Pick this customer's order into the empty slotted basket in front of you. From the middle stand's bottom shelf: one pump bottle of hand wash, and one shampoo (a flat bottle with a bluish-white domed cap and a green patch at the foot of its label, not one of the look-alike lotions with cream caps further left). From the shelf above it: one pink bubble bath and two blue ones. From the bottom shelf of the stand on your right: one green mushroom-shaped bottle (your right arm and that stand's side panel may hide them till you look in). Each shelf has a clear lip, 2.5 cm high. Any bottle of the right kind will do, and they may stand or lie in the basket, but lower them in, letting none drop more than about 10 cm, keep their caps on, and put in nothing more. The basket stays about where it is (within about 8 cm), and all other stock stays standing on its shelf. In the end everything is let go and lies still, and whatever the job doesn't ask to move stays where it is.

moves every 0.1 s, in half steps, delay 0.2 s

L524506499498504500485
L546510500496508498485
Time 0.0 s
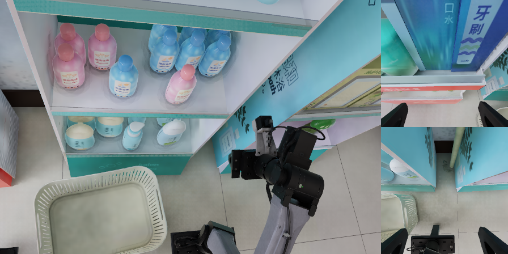C565 R581688310492589545599502512092 L398686295485553583598501517092

R510506503504502501500 L571518497497514496493
R520512504508504501500 L574522491497508494500
R516512504508502501500 L539518491
R519510508514500500500 L532516498499492494500
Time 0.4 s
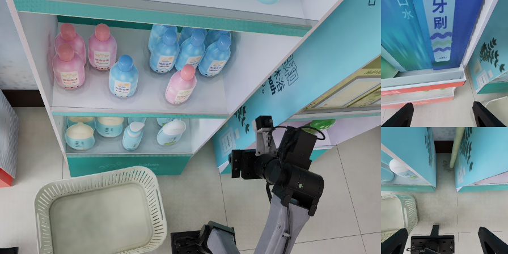C565 R582689310493589544599502512092 L408689295496556583600501505078

R523510513520500501500 L530516504501488494500
R521510511520500503500 L533512506503494494500
R522510515522498501500 L532510514505488495500
R522510521524496501500 L527508526507478495500
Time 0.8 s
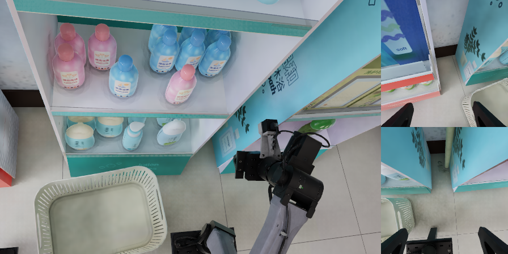C565 R587693310496588547600502506092 L421694294508560579600499491078

R524512519524498501500 L545510530507486495500
R528510522526498499500 L546512538505480495500
R529510524526496499500 L545512546505472495500
R531510526529496498500 L557510545507474495500
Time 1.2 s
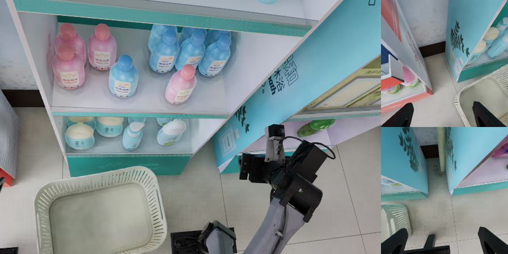C565 R593697311497585553600502503092 L431698294513562577599498486078

R521502525524494499500 L540504537509476495500
R523502527525494497500 L540502535511476493500
R527502528527494497500 L546502534513476494500
R537514529527496497500 L564506534511478495500
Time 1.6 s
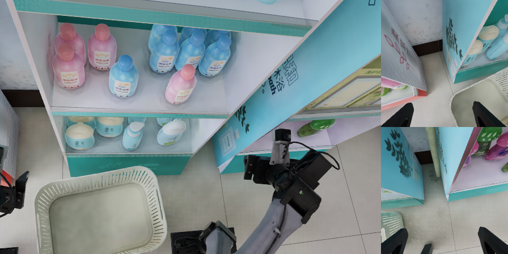C565 R598701313498581559600502500092 L442702299509565576599500489078

R525506525522496499500 L551506531508480497500
R529504528525494497500 L549500530513478496500
R534506531525494497500 L555490529515478492500
R543518530524498499500 L571486531517478492500
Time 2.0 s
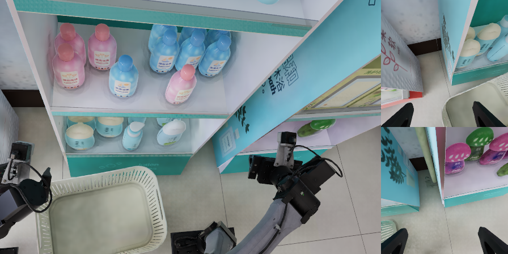C565 R604704315500576565600502498092 L452707302502566575600504494078

R531510528520496499500 L555482529517480492500
R533508528522494499500 L555484531517480490500
R539510529525494497500 L557484531519480490500
R547516528527496497500 L574490534519480494500
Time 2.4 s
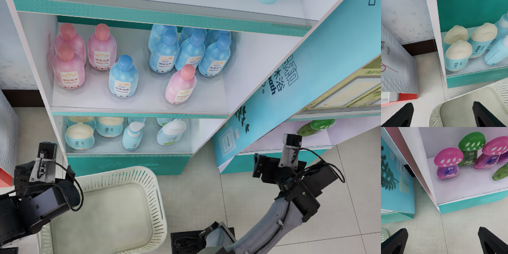C565 R610708318501571570600502496092 L462711305497565576600506499078

R533512524522496499500 L559488526517482494500
R535506525523494497500 L557490525517482494500
R537506525525494495500 L559490528519480492500
R545516524527496497500 L573496531519480496500
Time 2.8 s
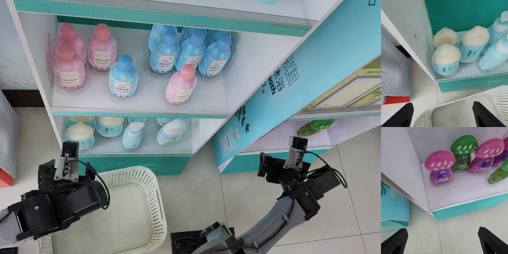C565 R617713320503566575600502494092 L473715308493563577600507504078

R532512520522494499500 L555498525517484496500
R534508520523494497500 L553498525519484496500
R536504521525494495500 L555496525519484496500
R542514519525496497500 L575502530520484499500
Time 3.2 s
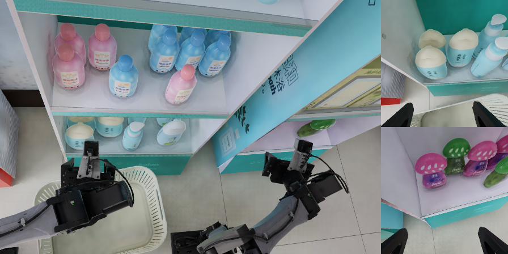C565 R624717322504561580600503493092 L483718311489561578599506509078

R530510516521496497500 L556504521518486500500
R530506516523494497500 L550506520518486500500
R532506514523494495500 L552506523518486500500
R537512513524496499500 L563508526520486501500
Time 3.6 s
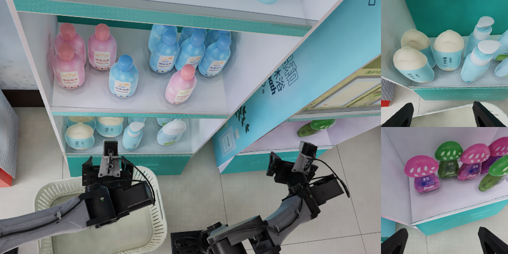C565 R630721324505555583600502493092 L494722314486558580599505514078

R527510511520496499500 L548510520518488504500
R521502511520496499500 L534510514515490506500
R517496510518496498500 L527504513515492506500
R515500508516496502500 L525502513515492506500
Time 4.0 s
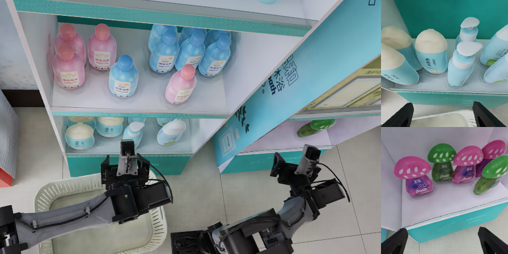C565 R636724324506549587600501492092 L505726318484555582598502518078

R509502505514496504500 L519506508513492510500
R505502505514496504500 L515506508513494510500
R503502504512496503500 L509502505511494509500
R501502504511496505500 L503500504511494509500
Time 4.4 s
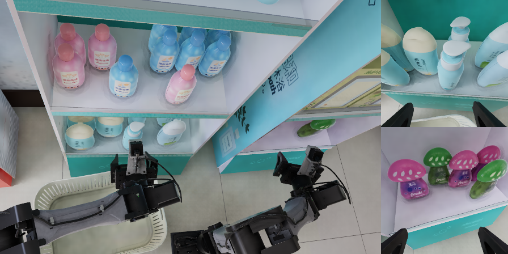C565 R639725325508545589600499492092 L511728320483552583598500520078

R502502502509496505500 L505498505511494509500
R500502502509496505500 L503500504511494511500
R500504502509496507500 L504502502511494511500
R498504502509496507500 L498500502508496513500
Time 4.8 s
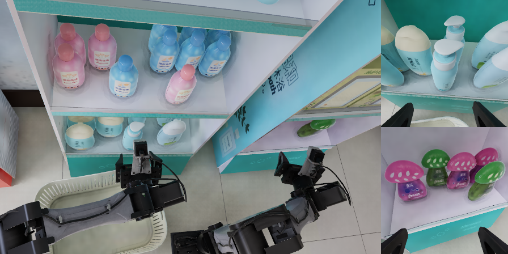C565 R641725326508543590600498492092 L514729321483551584598498521078

R494504501507496507500 L492498499508496513500
R492502501507496507500 L488494498508496513500
R492500501505496507500 L488494498508496513500
R492500501505496507500 L488496498509496511500
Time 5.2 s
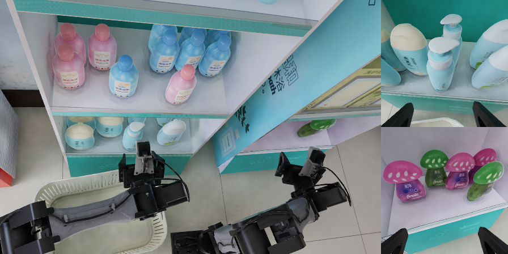C565 R642726326508542591600498492092 L515730321482551584598498521078

R492502501505496507500 L488496498509496511500
R492502499505498507500 L490498499507496511500
R494502499503498504500 L492498499505498509500
L494498501
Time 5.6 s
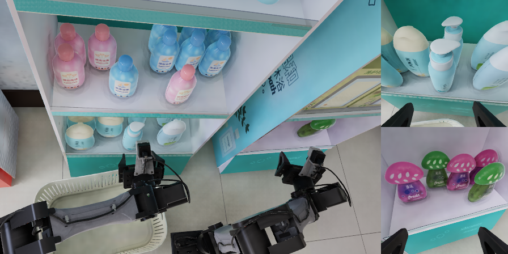C565 R641726326507540591600499493092 L515730321480549585597500522078

L494496499
L496498499
hold
hold
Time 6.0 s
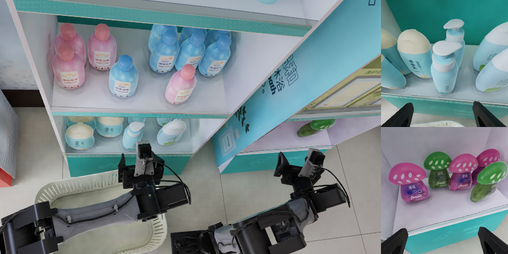C565 R640726326505539592600501494092 L514729321478546586597503523078

hold
L495512528
L491522555
L493524558
L493526568
L500530566
L506530545497504496500
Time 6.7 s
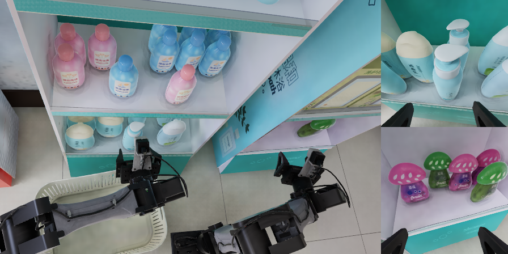C565 R640726326505539592600501494092 L512731326476545586597504524078

L511526528497506496500
L514524514494506497500
L515524506494506497500
L513524506492506497500
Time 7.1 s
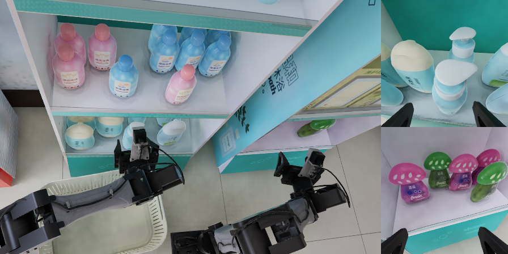C565 R640726326505539592600501494092 L510732332476544587597503525078

L513524506492506497500
L508528519494504497500
L500530532
L493530541
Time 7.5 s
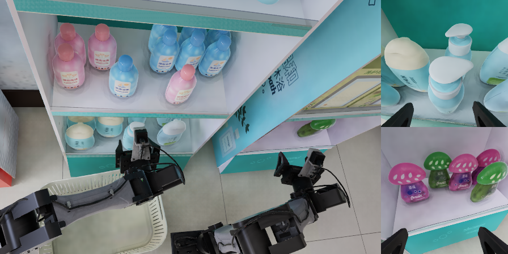C565 R640726326505539592600501494092 L512734332478545586597503524078

L492528545
L495520538
L500516528
L502510516
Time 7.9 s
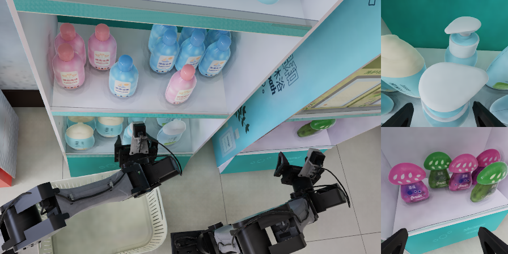C565 R640726326505539592600501494092 L511738338477546586597503524078

L503506508
L501506504
L499506504
L500506502
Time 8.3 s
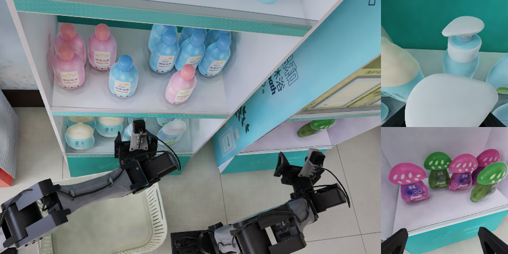C565 R640726326505539592600501494092 L511739341478546586597503523078

L500504502
L498504502498500500460
L498502502500500500460
L498500502500500500478
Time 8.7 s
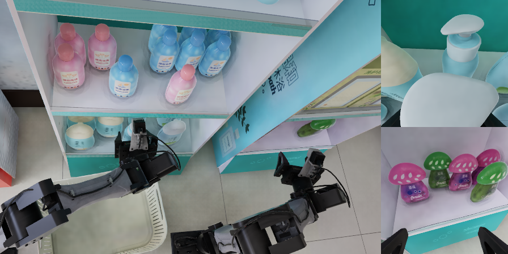C565 R640726326505539592600501494092 L511740341479547586597503523068

L498500502500500500482
L498500500500500500482
L498500500500500500482
hold
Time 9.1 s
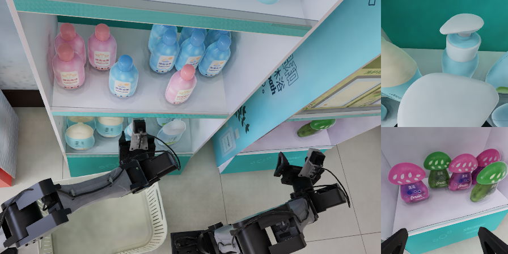C565 R640726326505539592600501494092 L511740341479547586597503522055

hold
L498492500
L498484500
L498464500
L498444498
L499418496
L499394494
L502376486
L504360482509496493490
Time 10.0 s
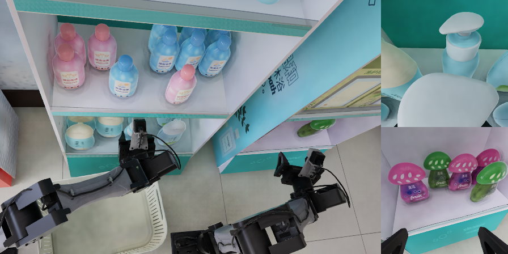C565 R640726326505539592600501494092 L511739341478549584597506521055

L505362460511496489490
L504370440514496488490
L504382422509502489490
L503376416505508489490
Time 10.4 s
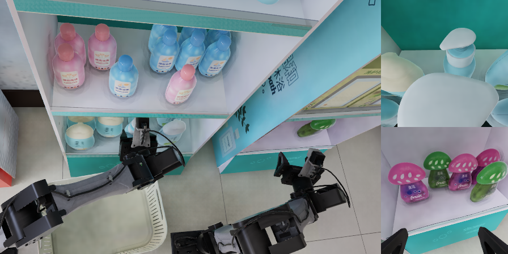C565 R640726326505539592600501494092 L511734339477552582597510521055

L496378419500516488490
L485384424493520489490
L479398425489524493490
L481410425484530496490
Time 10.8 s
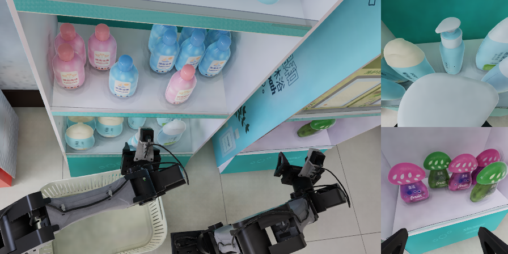C565 R640726326505539592600501494092 L513729327482556581598511514055

L484422421482538500490
L484428421480542499490
R511504505504498501500 L482430421480544499490
R525508513506496501500 L482430421478546499490
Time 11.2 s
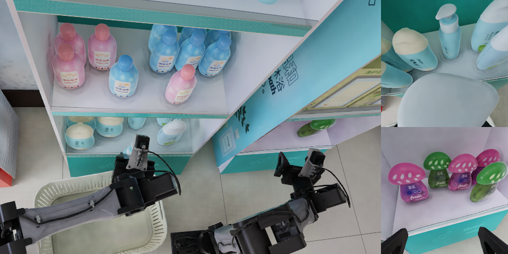C565 R640726326505539592600501494092 L510726317492566575599514499055

R540510521512494502500 L480436421478548499490
R545506526516490500500 L478440419478550499490
R553502531522488499500 L474448418478550501490
R556500535527486497500 L474450416480552501490
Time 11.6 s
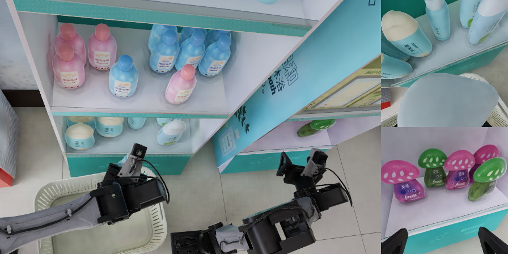C565 R645729327504539592600503494092 L507725307503577564596516476055

R558502536529484498500 L472454416480552501490
R558502536529484498500 L470458416480554501490
R558500536529482498500 L468460415480554501490
R558502534529482498500 L466462415479554503490
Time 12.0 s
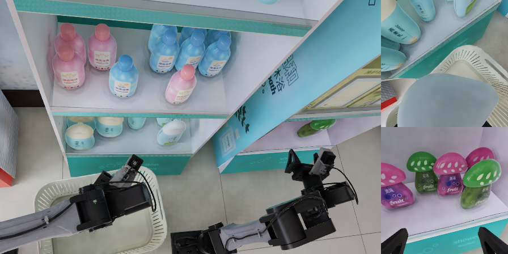C565 R656734332500531595600504498092 L503726297511585551587516454055

R557504531529482498500 L464466415479556503490
R553508529526480499500 L463468413479556505490
R551510527526480499500 L459472412481556506490
R548510522524480499500 L458474414481554506490
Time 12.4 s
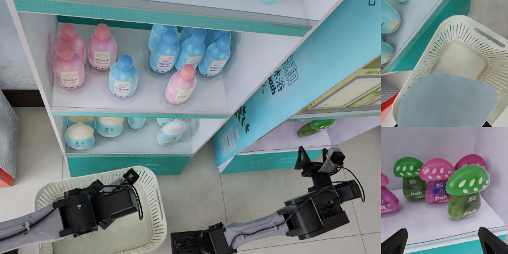C565 R668737337495519598600503505092 L498728287516592536573514433055

R525506513518484500500 L468470433486542502490
R519504510514484502500 L471470440488538502490
R515502510512486502500 L473470444490536501490
R521508511510486501500 L471470444490534501490
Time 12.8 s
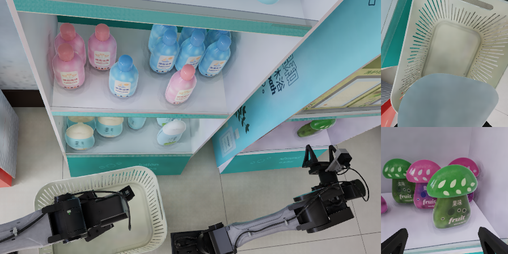C565 R677740341489509599599501511092 L493730279515596524556512418055

R509514505505488505500 L474468450492528499490
R506516503505490505500 L477466457492526497490
R504514501503492504500 L479468459492522497490
R504516502503492504500 L479468461492522497490
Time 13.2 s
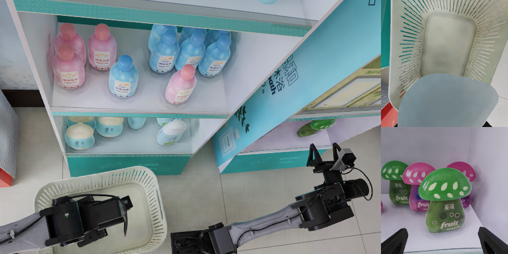C565 R682741343484505599599499516092 L490731274514597518545510411055

R504516502503492504500 L479468461494520497490
R504516502503492504500 L479468461494520497490
R504518501501492506500 L477468459494520497490
R502516500501494506500 L480466463495516495490
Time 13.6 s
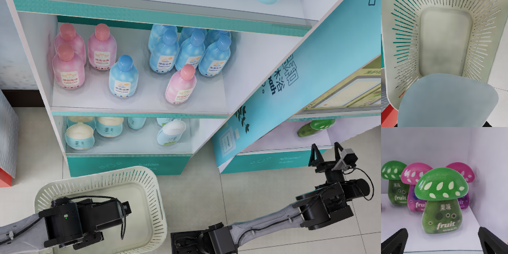C565 R684741343482503598598498518092 L489732272513598515538509408055

R498514500501496506500 L482466469495512495490
R494514497499496506500 L485464474495510493490
R492516499499496506500 L487464474495508493490
R492514499499498506500 L487464476497506494490
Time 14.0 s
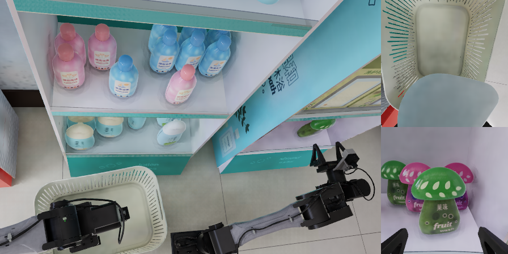C565 R685742344480501598598497520092 L488732270512598514534509406055

R494514499499498506500 L487464476497506494490
R494514499499498506500 L490468481497506494490
R494512499 L496478487497504496490
R496506499 L501488494
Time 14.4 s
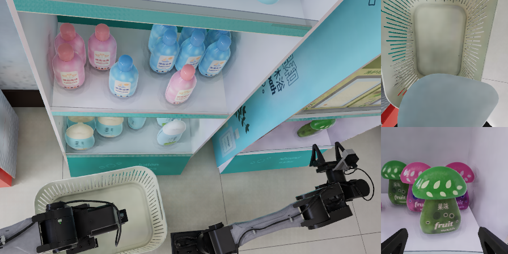C565 R685742344480501598598498520092 L486730268514598512532508406055

L506494499
L510492501
L512492503
L510494503
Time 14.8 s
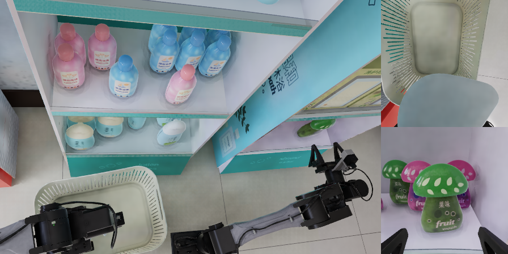C565 R685743343479501598598500521092 L485729266514599511531506405055

L506498503
L504502502
hold
hold
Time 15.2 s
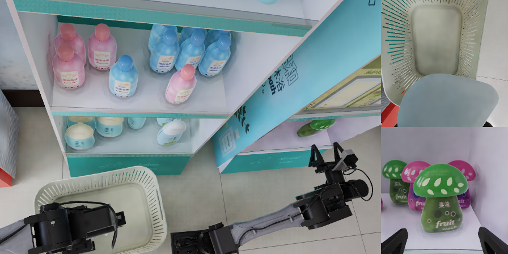C565 R685743343479501598598500521092 L486728267515598511531506405055

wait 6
R493500523 L501520508499500506490
R486498549 L502538516497500512490
R486498565 L503564527496500518490
R484498579 L503580537493500521490
R494498564 L502562531496500514490
R507492539 L498568528496500516490
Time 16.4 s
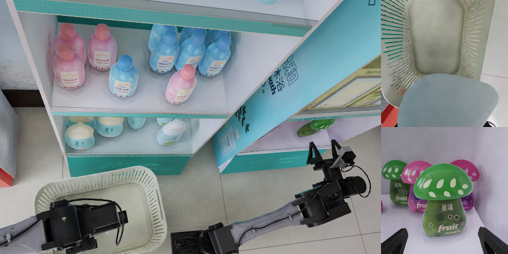C565 R682744348478501597597501522092 L486733268508599509530506405055

R516486518501506496500 L495574528496502518490
R517486510501506496500 L489578527494502519490
R517486508501506496500 L482588530493500523490
R517486508501506496500 L480588530495502524490
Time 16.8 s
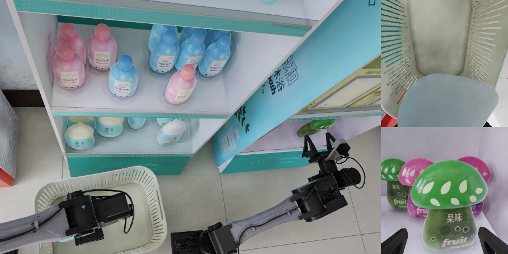C565 R680745353476501597597502524092 L488742273502600507529506404055

R513488508 L476586527495502524490
R509494505 L472590527495502524490
R504496502 L468590530495502524490
R500496502 L466588530497502524490
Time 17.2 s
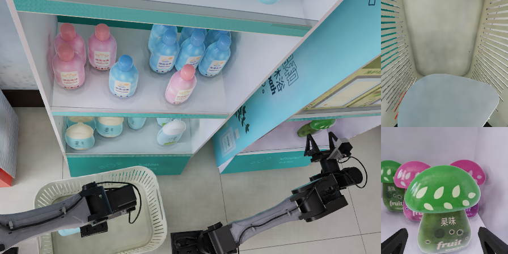C565 R682744354479501598598501521092 L489755278493600503528505404055

R496496514 L460592527497502526490
R493496525 L458592527497502526490
R492496533 L457584525499502526490
R489498539 L455586525501502526490
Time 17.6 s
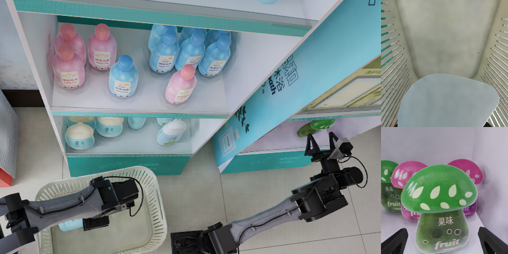C565 R683744354480502598598501520092 L487768281486599499527503404055

R489504539 L455586525501502524490
R490510531 L459574521501502520490
R493516527 L464578518502502516490
R493518525 L466580512504502515490
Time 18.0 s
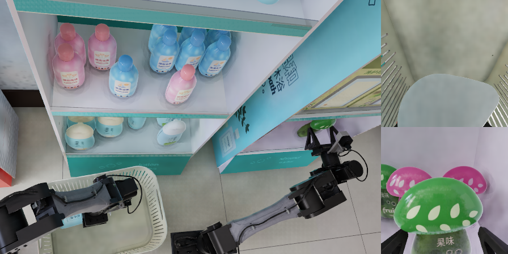C565 R682741359479501598598498521092 L485781284478598497526503404055

R493516521 L469564506502502512490
R492512515 L465560504502500514490
R493512507 L464554501502500514490
R495512505 L462548501502500514490
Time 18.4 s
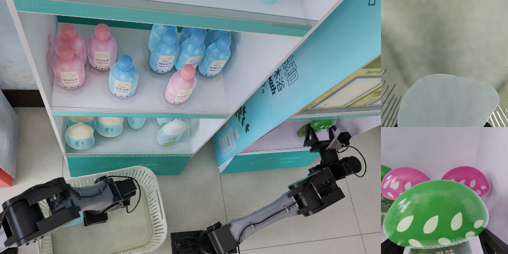C565 R681742363480501598598499520092 L485792285478598498526503403055

R495512505 L458540499502500516490
R495512505 L458522499502500516490
R493510505 L458514499502500516490
R494506503500498502465 L456510498500500516490
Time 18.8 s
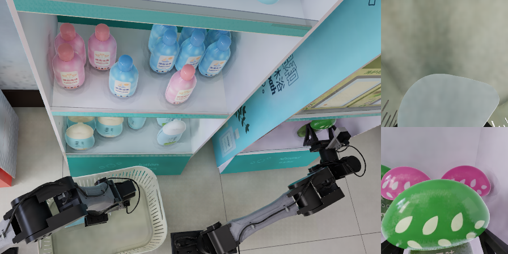C565 R681742363480502598598499520092 L486798286479598498525504403055

R496502501500498500465 L454510496500500518490
R500500500500500500481 L452508496500500518490
R498500500500500500482 L452508496500500518490
R498500500500500500482 L454508494500500518490
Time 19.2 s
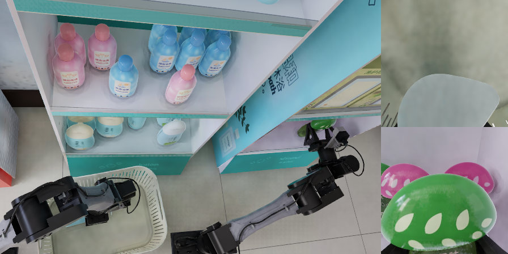C565 R681743363479502598598500521075 L486799286480598499525504403055

R500500498500500500483 L457506491498500516490
L463504487496500514490
L471500488497500512490
R499494496 L485490492497498508519
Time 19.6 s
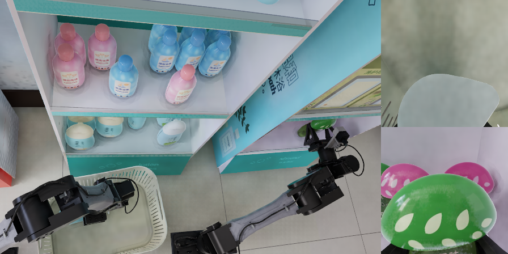C565 R681743363479502598598500521075 L483800287476597500525506403055

R501488494 L496482498498498504519
R501474490 L510454501498498500515
R502460484 L529430508
R502456484 L541426513503498490500
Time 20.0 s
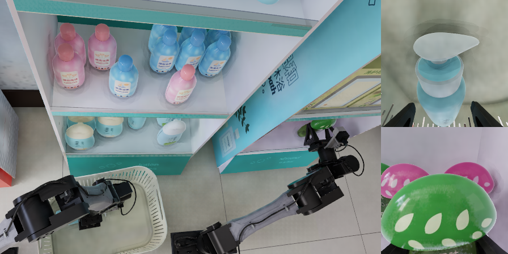C565 R681743363479502598598500521075 L478799285469595498525506403073

R503438474 L565402514509498479500
R502418466 L574388507511496473500
R506406450 L576382502512492467500
R512396437505498495490 L581384498511490463500
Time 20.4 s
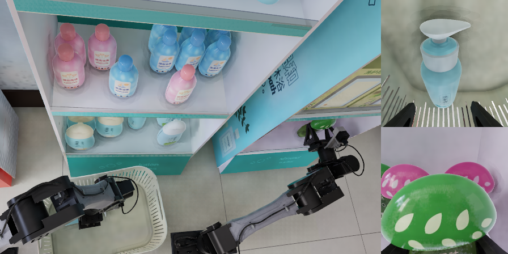C565 R680743363479503598598502521075 L479791285467594497525505403073

R514392437508498487490 L575404493508490465500
R493392441506496483490 L573406495509488463500
R471392446503494478490 L577404496507486459500
R459396457503492476490 L577408496505488458500
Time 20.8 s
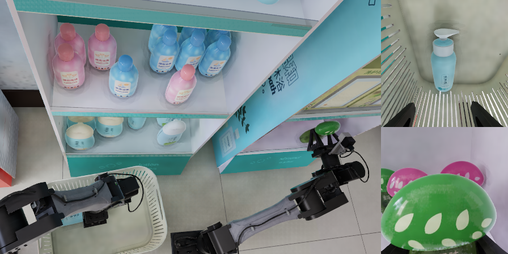C565 R682741356482504598598510518075 L484777286476597502527509404073

R447402457502492472490 L581400500508488455500
R436416452500492472490 L582396502508486451500
R438428452499492476490 L578402502508488453500
R434432451499492474490 L580398504508488451500
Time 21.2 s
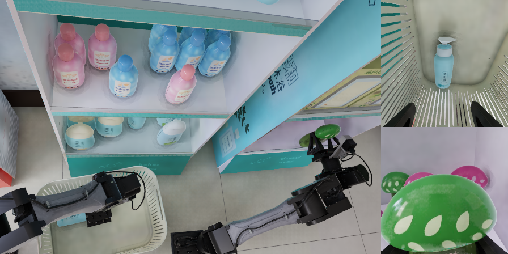C565 R676737351481509598598510518075 L489767287486599506531510406073

R428438451497492473490 L582398508510488449500
R421444452495494473490 L579398510510488449500
R419444452495494473490 L581394514513488447483
R417448451493492473490 L583390516513488445483
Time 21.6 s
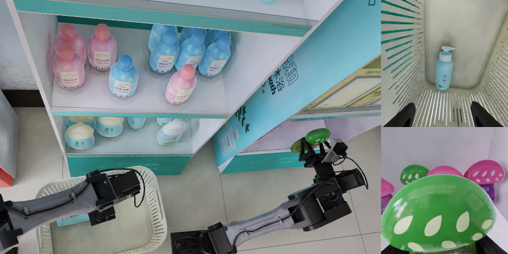C565 R666736345480516597598509519075 L493757289497599510537511408073

R413452451493492473490 L584386521515490443490
R438452462499492476490 L578404518512492449500
R435454459499490478490 L580402520513492447500
R431456459497490477490 L582398522515492445500
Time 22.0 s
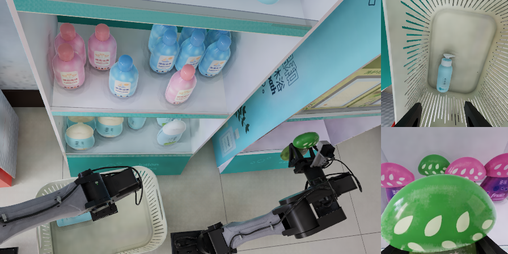C565 R653736339480526594598505520075 L495747290507599515541511410056

R413458451495488479490 L585384527517490442500
R430452461500490482490 L585390527517492444500
R430454461500488482490 L587384531519490442500
R427462456498488484490 L582382535521490442500
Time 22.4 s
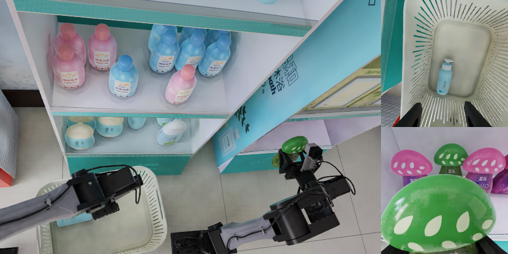C565 R643737333478535591597502522075 L497741291514597519545511411056

R412464451494486483490 L582374537524490439500
R428460461498488486490 L580380534523492442500
R426462460498486486490 L578374538526490441500
R423468458496484487490 L577370542528490441500
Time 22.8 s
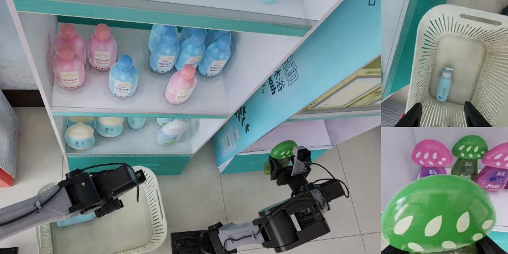C565 R633737328477544587596499527075 L501734293523594524548510413056

R407472452494484487490 L577362544530488439500
R426468464499486492490 L574372540527490445500
R446468477505490495490 L568382535523492448500
R442470477503488494490 L566378535525492447500
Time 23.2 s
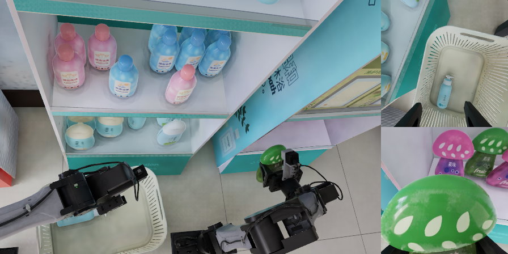C565 R624737321475553581594495532075 L504727296530590530552511415056

R424472466497484492490 L568366539527490443500
R431468471501486492490 L566368537527490445500
R423470468499486494490 L568356539530490441500
R442476481502488498490 L562370532525492447500
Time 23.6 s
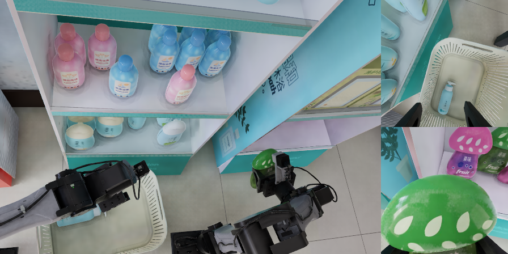C565 R617737317474559576593494537075 L506723298534587535554512417056

R449478486504490501490 L559380528523494448500
R436476484500486498490 L561368530525492445500
R414476475495480493490 L564350534530490439500
R422474478499482496490 L562354532530492441500
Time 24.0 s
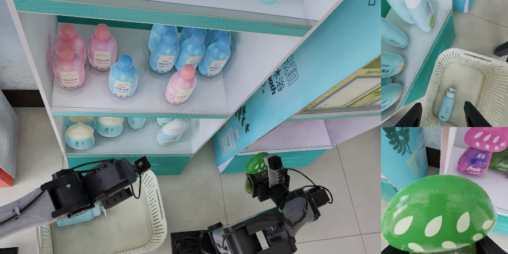C565 R612737313472564572591494541075 L507718300538583540557513419056

R443476485502488500490 L559364526525494447500
R440484482500488502490 L557358527527494445500
R418484478494480499490 L560344532532492440500
R424480482498482500490 L557350529530492441500
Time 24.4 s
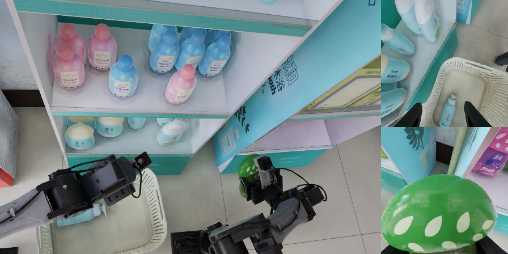C565 R605736310471569567588492547075 L509713303542579546560514421056

R443478487502488502490 L554358523525494445500
R436484482498486502490 L555344527528494441500
R443486485498488502490 L552354523525496445500
R449484490502490502490 L550360518525496447500
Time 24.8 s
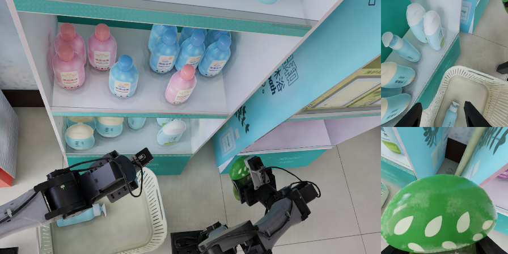C565 R598735308468573561585493553075 L511708305544574551563515424056

R449484488499490504490 L548358518525496445500
R457486491501492504490 L544364516525496447500
R431482485496484501490 L550338522530494439500
R441484487498488504490 L546344520528494441500
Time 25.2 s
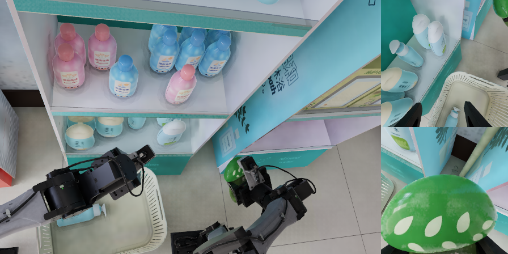C565 R594735306467576556581492558075 L512705307546570554565515425056

R451484488499492506490 L544352516525496445500
R440488482493490505490 L546334520530494439500
R447488485496490503490 L544340516527496443500
R453486488499492506490 L543346513525496445500
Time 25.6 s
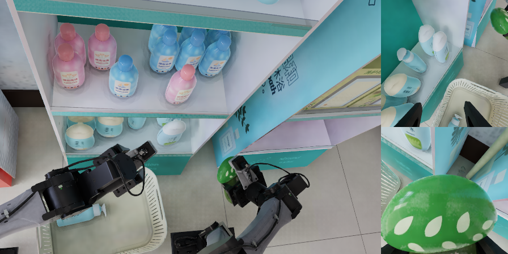C565 R589735305466579550576492564075 L513701309548565558567516427056

R473488489501500508490 L539360507523498448500
R471488490501498506490 L537364507523498448500
R443484485496488501490 L542340515530496441500
R443484487496488501490 L543342513528496441500
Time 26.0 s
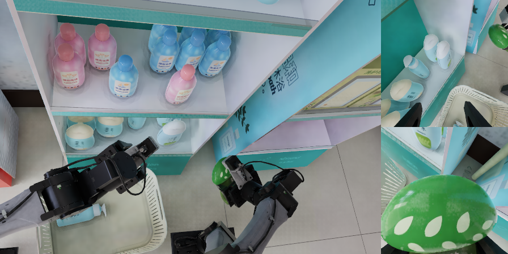C565 R585735304464581546573494568075 L515697311550561562569516429056

R455482486499492504490 L539348509525498445500
R452484484494492503490 L540332515532496440500
R457484487496492501490 L539342511529498443500
R463482489500494502490 L537348509527498445500
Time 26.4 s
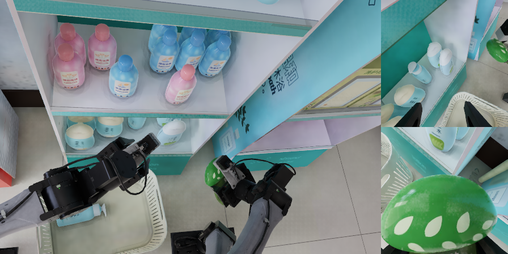C565 R579734303463584540568495573075 L516692313551555566571516432056

R477480491502500502490 L534354504525500447500
R457478487496488498490 L536334515532496441500
R457476489498488500490 L535340510529498443500
R467474492502494502490 L533348508527500447500
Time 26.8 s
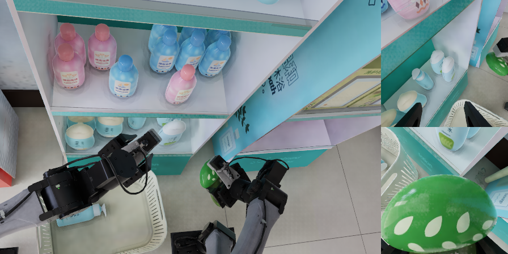C565 R575735302462586534564497577075 L517688315552550569573515434056

R461470489500492498490 L534338514531498443500
R467472492502492498490 L533350512529498447500
R472470495504494499490 L531358510526498451500
R486474496504502501490 L529370508526500455500
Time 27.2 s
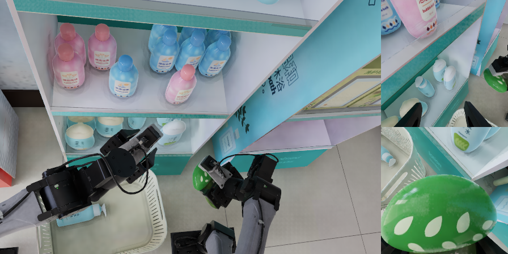C565 R569735300461588527556500583075 L518681317554542573576513436056

R465472490501490496490 L530356518531496449500
R438468482497478494490 L535336529538494442500
R445468485499482496490 L533342524535496446500
R473472489 L527358513530498451500
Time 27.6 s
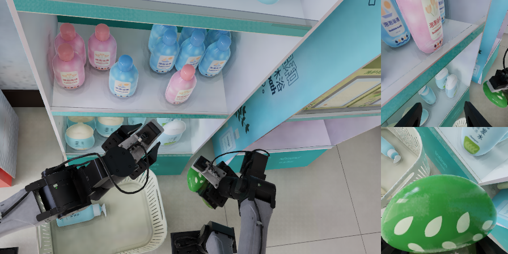C565 R565734299462590521550501586075 L519676319554535576578512439056

R495478495502506500490 L519370506528500455500
R477476489502496496490 L518360514530496451500
R460474485501486496490 L519350523535496448500
R463472487502488498490 L518356518532496452500
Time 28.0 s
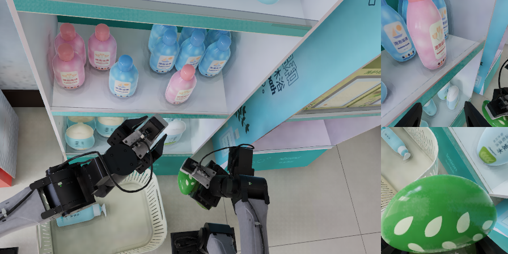C565 R560733297464592516544502590075 L521670322555527579580511441056

R471474488500494498490 L514356520532496452500
R481478492500498498490 L510362513530498453500
R473478489500494498490 L508360515530498451500
R475478491500496500490 L506364513530496453500
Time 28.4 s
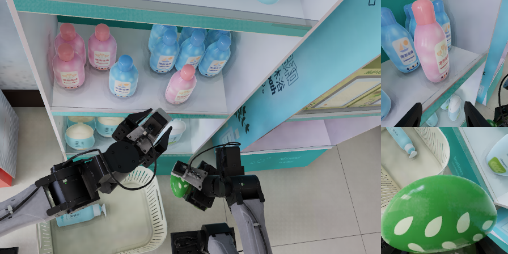C565 R555732295466593512536501593075 L523665325554519582582510444056

R477478491500496500490 L504364513530496453500
R481478494502498500490 L503368510528498455500
R483478494502498500490 L501370508528498455500
R483478494502496500490 L501372506528498455500
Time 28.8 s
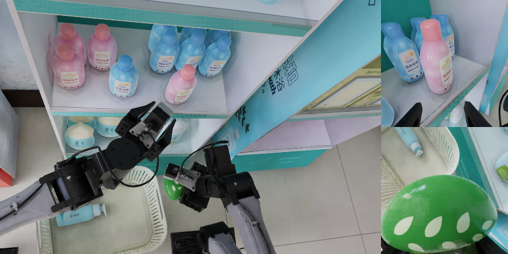C565 R551732294468594507531503595075 L524661327553513584584509446056

R483476494504496501490 L501372506528500455500
R485478494 L501376504526500457500
R491480495 L498382500525500459500
R494480499 L497386496523502461500
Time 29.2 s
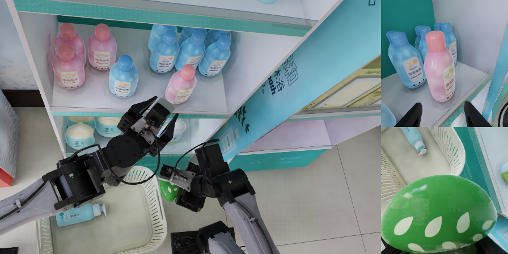C565 R548732293470595505527504596075 L524658329552509585585508448056

R496480499 L497390494523502463500
R496480499 L497394492521502462500
R496480499 L497394492521502462500
R496478499 L497402494518502466500
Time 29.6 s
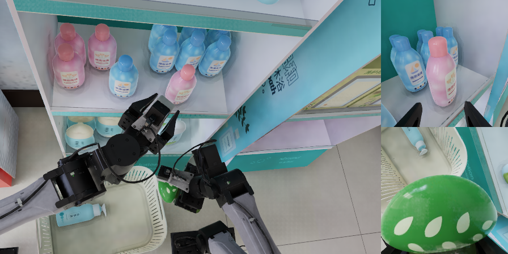C565 R548732292470595504527504596075 L525656330551506586585507448056

R496480499 L497418494516502470500
R498484498 L499436494513502475500
R499492496 L501456496510502481500
R499496496 L501466496508502485500
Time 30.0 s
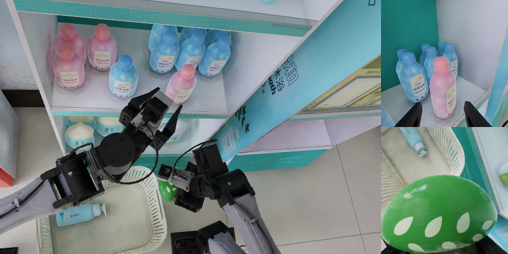C565 R547730293470595506528503596075 L524648330552498586586502449056

L501476496505502491500
L501486496503502494500
L500494498
hold
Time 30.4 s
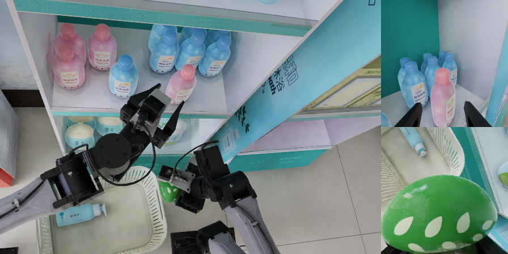C565 R548729292469595507528502596075 L524644329551491585586499448056

hold
hold
hold
hold
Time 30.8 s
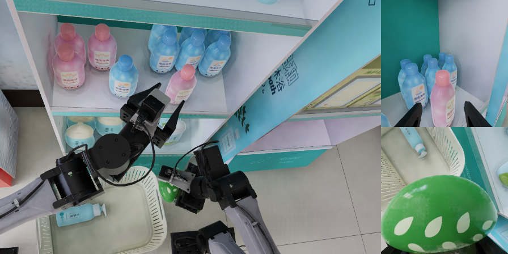C565 R548729292469595507528502596075 L524643329551490585586498448056

hold
R480502496498492498490 L505498507
R459504487496486498490 L508494513
R436508480495480493490 L512496518
R428514481495482491490 L515510522
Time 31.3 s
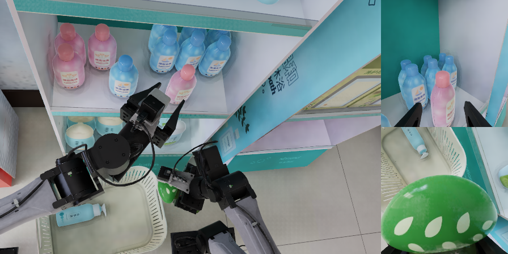C565 R546729291468595505525503597075 L524642329551489585586498448056

R444512495499492492490 L518524518495502509500
R446516499503494492490 L527530528495502509500
R440518496507494493490 L534528537495504509500
R436518494507490493490 L535528539495504509500
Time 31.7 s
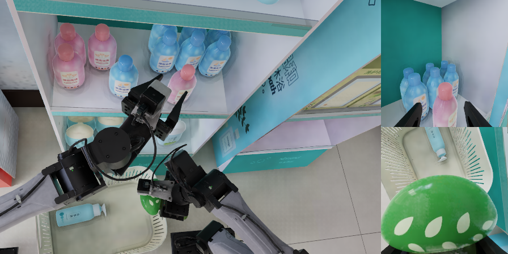C565 R535730284471595495510509599075 L524638332550486586586496449056

R433526491507490491490 L529532528495504511500
R433532491509492491490 L521534513493504511500
R435534492509490491490 L516530504495504509500
R439544490509490491490 L512526503495504509500
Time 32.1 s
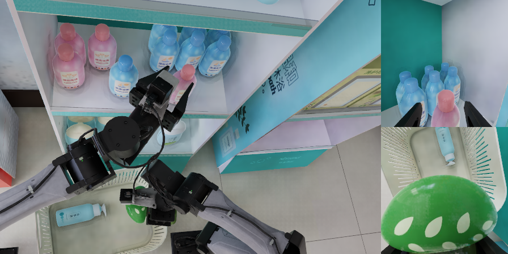C565 R526733279475596491500509600075 L527638337549486586586496450056

R443554491511490491490 L512528503495504509500
R451552492511490491490 L512526503495504507500
R463566493513492490490 L512524503495504507500
R474578495514492488490 L510520503497502506500
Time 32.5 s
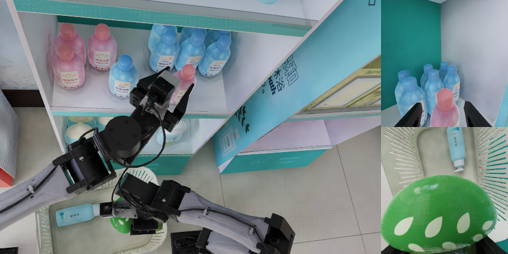C565 R517739273481598488490510599075 L528639337550488586586497449056

R484584496514492488490 L505514505
R502598500512492483490 L507504511
R515606506512492483490 L510498517
R521612509512492481490 L515494524
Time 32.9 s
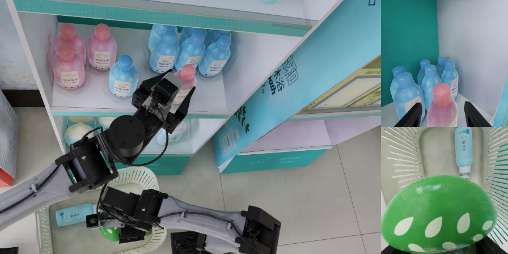C565 R511747269486598489483509598075 L529642337552491585585499448056

R519586508512492485490 L512496518
R521584513512490487490 L510498515
R524588517511490489490 L510496513
R534606518512488483490 L512494518
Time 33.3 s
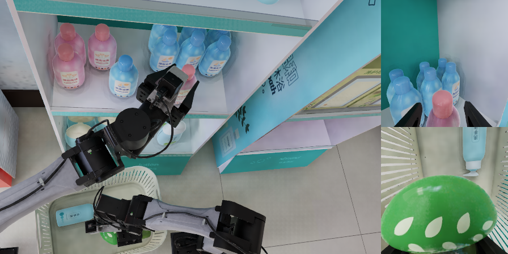C565 R512760268492599489481509598075 L531641341551491585586499448056

R538590517510490483490 L510496515
R532588520512490485490 L508500513
R527590526511490489490 L509500511
R531606526512492487490 L509498511
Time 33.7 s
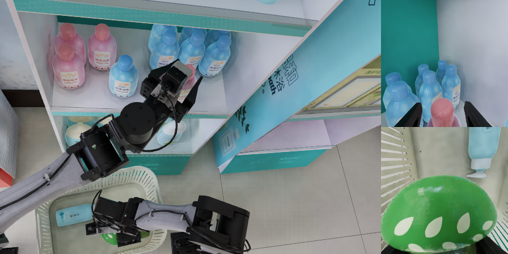C565 R513772268496599490478509597075 L533641343551490585586499448056

R537586523510492487490 L505498509
R536584521509494489490 L501500504
R530588520511496491490
R534580518509498491490
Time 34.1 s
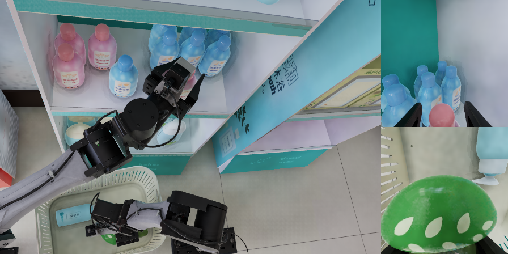C565 R513784269499600491475508596075 L534641345552490585585499448056

R540574515509498489490
R538562515509498491490
R536556515509498491490
R543548511507498489490
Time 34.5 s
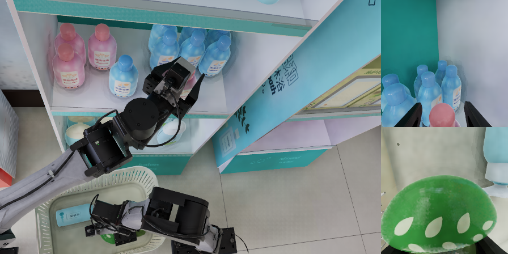C565 R512793270498600492474507596075 L534641345552491585585499448056

R543534511507498489490 L500498500500500498460
R543524511507498489490 L500498500500500498460
R547522510508498487490 L500498500500500498474
R549520510506498485490 L500498500500500498482
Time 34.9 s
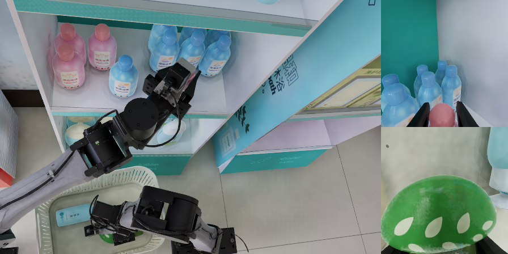C565 R511798270496600492474506596075 L534641345552491585585499448032

R551520508506498485490 L500498500500500498482
R553520509506498485490 L500498500500500498482
R549518508506498485490
R537512507503498488490
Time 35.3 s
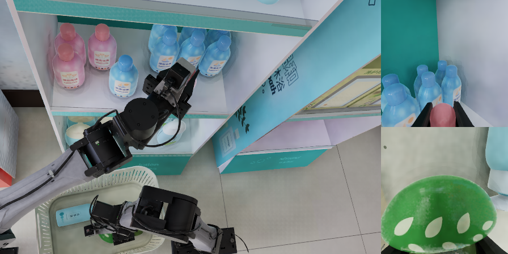C565 R512799271497600493474506596075 L534641345552491585585499448028

R518504504503498494490 L500490500
R506500501 L500482500
R504492499500500498518 L501460490506500499490
R502484498500500500518 L499440480514500500490
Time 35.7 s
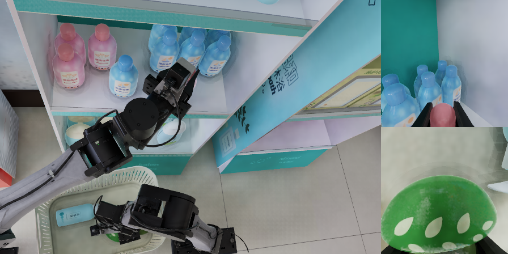C565 R517801272502600495473505596075 L535641345552491585585499448028

R502450496500500500514 L497412459528500502490
R502416496 L493386443542500501490
R498392502497506506500 L494374423552500501490
R501392504495512507500 L493370410557500497490
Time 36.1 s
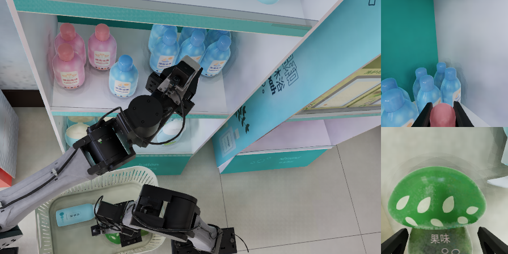C565 R517798272502600497473504596091 L536639345552490585585503448028

R515404506491518509500 L486374401550498490490
R523412507489524511500 L475380396538496487490
R523442497489518507500 L460388416528494485490
R514468488488512502500 L441382438523492481490
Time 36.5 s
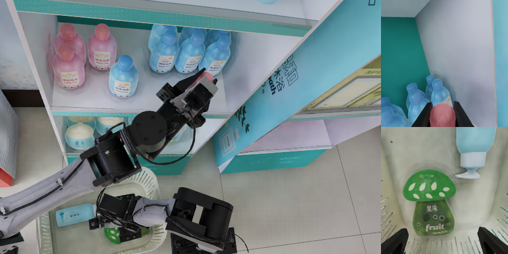C565 R515781276494600499477499597091 L543634335557480580582518446028

R511490479488506498500 L426380462521490476490
R507470489489516509500 L426398448512494481490
R504444501490526519500 L430414431506496487490
R502422512490534529500 L430436419497502494490
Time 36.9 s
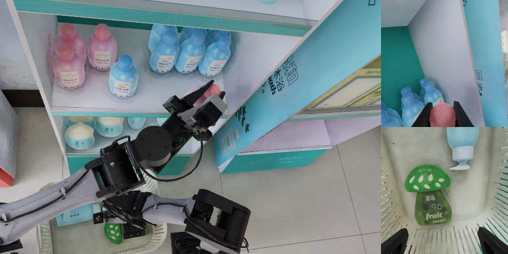C565 R517776277492600499482500598091 L545632330558478578581522446028

R498414516492536533500 L433454411488506498490
R504424513492536533500 L427480420481506506490
R509432509492536531500 L428502430475506509490
R506454501491526523500 L438498452481502506490
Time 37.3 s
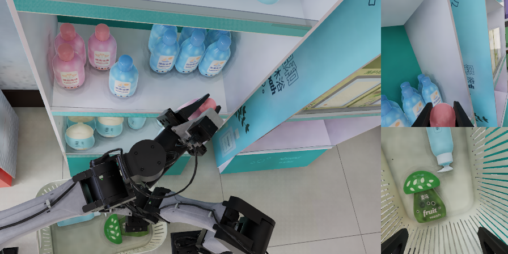C565 R517765282478598502497497600091 L542633321562484577578523442028

R503458504493526523500 L443510455481504508490
R505460509495526526500 L444520451479506509490
R507460509495526524500 L446516451481506508490
R504456513497526526500 L443512444481508508490
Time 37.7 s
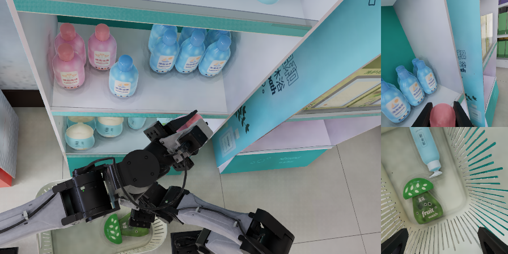C565 R519758285468595507511497599091 L538641315565500576574522437028

R502458514498526528500 L443512440479510507490
R504464515499526526500 L445510443481510506490
R506464517501526526500 L445518441481512508490
R503462521501528526500 L445526441479512509490
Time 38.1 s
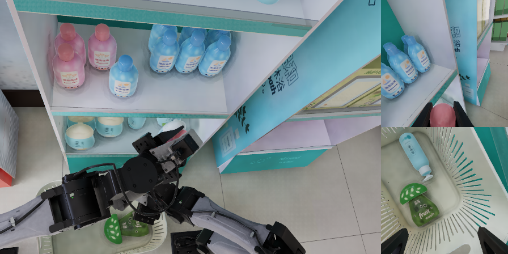C565 R522753289461591514525496597091 L534652311565518574570522432028

R503464521503526527500 L449526443480512512490
R503464525505526527500 L449528441480512512490
R506466529507528527500 L447532441480512514490
R504464533507528527500 L447532441480512514490
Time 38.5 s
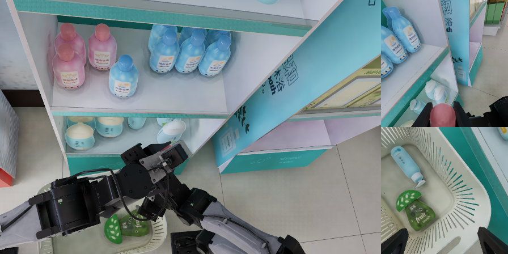C565 R525750293456587522537496593091 L530663305566534567565521427028

R503460537511530528500 L447534441480512514490
R501456540513530528500 L447536441480512516490
R501456542515528528500 L449536441480512516490
R502454547517530528500 L447538441480512516490
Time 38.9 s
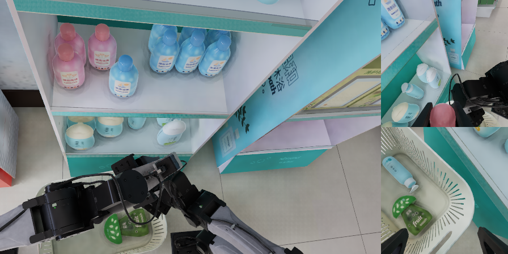C565 R528747296454584529550497587091 L525675299564549559559519421028

R502454549519532527500 L445544441480512518490
R502452549519530527500 L445542443482510518490
R504450551519532527500 L447542443481510520490
R507448553521532527500 L447546441481512520490
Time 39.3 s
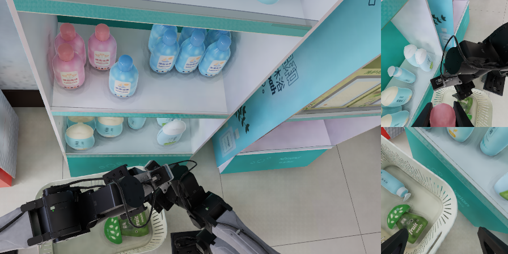C565 R531745301454580539561496579091 L521687293559564550553516417028

R508448551521530525500 L447546443483512520490
R508448551523532525500 L443550442483512522490
R509446554523532525500 L441548442483512524490
R510446552523530525500 L443544444483512522490
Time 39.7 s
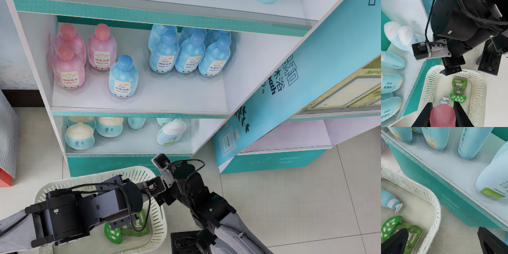C565 R535742307457575550572496569091 L516698287552576540547514413028

R511442554525532525500 L441546442483512526490
R513440554525532527500 L439552442482512528490
R512442550525530525500 L441548444483512526490
R514440550525530525500 L439556444482512530490
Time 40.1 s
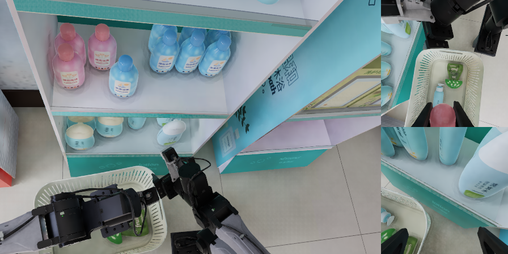C565 R538739312461570560581495558091 L511709281543585530541511410028

R512442546527528524500 L440556448484510530490
R511442544525526523500 L444552451486510529490
R505446537523522523500 L449542457489510525490
R504446535524518521500 L452538464489508525490
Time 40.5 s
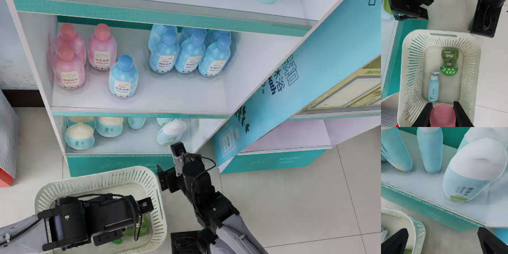C565 R542736317467566568588495547091 L506717275534591522536509407028

R504448533522516521500 L456536466489508523490
R502450531522516521500 L456538466491508525490
R500452528520514519500 L456538468491508525490
R497452526520512519500 L455534470491508523490
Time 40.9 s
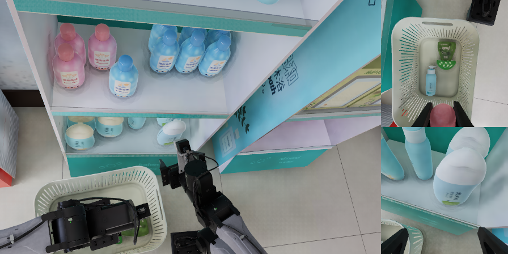C565 R544735320471562573592496540091 L503721272529594518534507406028

R499454524520510519500 L455530472491508521490
R499454524520510519500 L455528472493508521490
R499454524520510519500 L457526472493508521490
R495454524518510516500 L459524473493508521490
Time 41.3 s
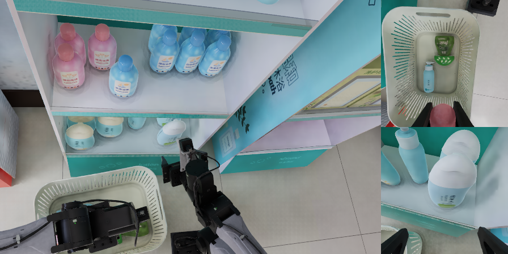C565 R545733322473560575593497536091 L502725270526595515533506406028

R493456521518508516500 L459522477494506519490
R492458519516506516500 L460518479494506517490
R490458517516504516500 L460516479496506518490
R490460517516504516500 L462512479496506516490
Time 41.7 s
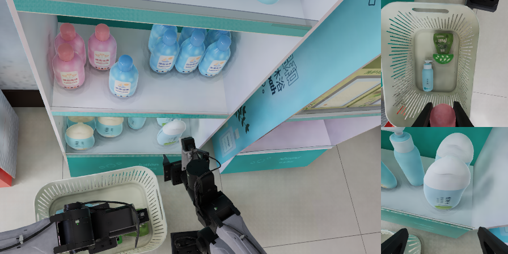C565 R546733323475559577594497533091 L502726269524596514532506405028

R490460517516504516500 L462512481496506516490
R490462515514502514500 L464510483496506516490
R493470511513502512500 L473504489497504512490
R493478507509500507500 L483500494499504506490
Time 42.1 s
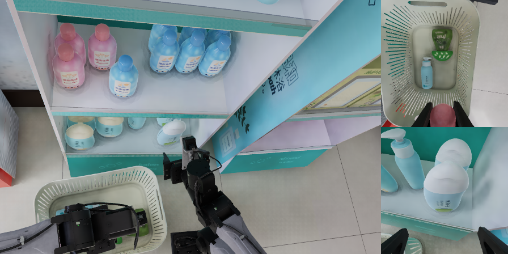C565 R546731324475556579595499532091 L500728268520597513531506405028

R495488505 L491498495
R498496502 L496496498
L498494500
L502494502
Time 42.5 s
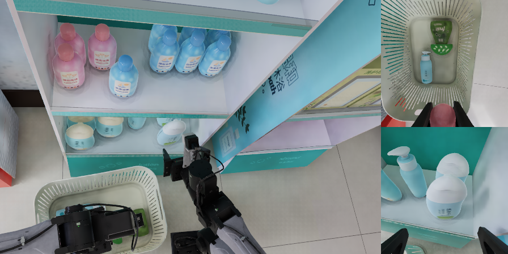C565 R545727325473551582595501531091 L497729266516598511529506405028

L502494502
L502494502
L502494502
L502494502
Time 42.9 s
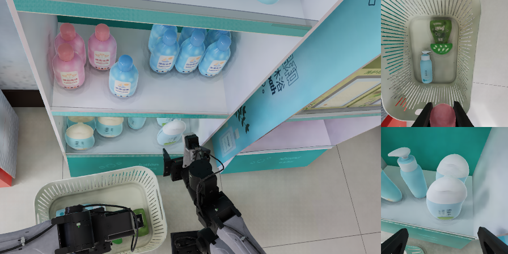C565 R545727325473551582595501531091 L497729266516598511528506404028

L502494502
L502496502
hold
hold
hold
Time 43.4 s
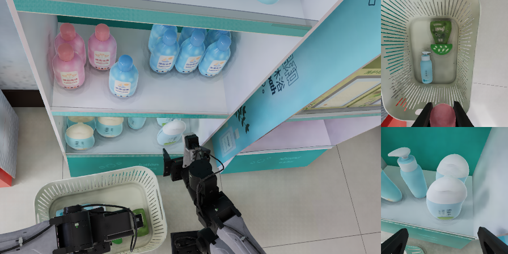C565 R545727325473551582595501531091 L497728266517598511528506404028

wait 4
R498514514 L504518501500498502490
R496524528 L504536502498500504490
R492530545 L505566505497500508490
R485536555 L511588505497500510490
R485516540506498503500 L517602506497500510490
R487494527509496505500 L521612507497500510490
R492478515511498505500 L519594506497500508490
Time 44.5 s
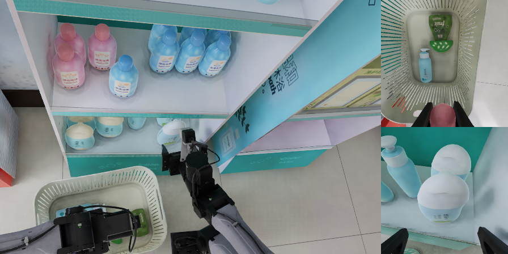C565 R545734331476556579596500529091 L495735266513599511528507404028

R495484511509498505500 L519590506497500506490
R497488508508498503500 L519594508497500506490
R497490506506498503500 L513596506497500508490
R499496504 L507606505497500510490
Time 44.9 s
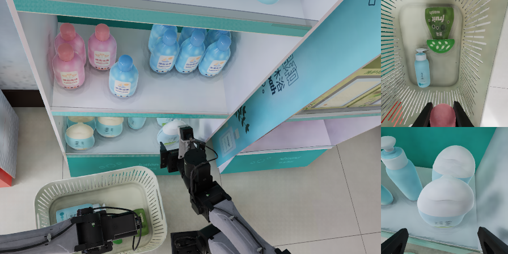C565 R543734333474554580595501530091 L497748266509599510528507404028

L503606504497500510490
L503604504497500508490
R497510508 L498608502497500508490
R496516518 L494610499497500508490
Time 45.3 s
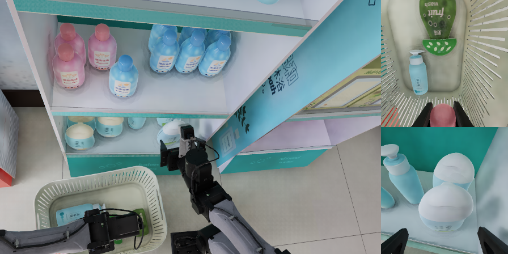C565 R543733333473551581595501531091 L497761267505600509527507404028

R493520525 L492610499497500508490
R492520529 L491612495497500508490
R490512533 L491612493497498508490
R490506535 L491608491497498506490
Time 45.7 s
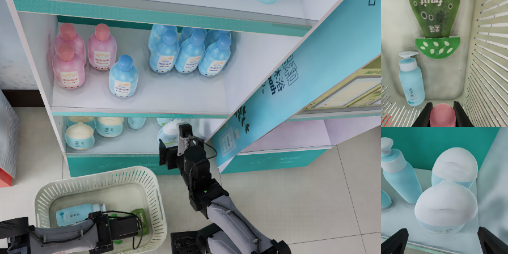C565 R543736335473553581595501531091 L496775266501600508527507404028

R489502537 L493608493
R487498541506500503500 L493610493
R488490535508500503500 L493588493
R488482533508500503500 L491578493
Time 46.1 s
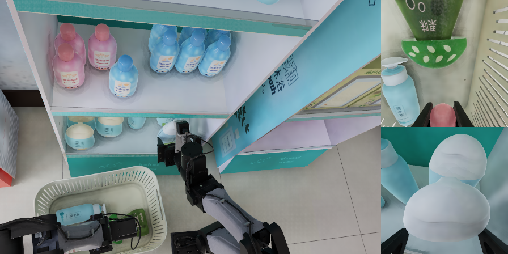C565 R542741339474555580595501531091 L496789266500600507526507404028

R488476531508500503500 L489572493
R491480525506502503500 L487566492
R492482519 L481560492497498508490
R494484515 L481542492497498508490
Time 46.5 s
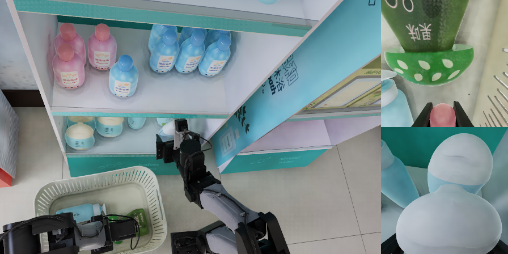C565 R541741341474554580595501531091 L497798266501600508526507404028

R494486515 L483532492497498506490
R494486515 L481528492497498506490
R495488511 L479528491497498508490
R497494506502500502469 L477528491497498510490
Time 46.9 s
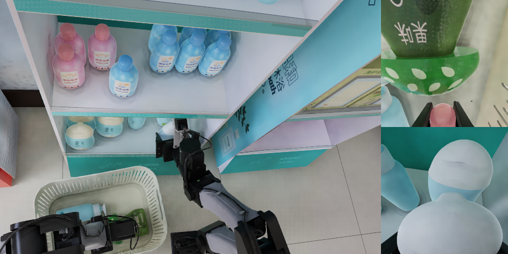C565 R541741342473553581595501531091 L497801267502600508526507404028

R498500502500500502469 L475528491497498510490
R500502500500500500479 L477526491497498510490
R500502500500500500480 L485516492497498506490
R500502500500500500480 L493506495
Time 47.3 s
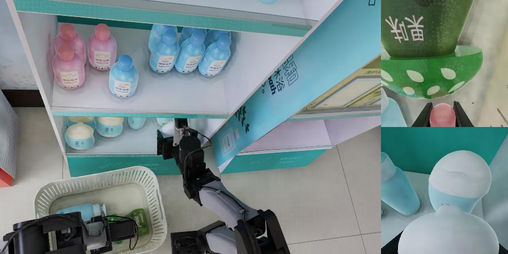C565 R540739344473552581595501531081 L496803266500600507526507404028

L496494498498498500519
L496486498500498500519
R500494498 L498456498500498500515
R500488498 L502424500
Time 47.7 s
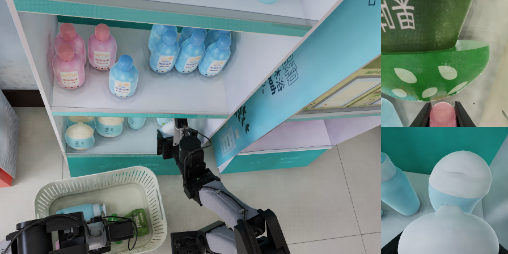C565 R540739344473552581595501531081 L494805266498600506526506404038

R500486498 L504418501
R500474498 L480418497500498498500
R500462498 L447432491500496502500
R501450496 L417438487499492506500
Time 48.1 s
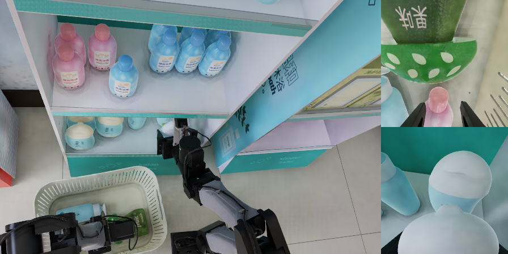C565 R540739344474552581595501531081 L495797266500600506527506404046

R500448498 L437448492499492504500
R500422502507500505490 L455432506501488496500
R498402504509500505490 L464416516503484490500
R499388496511500505490 L464396528506478485500
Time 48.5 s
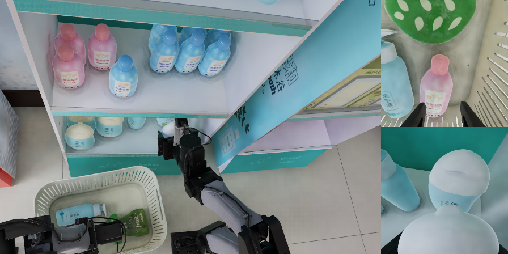C565 R541738342475556579595500531081 L484790263497600506529506404046

R498388486511500505490 L471386537508474481500
R504416466507502505490 L481392542510474483500
R504442450 L483402542510476485500
R505460448 L481422536509480491500
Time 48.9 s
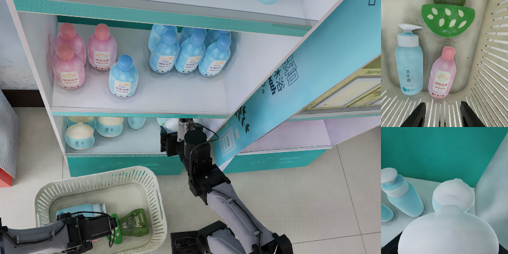C565 R541726342474554580595500531081 L482775267507599509538505408046

R500466450502498500490 L487420541513480490500
R498472451500494498490 L496412546516478486500
R496478453501492496490 L504408551518478482500
R490478454499486494490 L511398560523478481510
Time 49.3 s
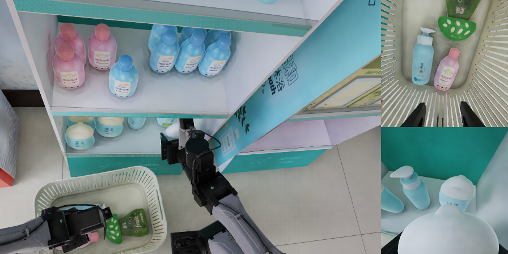C565 R540722334471555578594501534081 L479764270512599511547504412046

R484478454497482494490 L508396562525478481510
R481476455497480492490 L506396561524478483505
R475470457497474492490 L504394563527476481500
R471466456499470492490 L502390563529476481500
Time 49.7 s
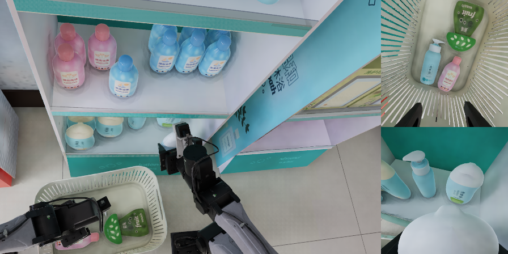C565 R539723327469561573592499540081 L481752275520596518555504416055

R469468456499468494490 L500392563529476481500
R468472452497466492490 L500388564531474480500
R468474452495466491490 L500384566531474480500
R468474452495466491490 L498384564531474480500
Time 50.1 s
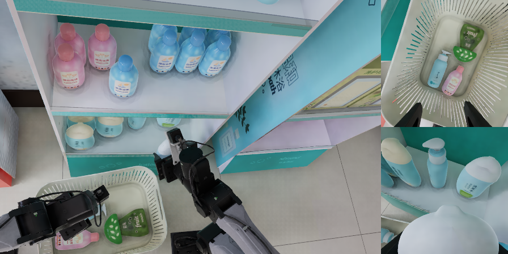C565 R535723320463567565586497551081 L482740281525593527562506422055

R470476452495464491490 L498380566533474480500
R470482450493464489490 L494380566533472480500
R472486450491464489490 L492380563533472480500
R470488450491464489490 L492376565535472478500
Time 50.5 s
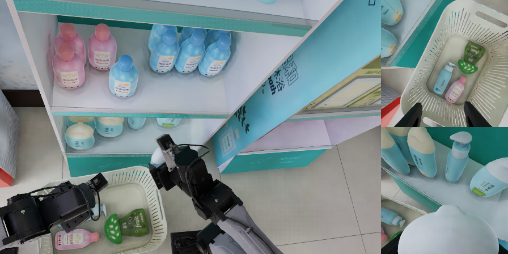C565 R531723313458572555577496564081 L483727287529588538569508428055

R472488450492464487490 L490372563535472478500
R474488450492464487490 L490372563537472478500
R476488449492464487490 L490368563537472478500
R478490449492464487490 L488368563537472478500
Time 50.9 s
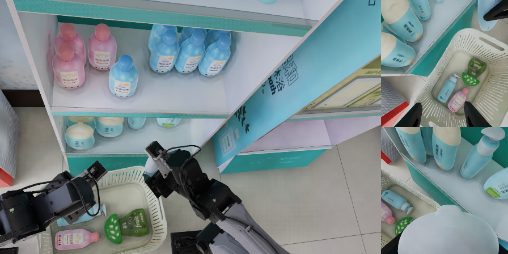C565 R527723307455578543565496576081 L484715293532581549576510435055

R480492447490464487490 L488370563537470478500
R480494447490462487490 L488372563537470480500
R481494445490462485490 L490376563537470480500
R483494445492462485490 L492382563535470482500
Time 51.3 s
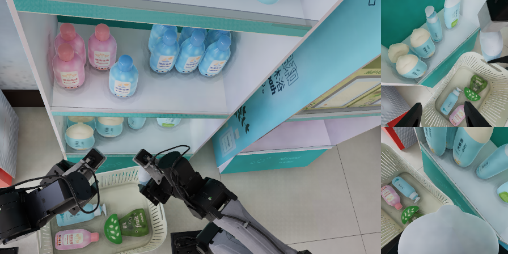C565 R523723300455583532552496585081 L485700299534572561581510443055

R485494444492462485490 L496384562535470482500
R489496444490464485490 L498380562536468482500
R491496446490464485490 L498380560537468480500
R491498444490464483490 L501376559537470478500
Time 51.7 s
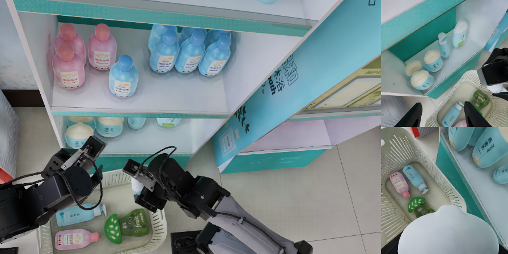C565 R520723294457588521537496593081 L487687305532562571586511451055

R493498443490462483490 L503372557537470478500
R495498445490464483490 L507372553537470476500
R499500445492462481490 L510368552539470475500
R501500444493462479490 L510366548539470475500
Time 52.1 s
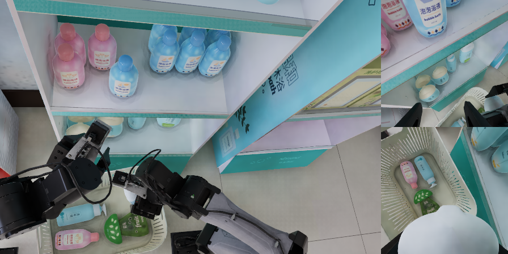C565 R516724288461592510521498598081 L489675312528552580591512460055

R503500444493464479490 L509370543540472473500
R505500446493464479490 L507368539540472473500
R508500451493466479490 L504374535537472474500
R512502453493468479490 L502378532535474476500
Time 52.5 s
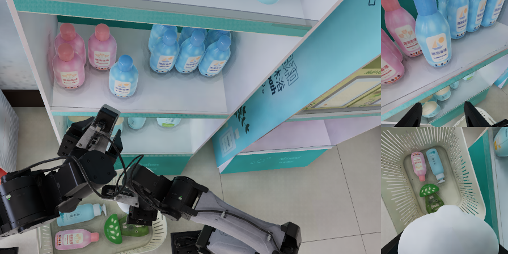C565 R514725282468595503504499600081 L493663317524541588595511470055

R515500460494474483490 L497396526531478480500
R519500462494476483490 L489408521528480483500
R520498466494478485490 L490414519526480483500
R520496468494480485490 L490416517524482483500
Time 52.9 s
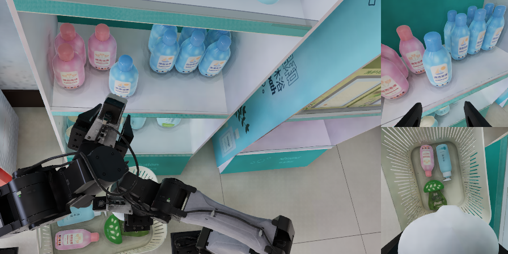C565 R512726277474596498491500600081 L496653321520531593597507477055

R520496470494482485490 L490420515524482485500
R522496471494484485490 L486426512522484487500
R522498471494484485490 L487428510520484486500
R524498471494484485490 L487430510520486486500
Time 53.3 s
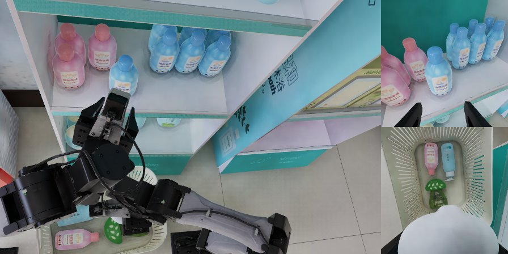C565 R511726275477597496484500599081 L498648322517525595598506481055

R524498471496486485490 L487430508520486486500
R523496475496488487490 L485438508518486486500
R525494479495490489490 L483442506518488488500
R528494483495492489490 L481446506516488488500
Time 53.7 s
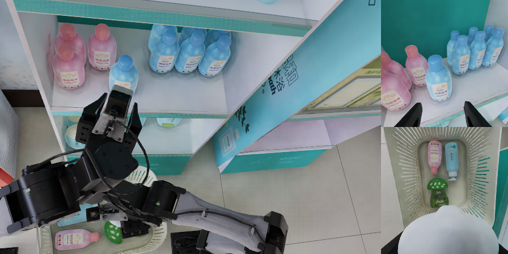C565 R510727273479598495480501598081 L499645323515522596598505483055

R528494483495494489490 L481448504513488490500
R528494483495494489490 L481452504513488490500
R526494483495494489490 L481452504513490490500
R524494485495494491490 L482462502511492491500
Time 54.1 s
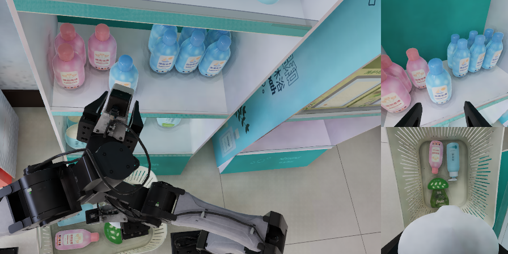C565 R510727273480598495478501598081 L499643323515520597599504484055

R522496487497496492490 L486470500509494493500
R515498490497498494490 L488478500505496495500
R511498493 L490484499503498494500
R504498499 L492488497
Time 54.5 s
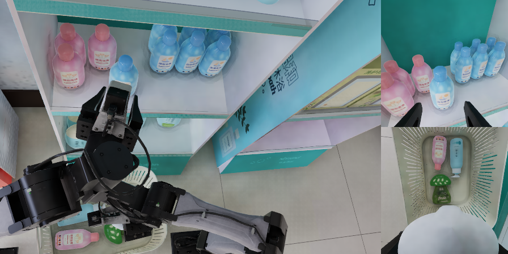C565 R513726272484598493476503597081 L498639324511515598599502488055

L496496498
L496498498
L496498498
L496498498
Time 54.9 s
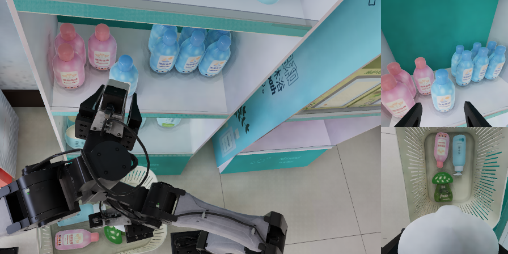C565 R514726271485599492476504597081 L497638324511514598599501489055

L496498498
L496498498
L496498498
L496498498
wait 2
L502504500
L502506500
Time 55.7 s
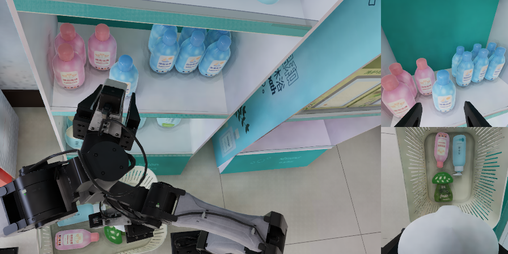C565 R514726271485599492476504597081 L496637324511514598599500489055

L502506500
L502506500
L502506500
R494522499503500494490 L508512529
R492546499504498486490 L513520558
R494546501504500484490 L515520554
R494574501505500474490 L525520560
R496594503508502469490 L541526560499506504500
R498594504508502469490 L543526556499506506500
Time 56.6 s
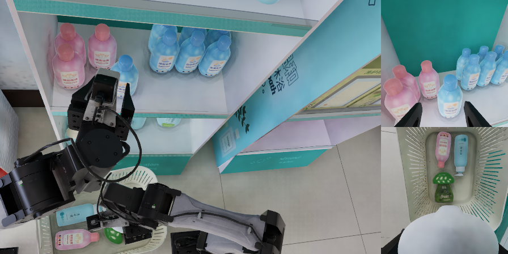C565 R513728270487599491474505596081 L493637328509514599600498491055

R503602504510502467490 L537520545499506506500
R505602507512502467490 L531512526501506504500
R511606505512502465490 L526506517502506502500
R517612506513504463490 L522508517
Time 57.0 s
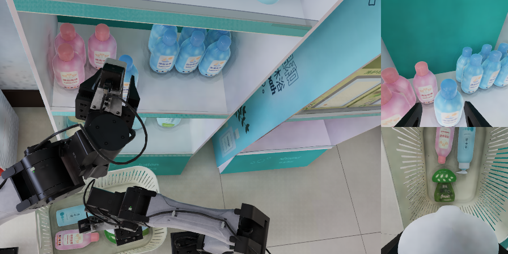C565 R510739270499600493473507596081 L496640334509515598600499491055

R525612507515504464490 L522508517
R529608508514502466490 L520508517
R535610506514502466490 L518508516
R539610507514502468490 L515508512
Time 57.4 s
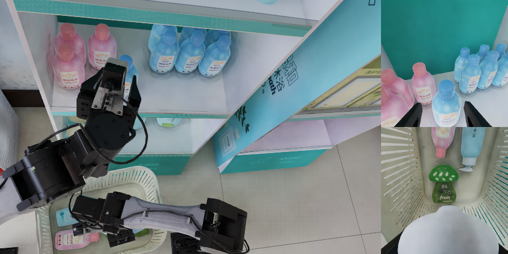C565 R509753270512599495474507596081 L497639334511515598599499489055

R542604505514502470490 L509504505
R540604505511502473490 L504500515
R538606505511500479490 L502498529
R538584505508500483490 L502500529
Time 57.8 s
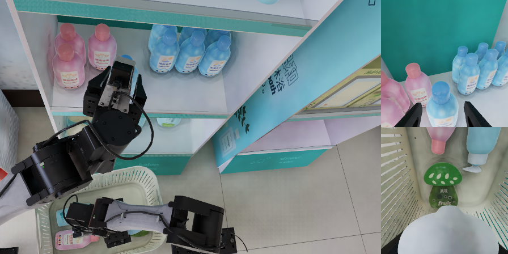C565 R509767270521598498474507596081 L499641336512515598599501488055

R540576505508500483490 L506508531
R540568503508500485490 L512512530
R542564503508500483490 L510508530
R550556502506500481490 L508508529
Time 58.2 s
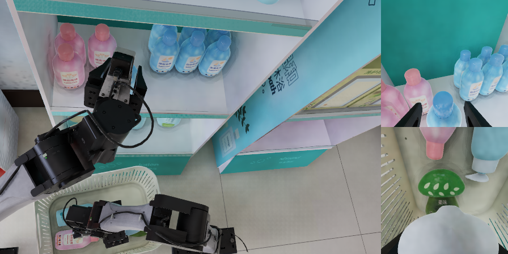C565 R509778270521598499474507596081 L499641341511514598599500489055

R550540502507500479490 L506506517
R552530503507500479490 L505504507
R554526501507500479490
R554524501507500479490
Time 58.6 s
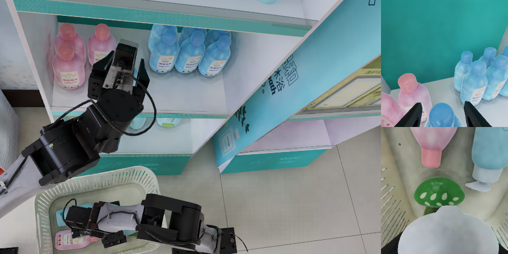C565 R507783270520598499474506597081 L500642346511515598599501489055

R556524501507500479490
R558524501507500477490
R551512498505500478514 L500502500500500500460
R531494498504500484512 L500502500500500500460
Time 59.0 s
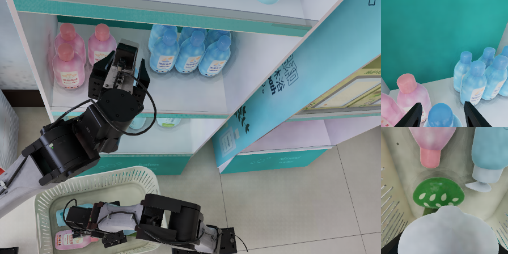C565 R509784270521598500474505597081 L500642346511515598599501488055

R508456497503500490510 L500502500500500500474
R495430495501502494500 L500502500500498500483
R485426494 L500502500500498500483
R486410500499508506500 L501496496502498500483
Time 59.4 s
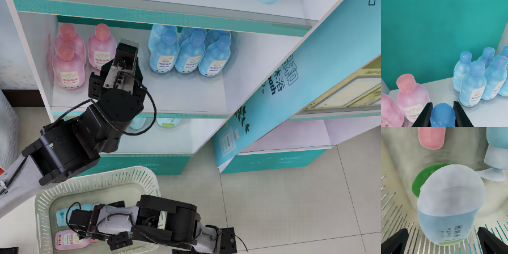C565 R513784270529596502474505597091 L500642346512514598599500488028

R499402506497512506500 L501492490
R507412505497514506500 L501490490
R511408511497520510500 L500476484508498501490
R518406516495526511500 L499462474512498502490
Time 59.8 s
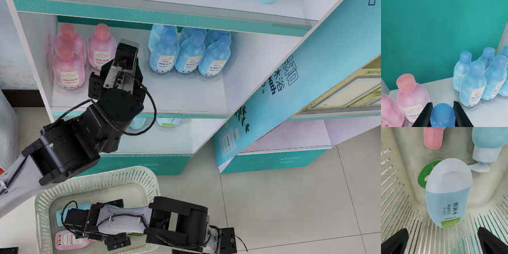C565 R511773270527596503476504597091 L500642346512514598599500488028

R520414517495526511500 L500456472514498500490
R526406519492530515500 L495436459518496498490
R534400518492534517500 L488416448525494495490
R540396521491538521500 L484404433525492493490
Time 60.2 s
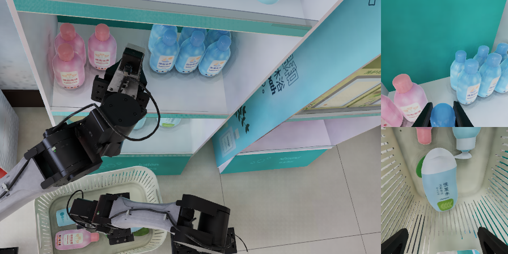C565 R513761274521598502485501599091 L503641343514514598599504486028

R542398519493538523500 L478398423526492489490
R539420511492530517500 L467400427524492487490
R539426511492530517500 L453406428518494486490
R541426513492532519500 L443414424514498486490
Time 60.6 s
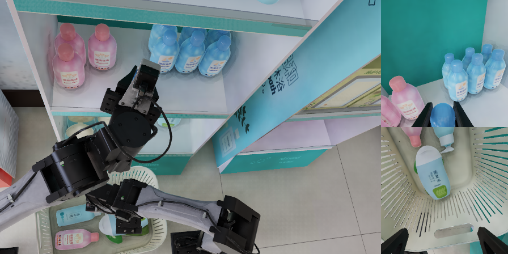C565 R517746279510600500503500600091 L509638336516508598598510483028

R533428512493530521500 L441424424510500487490
R530420516499530524465 L450446417503508492490
R528416518501530526465 L453466424497510496490
R522422517501528526481 L453484440494508501490
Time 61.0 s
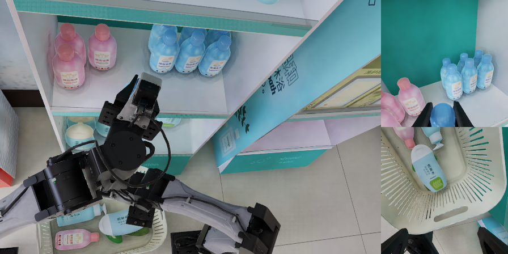C565 R523737283503600498517501598083 L508632327519504598598510481028

R524418521504528529500 L457506444487512504490
R526416521506530529500 L463522443483516506490
R522426519507526525500 L466520447483516504490
R519420523511528528500 L469530446479520503490
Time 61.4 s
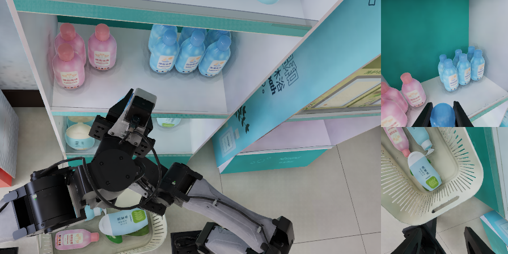C565 R528727287493600502531500595057 L506633320524508597596513475028

R521416525515528528500 L469538446477522503490
R517424524513526528500 L466534451479520503490
R517416528517526528500 L468538450477522503490
R516414532521528529500 L470544450475522505490
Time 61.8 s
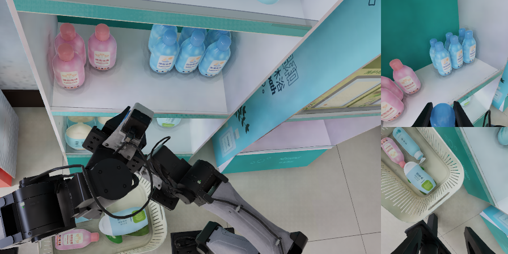C565 R532717291484598510545498589057 L506641315532521593592518465028

R512422530519524527500 L470538454477520503490
R512416532523524527500 L470544454475520505490
R512410536525526529500 L470550454473520507490
R508418535523524527500 L467540458477516505490
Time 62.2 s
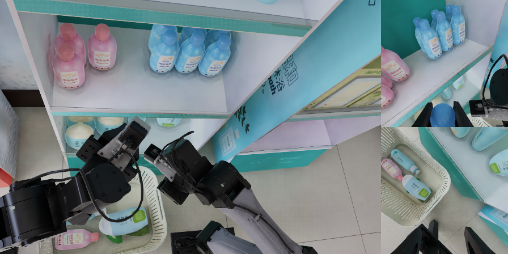C565 R535707296477595520556497583057 L506652310539534585586519453028

R509410541527524528500 L467546458475516507490
R507406543531526528500 L465550457475516509490
R507410541529524526500 L465542461477514507490
R504406545531524526500 L463548461476514511490
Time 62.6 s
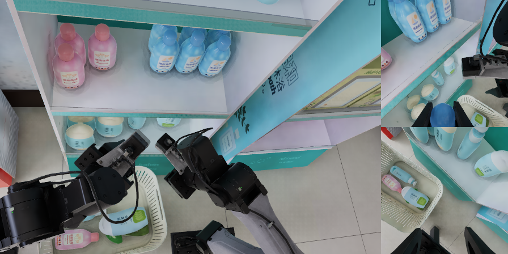C565 R537698300471591530565496576056 L506663305544548575579519441028

R505398553535526529500 L463552461474516511490
R502404551533524526500 L462544463476514511490
R499400558537524527500 L463550461476516513490
R496396564539526529500 L465552457478518515490
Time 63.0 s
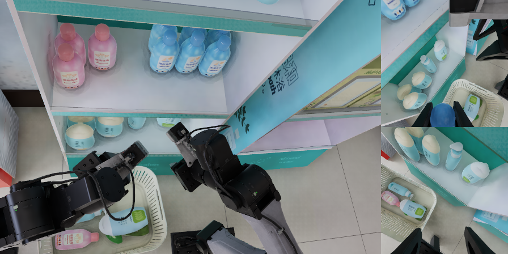C565 R538688305469585542573494568056 L505675300545562564571518432028

R496400566537524529500 L465550461480516516490
R495394572539524529500 L463554459480518518490
R494390576541526529500 L463554459479520520490
R493394570541522527500 L463550461482518518490
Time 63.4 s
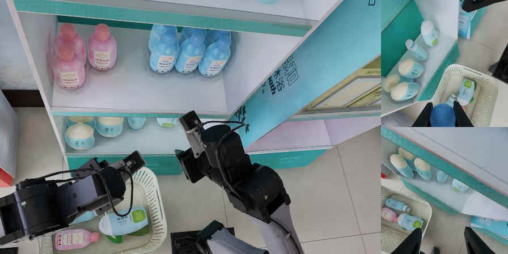C565 R539678311468578554580492559056 L504686296544573552565515425028

R495390574543524528500 L461554461481520522490
R498384576543526530500 L461560459479522524490
R499388574543524530500 L463556461481520522490
R500386577543524530500 L463564459481520526490
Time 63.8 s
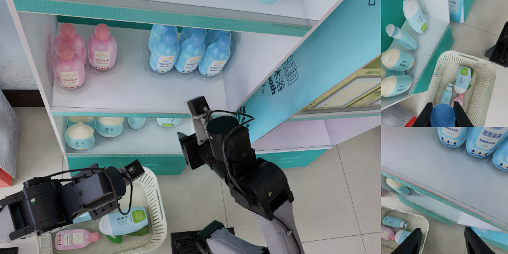C565 R539669319469570565586492550056 L502696292541581541556513419028

R500382577545524528500 L463572459478522528490
R501384573543522528500 L464568463480520528490
R501384571545522528500 L462574463480520530490
R506390565543522526500 L462572463480518530490
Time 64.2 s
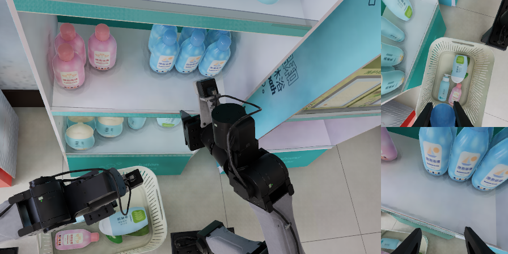C565 R538660328472560575591492540056 L500704287536588531547511413028

R506390561541520525500 L462566465480516530490
R508400551537516523500 L464552469485514526490
R509406543535514523500 L463544471485512524490
R507412537534514520500 L461540471487510523490
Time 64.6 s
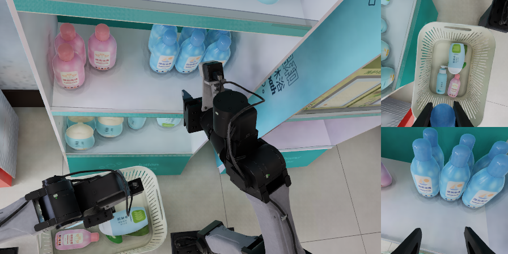C565 R538653336476550583595493532056 L499714285530593522539510409028

R506414535532512520500 L461538471487510523490
R506416533532512520500 L461538471487510523490
R506420529530510518500 L461534471487508521490
R509422527530510518500 L461532471487508521490
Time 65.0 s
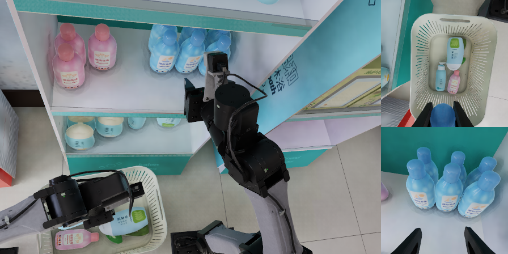C565 R538649340478545587596494527056 L498718283526595519535509407028

R509420527530510518500 L461530471487508521490
R509422527530510518500 L463530471487508521490
R507426523528508518500 L461528473487506521490
R508432517526506517500 L463522473490504519490
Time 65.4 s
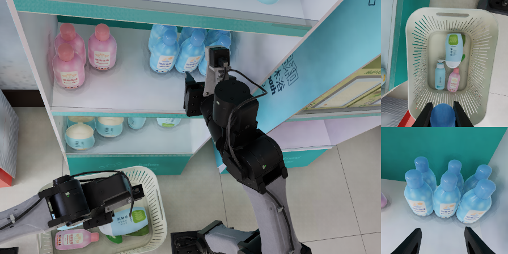C565 R538646342480541589597495524056 L498721283524596517533508406028

R508434513524504517500 L463518475490504517490
R509436511522504515500 L465514475490504515490
R509438511522504515500 L463514477490504515490
R507438511522504515500 L465514477490502515490
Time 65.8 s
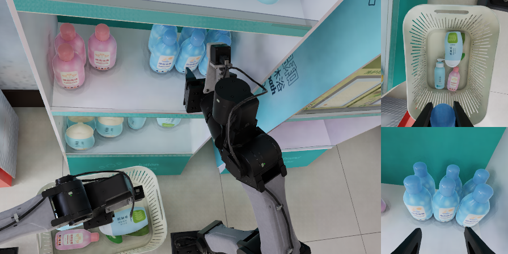C565 R538645344481540590597495523056 L498722282523596516531508405028

R505446511521502513500 L466512480492502515490
R501456506517502510500 L472506482495502511490
R499468504511500507500 L481502490497500508490
R498480502507500505500 L487500492
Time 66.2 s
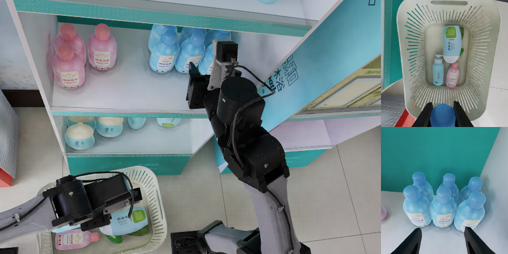C565 R539641345481534592598498521056 L495724281519597513530507405028

R500490500 L495496495
L498496498
R500504500 L500494498
R500506498 L502494500
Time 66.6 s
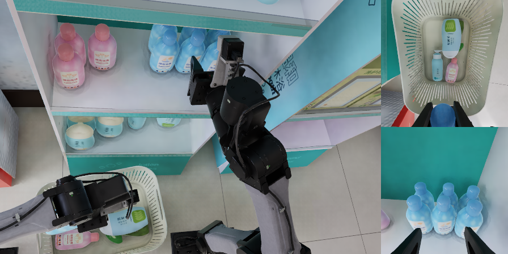C565 R539637345480529594598500521056 L493725280515598511530506405028

R500506498 L502494500
R500506498 L502494500
R500506498 L500496500
R500506498 L500496502
R500506498 L500496502
R500506498 L500496502
R500506498 L500496502
R500506498
R500506498
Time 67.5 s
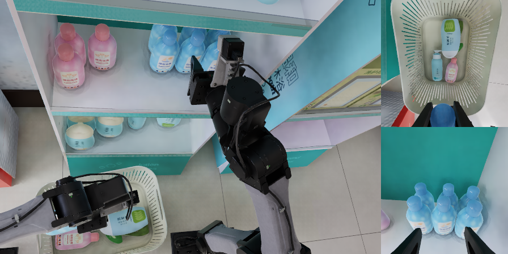C565 R539637345480529594598500521056 L493724279516598511529506405028

R500506498
R500506498
R500506498
hold
hold
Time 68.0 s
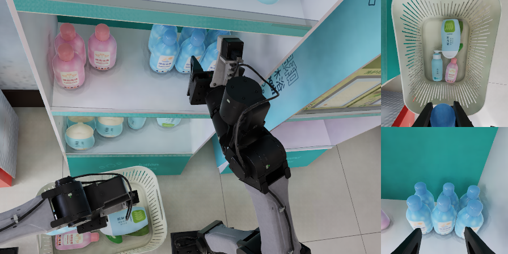C565 R539637345480529594598500521056 L493724279516598511529506405028

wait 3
R497506522
R492514545
R488520567
R478520582
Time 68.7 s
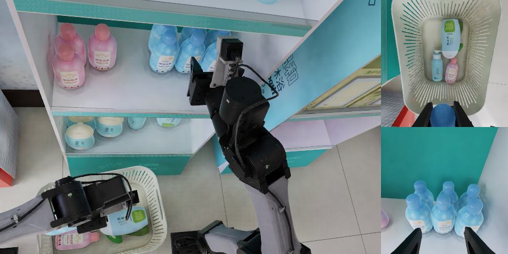C565 R540638346481530593598499520056 L493724279516598511529506405028

R473516567
R476506545504494501500
R481494526506494503500 L504514502500500502490
R485490520508494503500 L506526503
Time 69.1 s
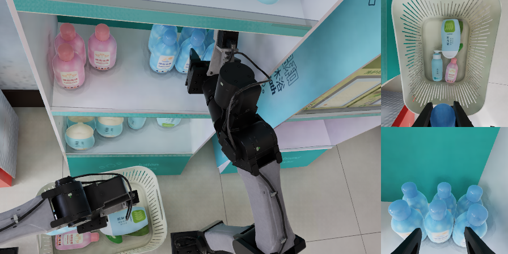C565 R540642353484532593598499518056 L493724279516598511530506405028

R485492520506494501500 L508546503497502506490
R487492521506494501500 L514558504497502506490
R486500532504496501500 L519570506497502506490
R486506545 L523584509497502510490
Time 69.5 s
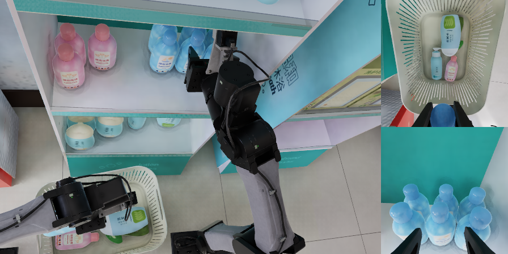C565 R539641354482531593598500519056 L492727279514599510530506405028

R486510549 L523596509497502512490
R490506545 L523600507497502512490
R492494533 L522602505499502510490
R495484528508498501500 L518602504499502510490
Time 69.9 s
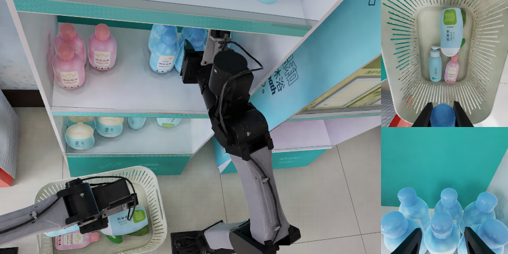C565 R537645361482532593598500519056 L492738279509599509529505405028

R496478516508498501500 L514604502499502510490
R499478508506498501500 L510606503499502510490
R500480502 L504608502499502510490
R500480500 L498610500499502510490
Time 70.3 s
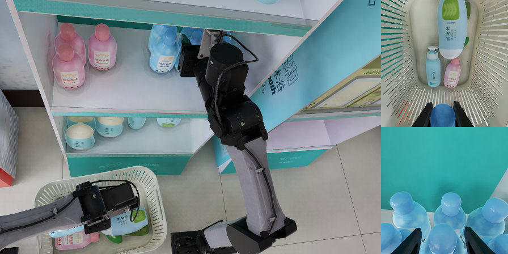C565 R536646365481532593598500520056 L493751279505600506529505404028

R500486502 L494610499501504510490
R500486502 L492612499501504508490
R500492502 L498584502501502506490
R500496500502500500460 L502584502
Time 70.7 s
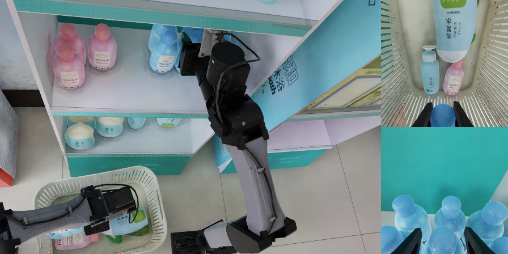C565 R536645365481531593598500520056 L492766278501600505528504404028

R500498500500500500460 L506588503
R500500500500500500473 L500582502
R500500500500500500483 L494580499501502506490
R500500500500500500483 L494572499501502506490
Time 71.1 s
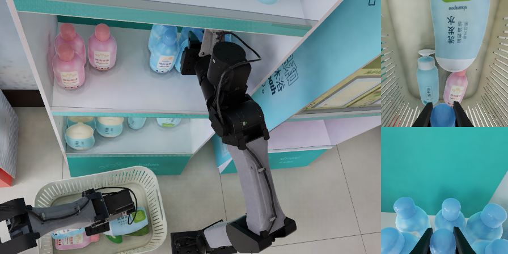C565 R536644365480530593598500521028 L492776278501600505528504404028

R501492496500500500483 L498562500
R501486492 L492556499501502506490
R502470482 L488542497501502506490
R504454472 L486534496501502508490
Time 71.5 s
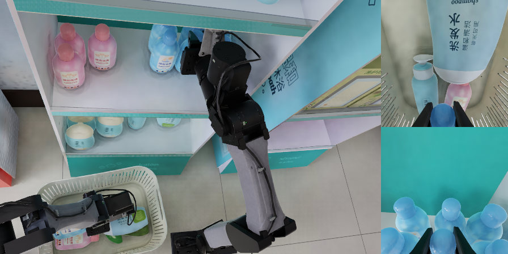C565 R536644365480530593598500521028 L493784279502600505528504404028

R504436452 L486530496501502508490
R506426436 L485530494501502510490
R507436416 L485530494499502510490
R510450406 L483530494498502512490
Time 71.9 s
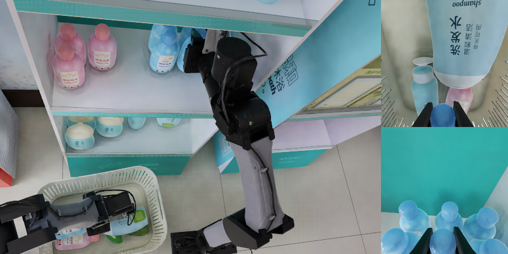C565 R536638363480531593598499521028 L493785279503600506528505404028

R512474423 L484524496499502510490
R515482413498502500490 L490508499501502506520
R519478400500500502490 L498492500502502502520
R519472381501496504490 L500484500500500500515
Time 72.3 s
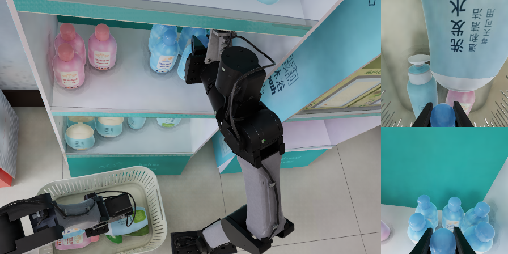C565 R535633353478533592597498524028 L491788278499600505528505404029

R522472404503498504490 L500484500
R523478410501496504490 L500460500
R517488411500492500490 L500434500
R508496408498488500490 L502418500
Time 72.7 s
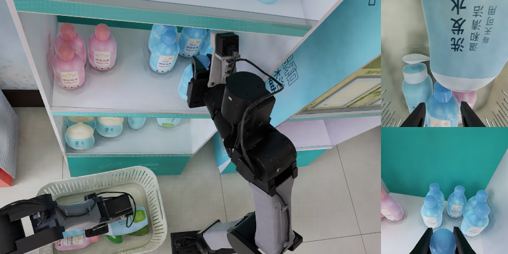C565 R535631340473533590595497530028 L491788278498600506527506404046

R506498404496482498490 L501398506
R510502406496480498490 L493390507501496494500
R510504423494482497490 L485402506501494496500
R497518429493476493490 L475404507501492496500
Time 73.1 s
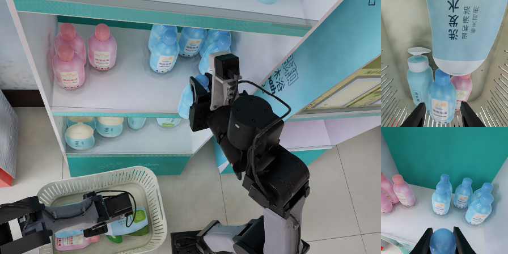C565 R533631328465536586592495539028 L490780278498600506527506404046

R484530432489472491490 L464406512501488496500
R485524442491476493490 L468422512501488496500
R481536443489472491490 L460420513501486496500
R477546447487468488490 L450422510499484496500
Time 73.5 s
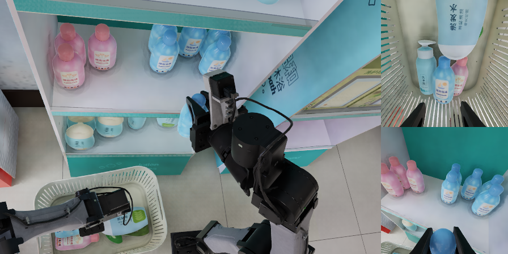C565 R531634319457542580587494549028 L488767279500600507530506405046

R484536454489474491490 L457438509498486498500
R476540453489470489490 L451436508499484496500
R468546454488468486490 L443438503499484496500
R475540461489474489490 L450450500498486498500
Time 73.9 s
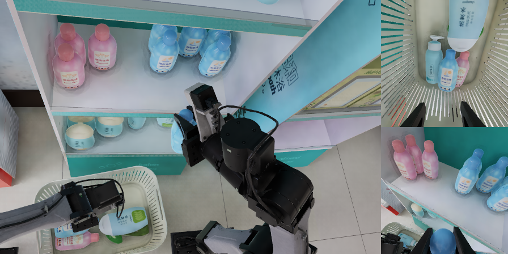C565 R527642314451551570579493561028 L483757281503600509536507407046

R473546460488472486490 L447444501499484496500
R469554460488468484490 L445442501499484494500
R472550464490472487490 L452454500499486496500
R469554462488470486490 L448448499499484494513
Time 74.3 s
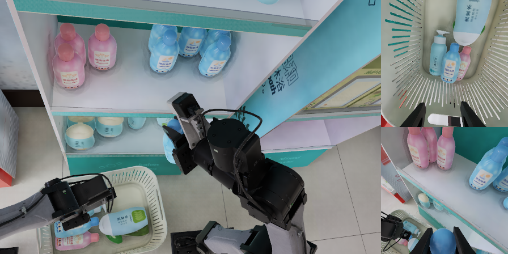C565 R523649310447559560571492570028 L477750282505599510542507409046

R467554460488468486490 L446448497499484494513
R474544464489472489490 L450456498499484496507
R470552464490470485490 L448452495499484494500
R466560465488468482490 L446450495499484494500
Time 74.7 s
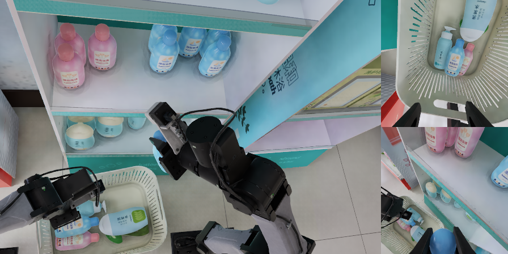C565 R518658306445569548560492580028 L471742284507599512549507413059

R468558468488472482490 L454458496499486494500
R464566469486470482490 L452452494501486492500
R464570467486466480490 L452448494501484490500
R470562470490470483490 L458454495501486492500
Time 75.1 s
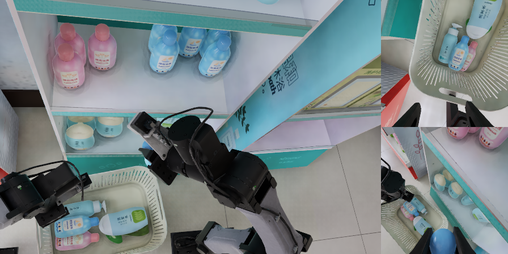C565 R513666303445575536548493587028 L464736285508599515555508417059

R466566469490468483490 L458448495501486490500
R464570467490466481490 L460446495503486488500
R467558472492470485490 L468446498503488488500
R465564471492468483490 L470440496506488487500
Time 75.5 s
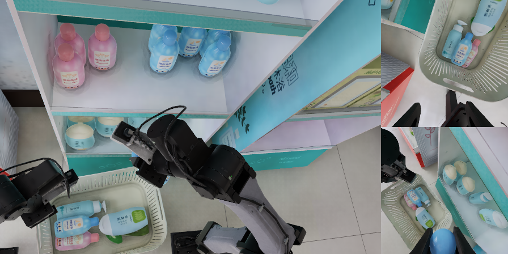C565 R509676300450583524536494593028 L457731285508598516562508422059

R466568469492466483490 L470438496506488487500
R472560470492470485490 L474446495506490487500
R470568468492468483490 L472444495506490487500
R470574468492466481490 L475442493506490485500
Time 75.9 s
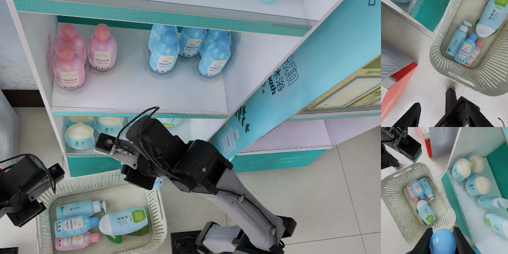C565 R504686297455588514522496598028 L451725285510598520568508427059

R476566467492470481490 L479448493506490487500
R476572467493468479490 L483446490508492485500
R478576467493466479490 L485446488508492485500
R484566466494470481490 L489450493506494487500
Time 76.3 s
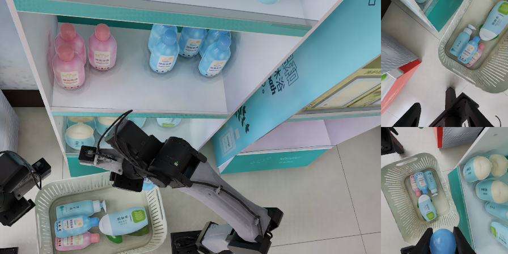C565 R500696295462592505508498600028 L446720286511597523573508433059

R486570466493472479490 L493450493506494487500
R488564466494472481490 L497454494506494487500
R492562467495474479490 L499456492506494487500
R500552470494478483490 L501462494506494487500
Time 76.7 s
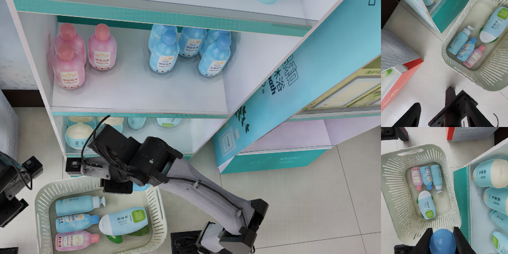C565 R496705293470595499495499600028 L444715285511596526576508435059

R504544472494482483490 L503464494506494487500
R507538473496484485490 L505466495506494487500
R508538471496484483490 L504466497506496487500
R510536471496486483490 L506466497505496489500
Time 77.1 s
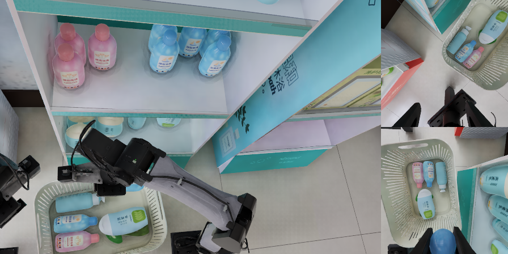C565 R493712292475597496486500599028 L444712285512596527577508437059

R513534473496488483490 L506468497505498489500
R515534476496488483490 L506470497505498489500
R517534476496488483490 L506472497505498489500
R517534476496488483490 L506472497505498489500
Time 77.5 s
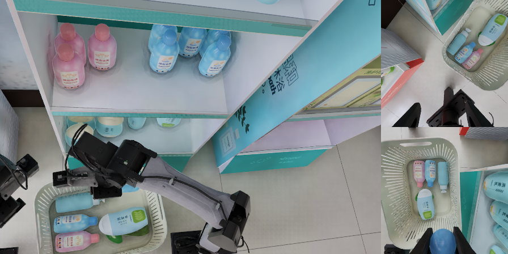C565 R491715291477597495480501598028 L444711285513595528578508438059

R519530476496492483490 L506472497505498489500
R521524476496494485490 L506474497505498491500
R523518479496496485490 L506476497505498491500
R525518479496496485490 L506478497505500491500
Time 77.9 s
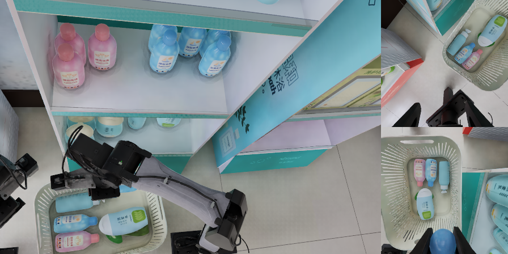C565 R490717290479598494477501597028 L444710285513595528579507439059

R525516479496496485490 L506478499505500491500
R525516479496496485490 L504480499505500491500
R525514481496496487490 L504486497503500492500
R522512487497498490490 L502494496
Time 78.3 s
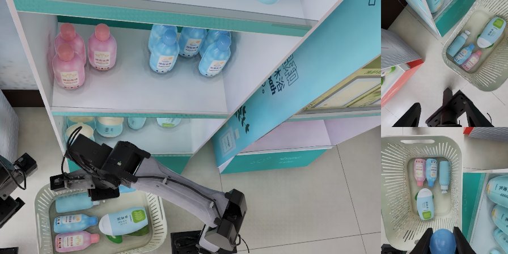C565 R490718290479598493476502597028 L444708285514595529579507440059

R519508492497500492490 L504498497
R515502494499500494490
R508498497
R506498499
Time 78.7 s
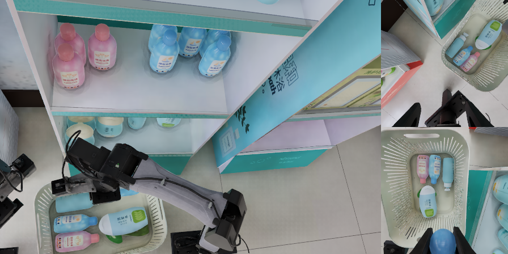C565 R492720288483598492475504597028 L444707284516594530579506439059

R502496500
R500496500
hold
hold
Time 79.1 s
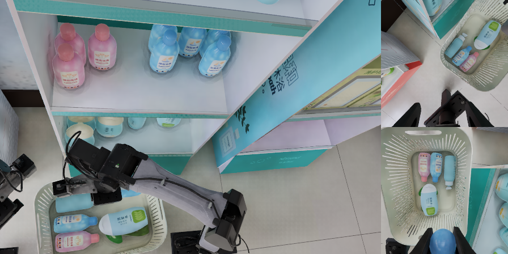C565 R493720287485598491475505597028 L444707284517594530579505439059

hold
R498496502
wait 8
R499516504
R501536506502500500490
R505566509500498498490
R506584513
R498562514
R494562517505500507490
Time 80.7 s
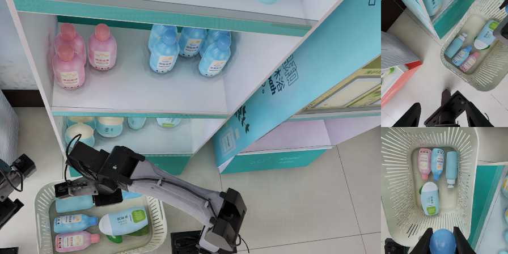C565 R495726287488599489475507596028 L444707284517594530579505439059

R493568521507500507490
R499572520505500505490
R503578521505500505490
R501584522505500507490
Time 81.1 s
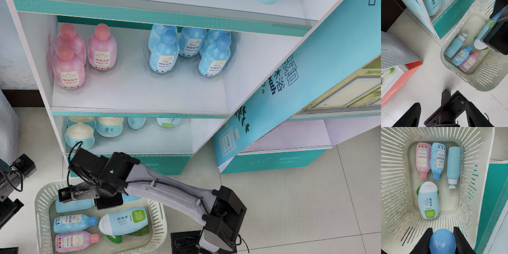C565 R496737286490599489473507596028 L444707284517594530579505439059

R501590520503502504490
R504594519
R503600521503500504490
R508606519
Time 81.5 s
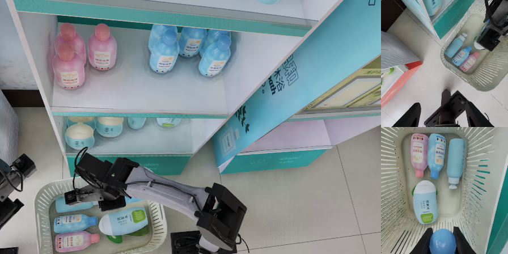C565 R498748287490599490473507596028 L444707284517594530579505439059

R510606515
R506606513
R505600511503502504490
R500602512503502504490
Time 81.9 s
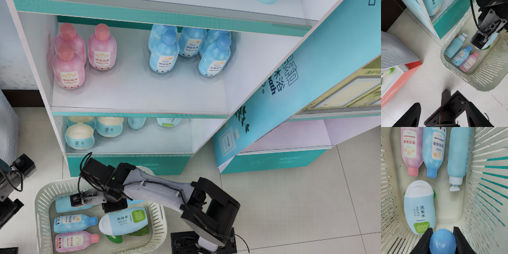C565 R501763287491599490472507596028 L444707284517594530579505439059

R498602514503502504490
R498578514503502504490
R500568512503502504490
R500560512503502504490
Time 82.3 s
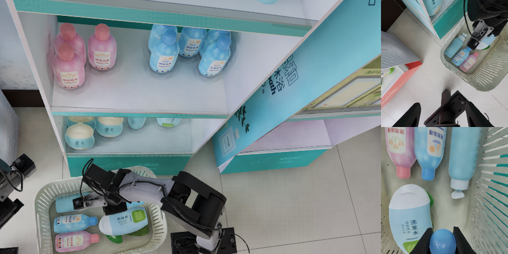C565 R501777287491599490472507596028 L444707284517594530579505439059

R505556511
R511550507
R513534506
R513524506
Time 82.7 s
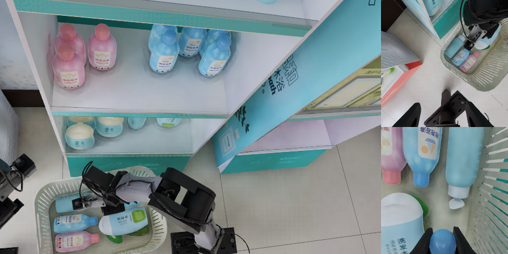C565 R500784288489599491472505596028 L444707284517594530579505439059

R516522504
R518522502
R520522501
R520522501
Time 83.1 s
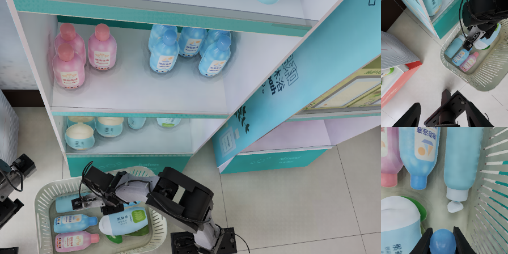C565 R499785289488599492472504596028 L444707284517594530579505439059

R520510501499502496520
R512496502500502498520
R508456503500500500515
R512422502
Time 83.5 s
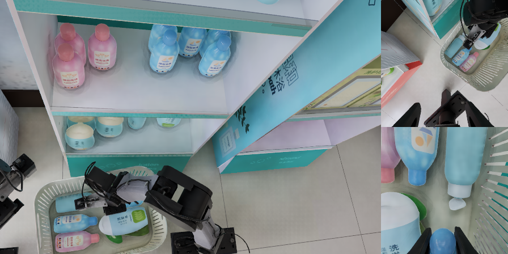C565 R501787289490599492473505596039 L444707284517594530579505439059

R517386494499508504500
R518366488499516504500
R525362475498526504500
R539370465494534499500
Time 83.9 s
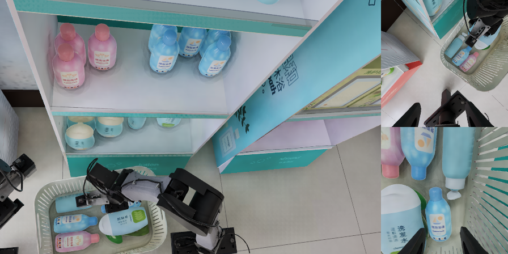C565 R502777290487599494474502596046 L444707284517594530579505439059

R543370459492542501500
R542368455492546503500
R540368453493548505500
R538370452493550507500
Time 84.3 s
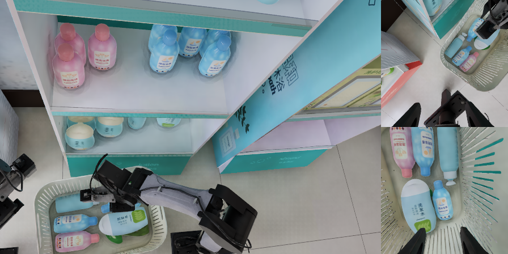C565 R505757288482598497488501599046 L444707284517594530579505439059

R542376455493550507514
R544382455495550507514
R535420466496538503507
R525452477496526501500
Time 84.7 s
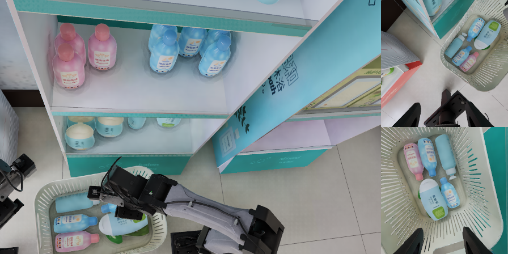C565 R509738282476597500509502600056 L444707284517594530579505439059

R516480488496516498500
R509484491496510499500
R503482492498506502500
R499482492
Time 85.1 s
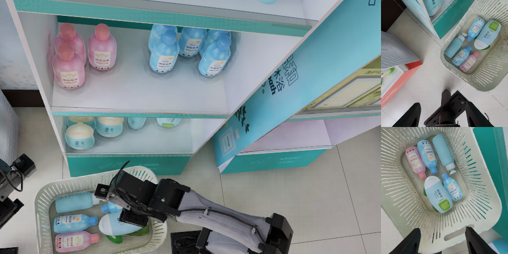C565 R513732280476597501521504598059 L444707284517594530579505439059

R497482494
R497484496
R498490498
R498494498
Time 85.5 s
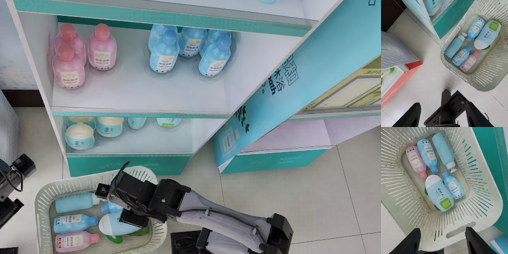C565 R513731279476597501523505597059 L444707284517594530579505439059

hold
hold
hold
hold
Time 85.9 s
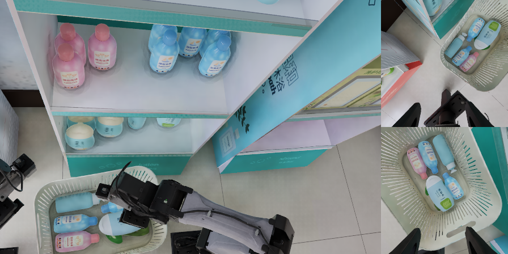C565 R513730279475597501523505597059 L444707284517594530579505439059

hold
hold
hold
hold
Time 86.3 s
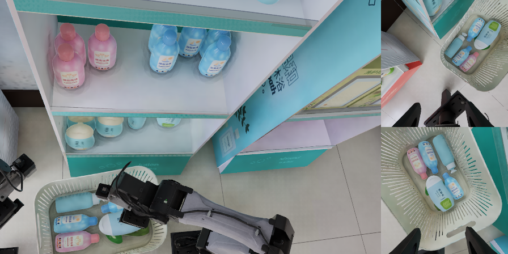C565 R513730279475597501523505597059 L444707284517594530579505439059

hold
hold
hold
hold
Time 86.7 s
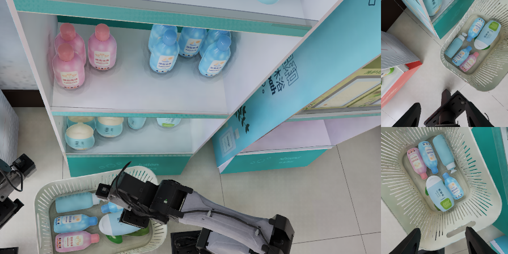C565 R513730279475597501523505597059 L444707284517594530579505439059

hold
hold
hold
hold
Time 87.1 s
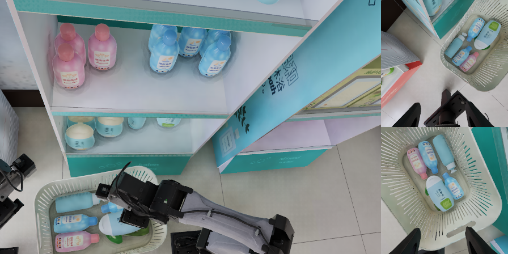C565 R513730279475597501523505597059 L444707284517594530579505439059

done
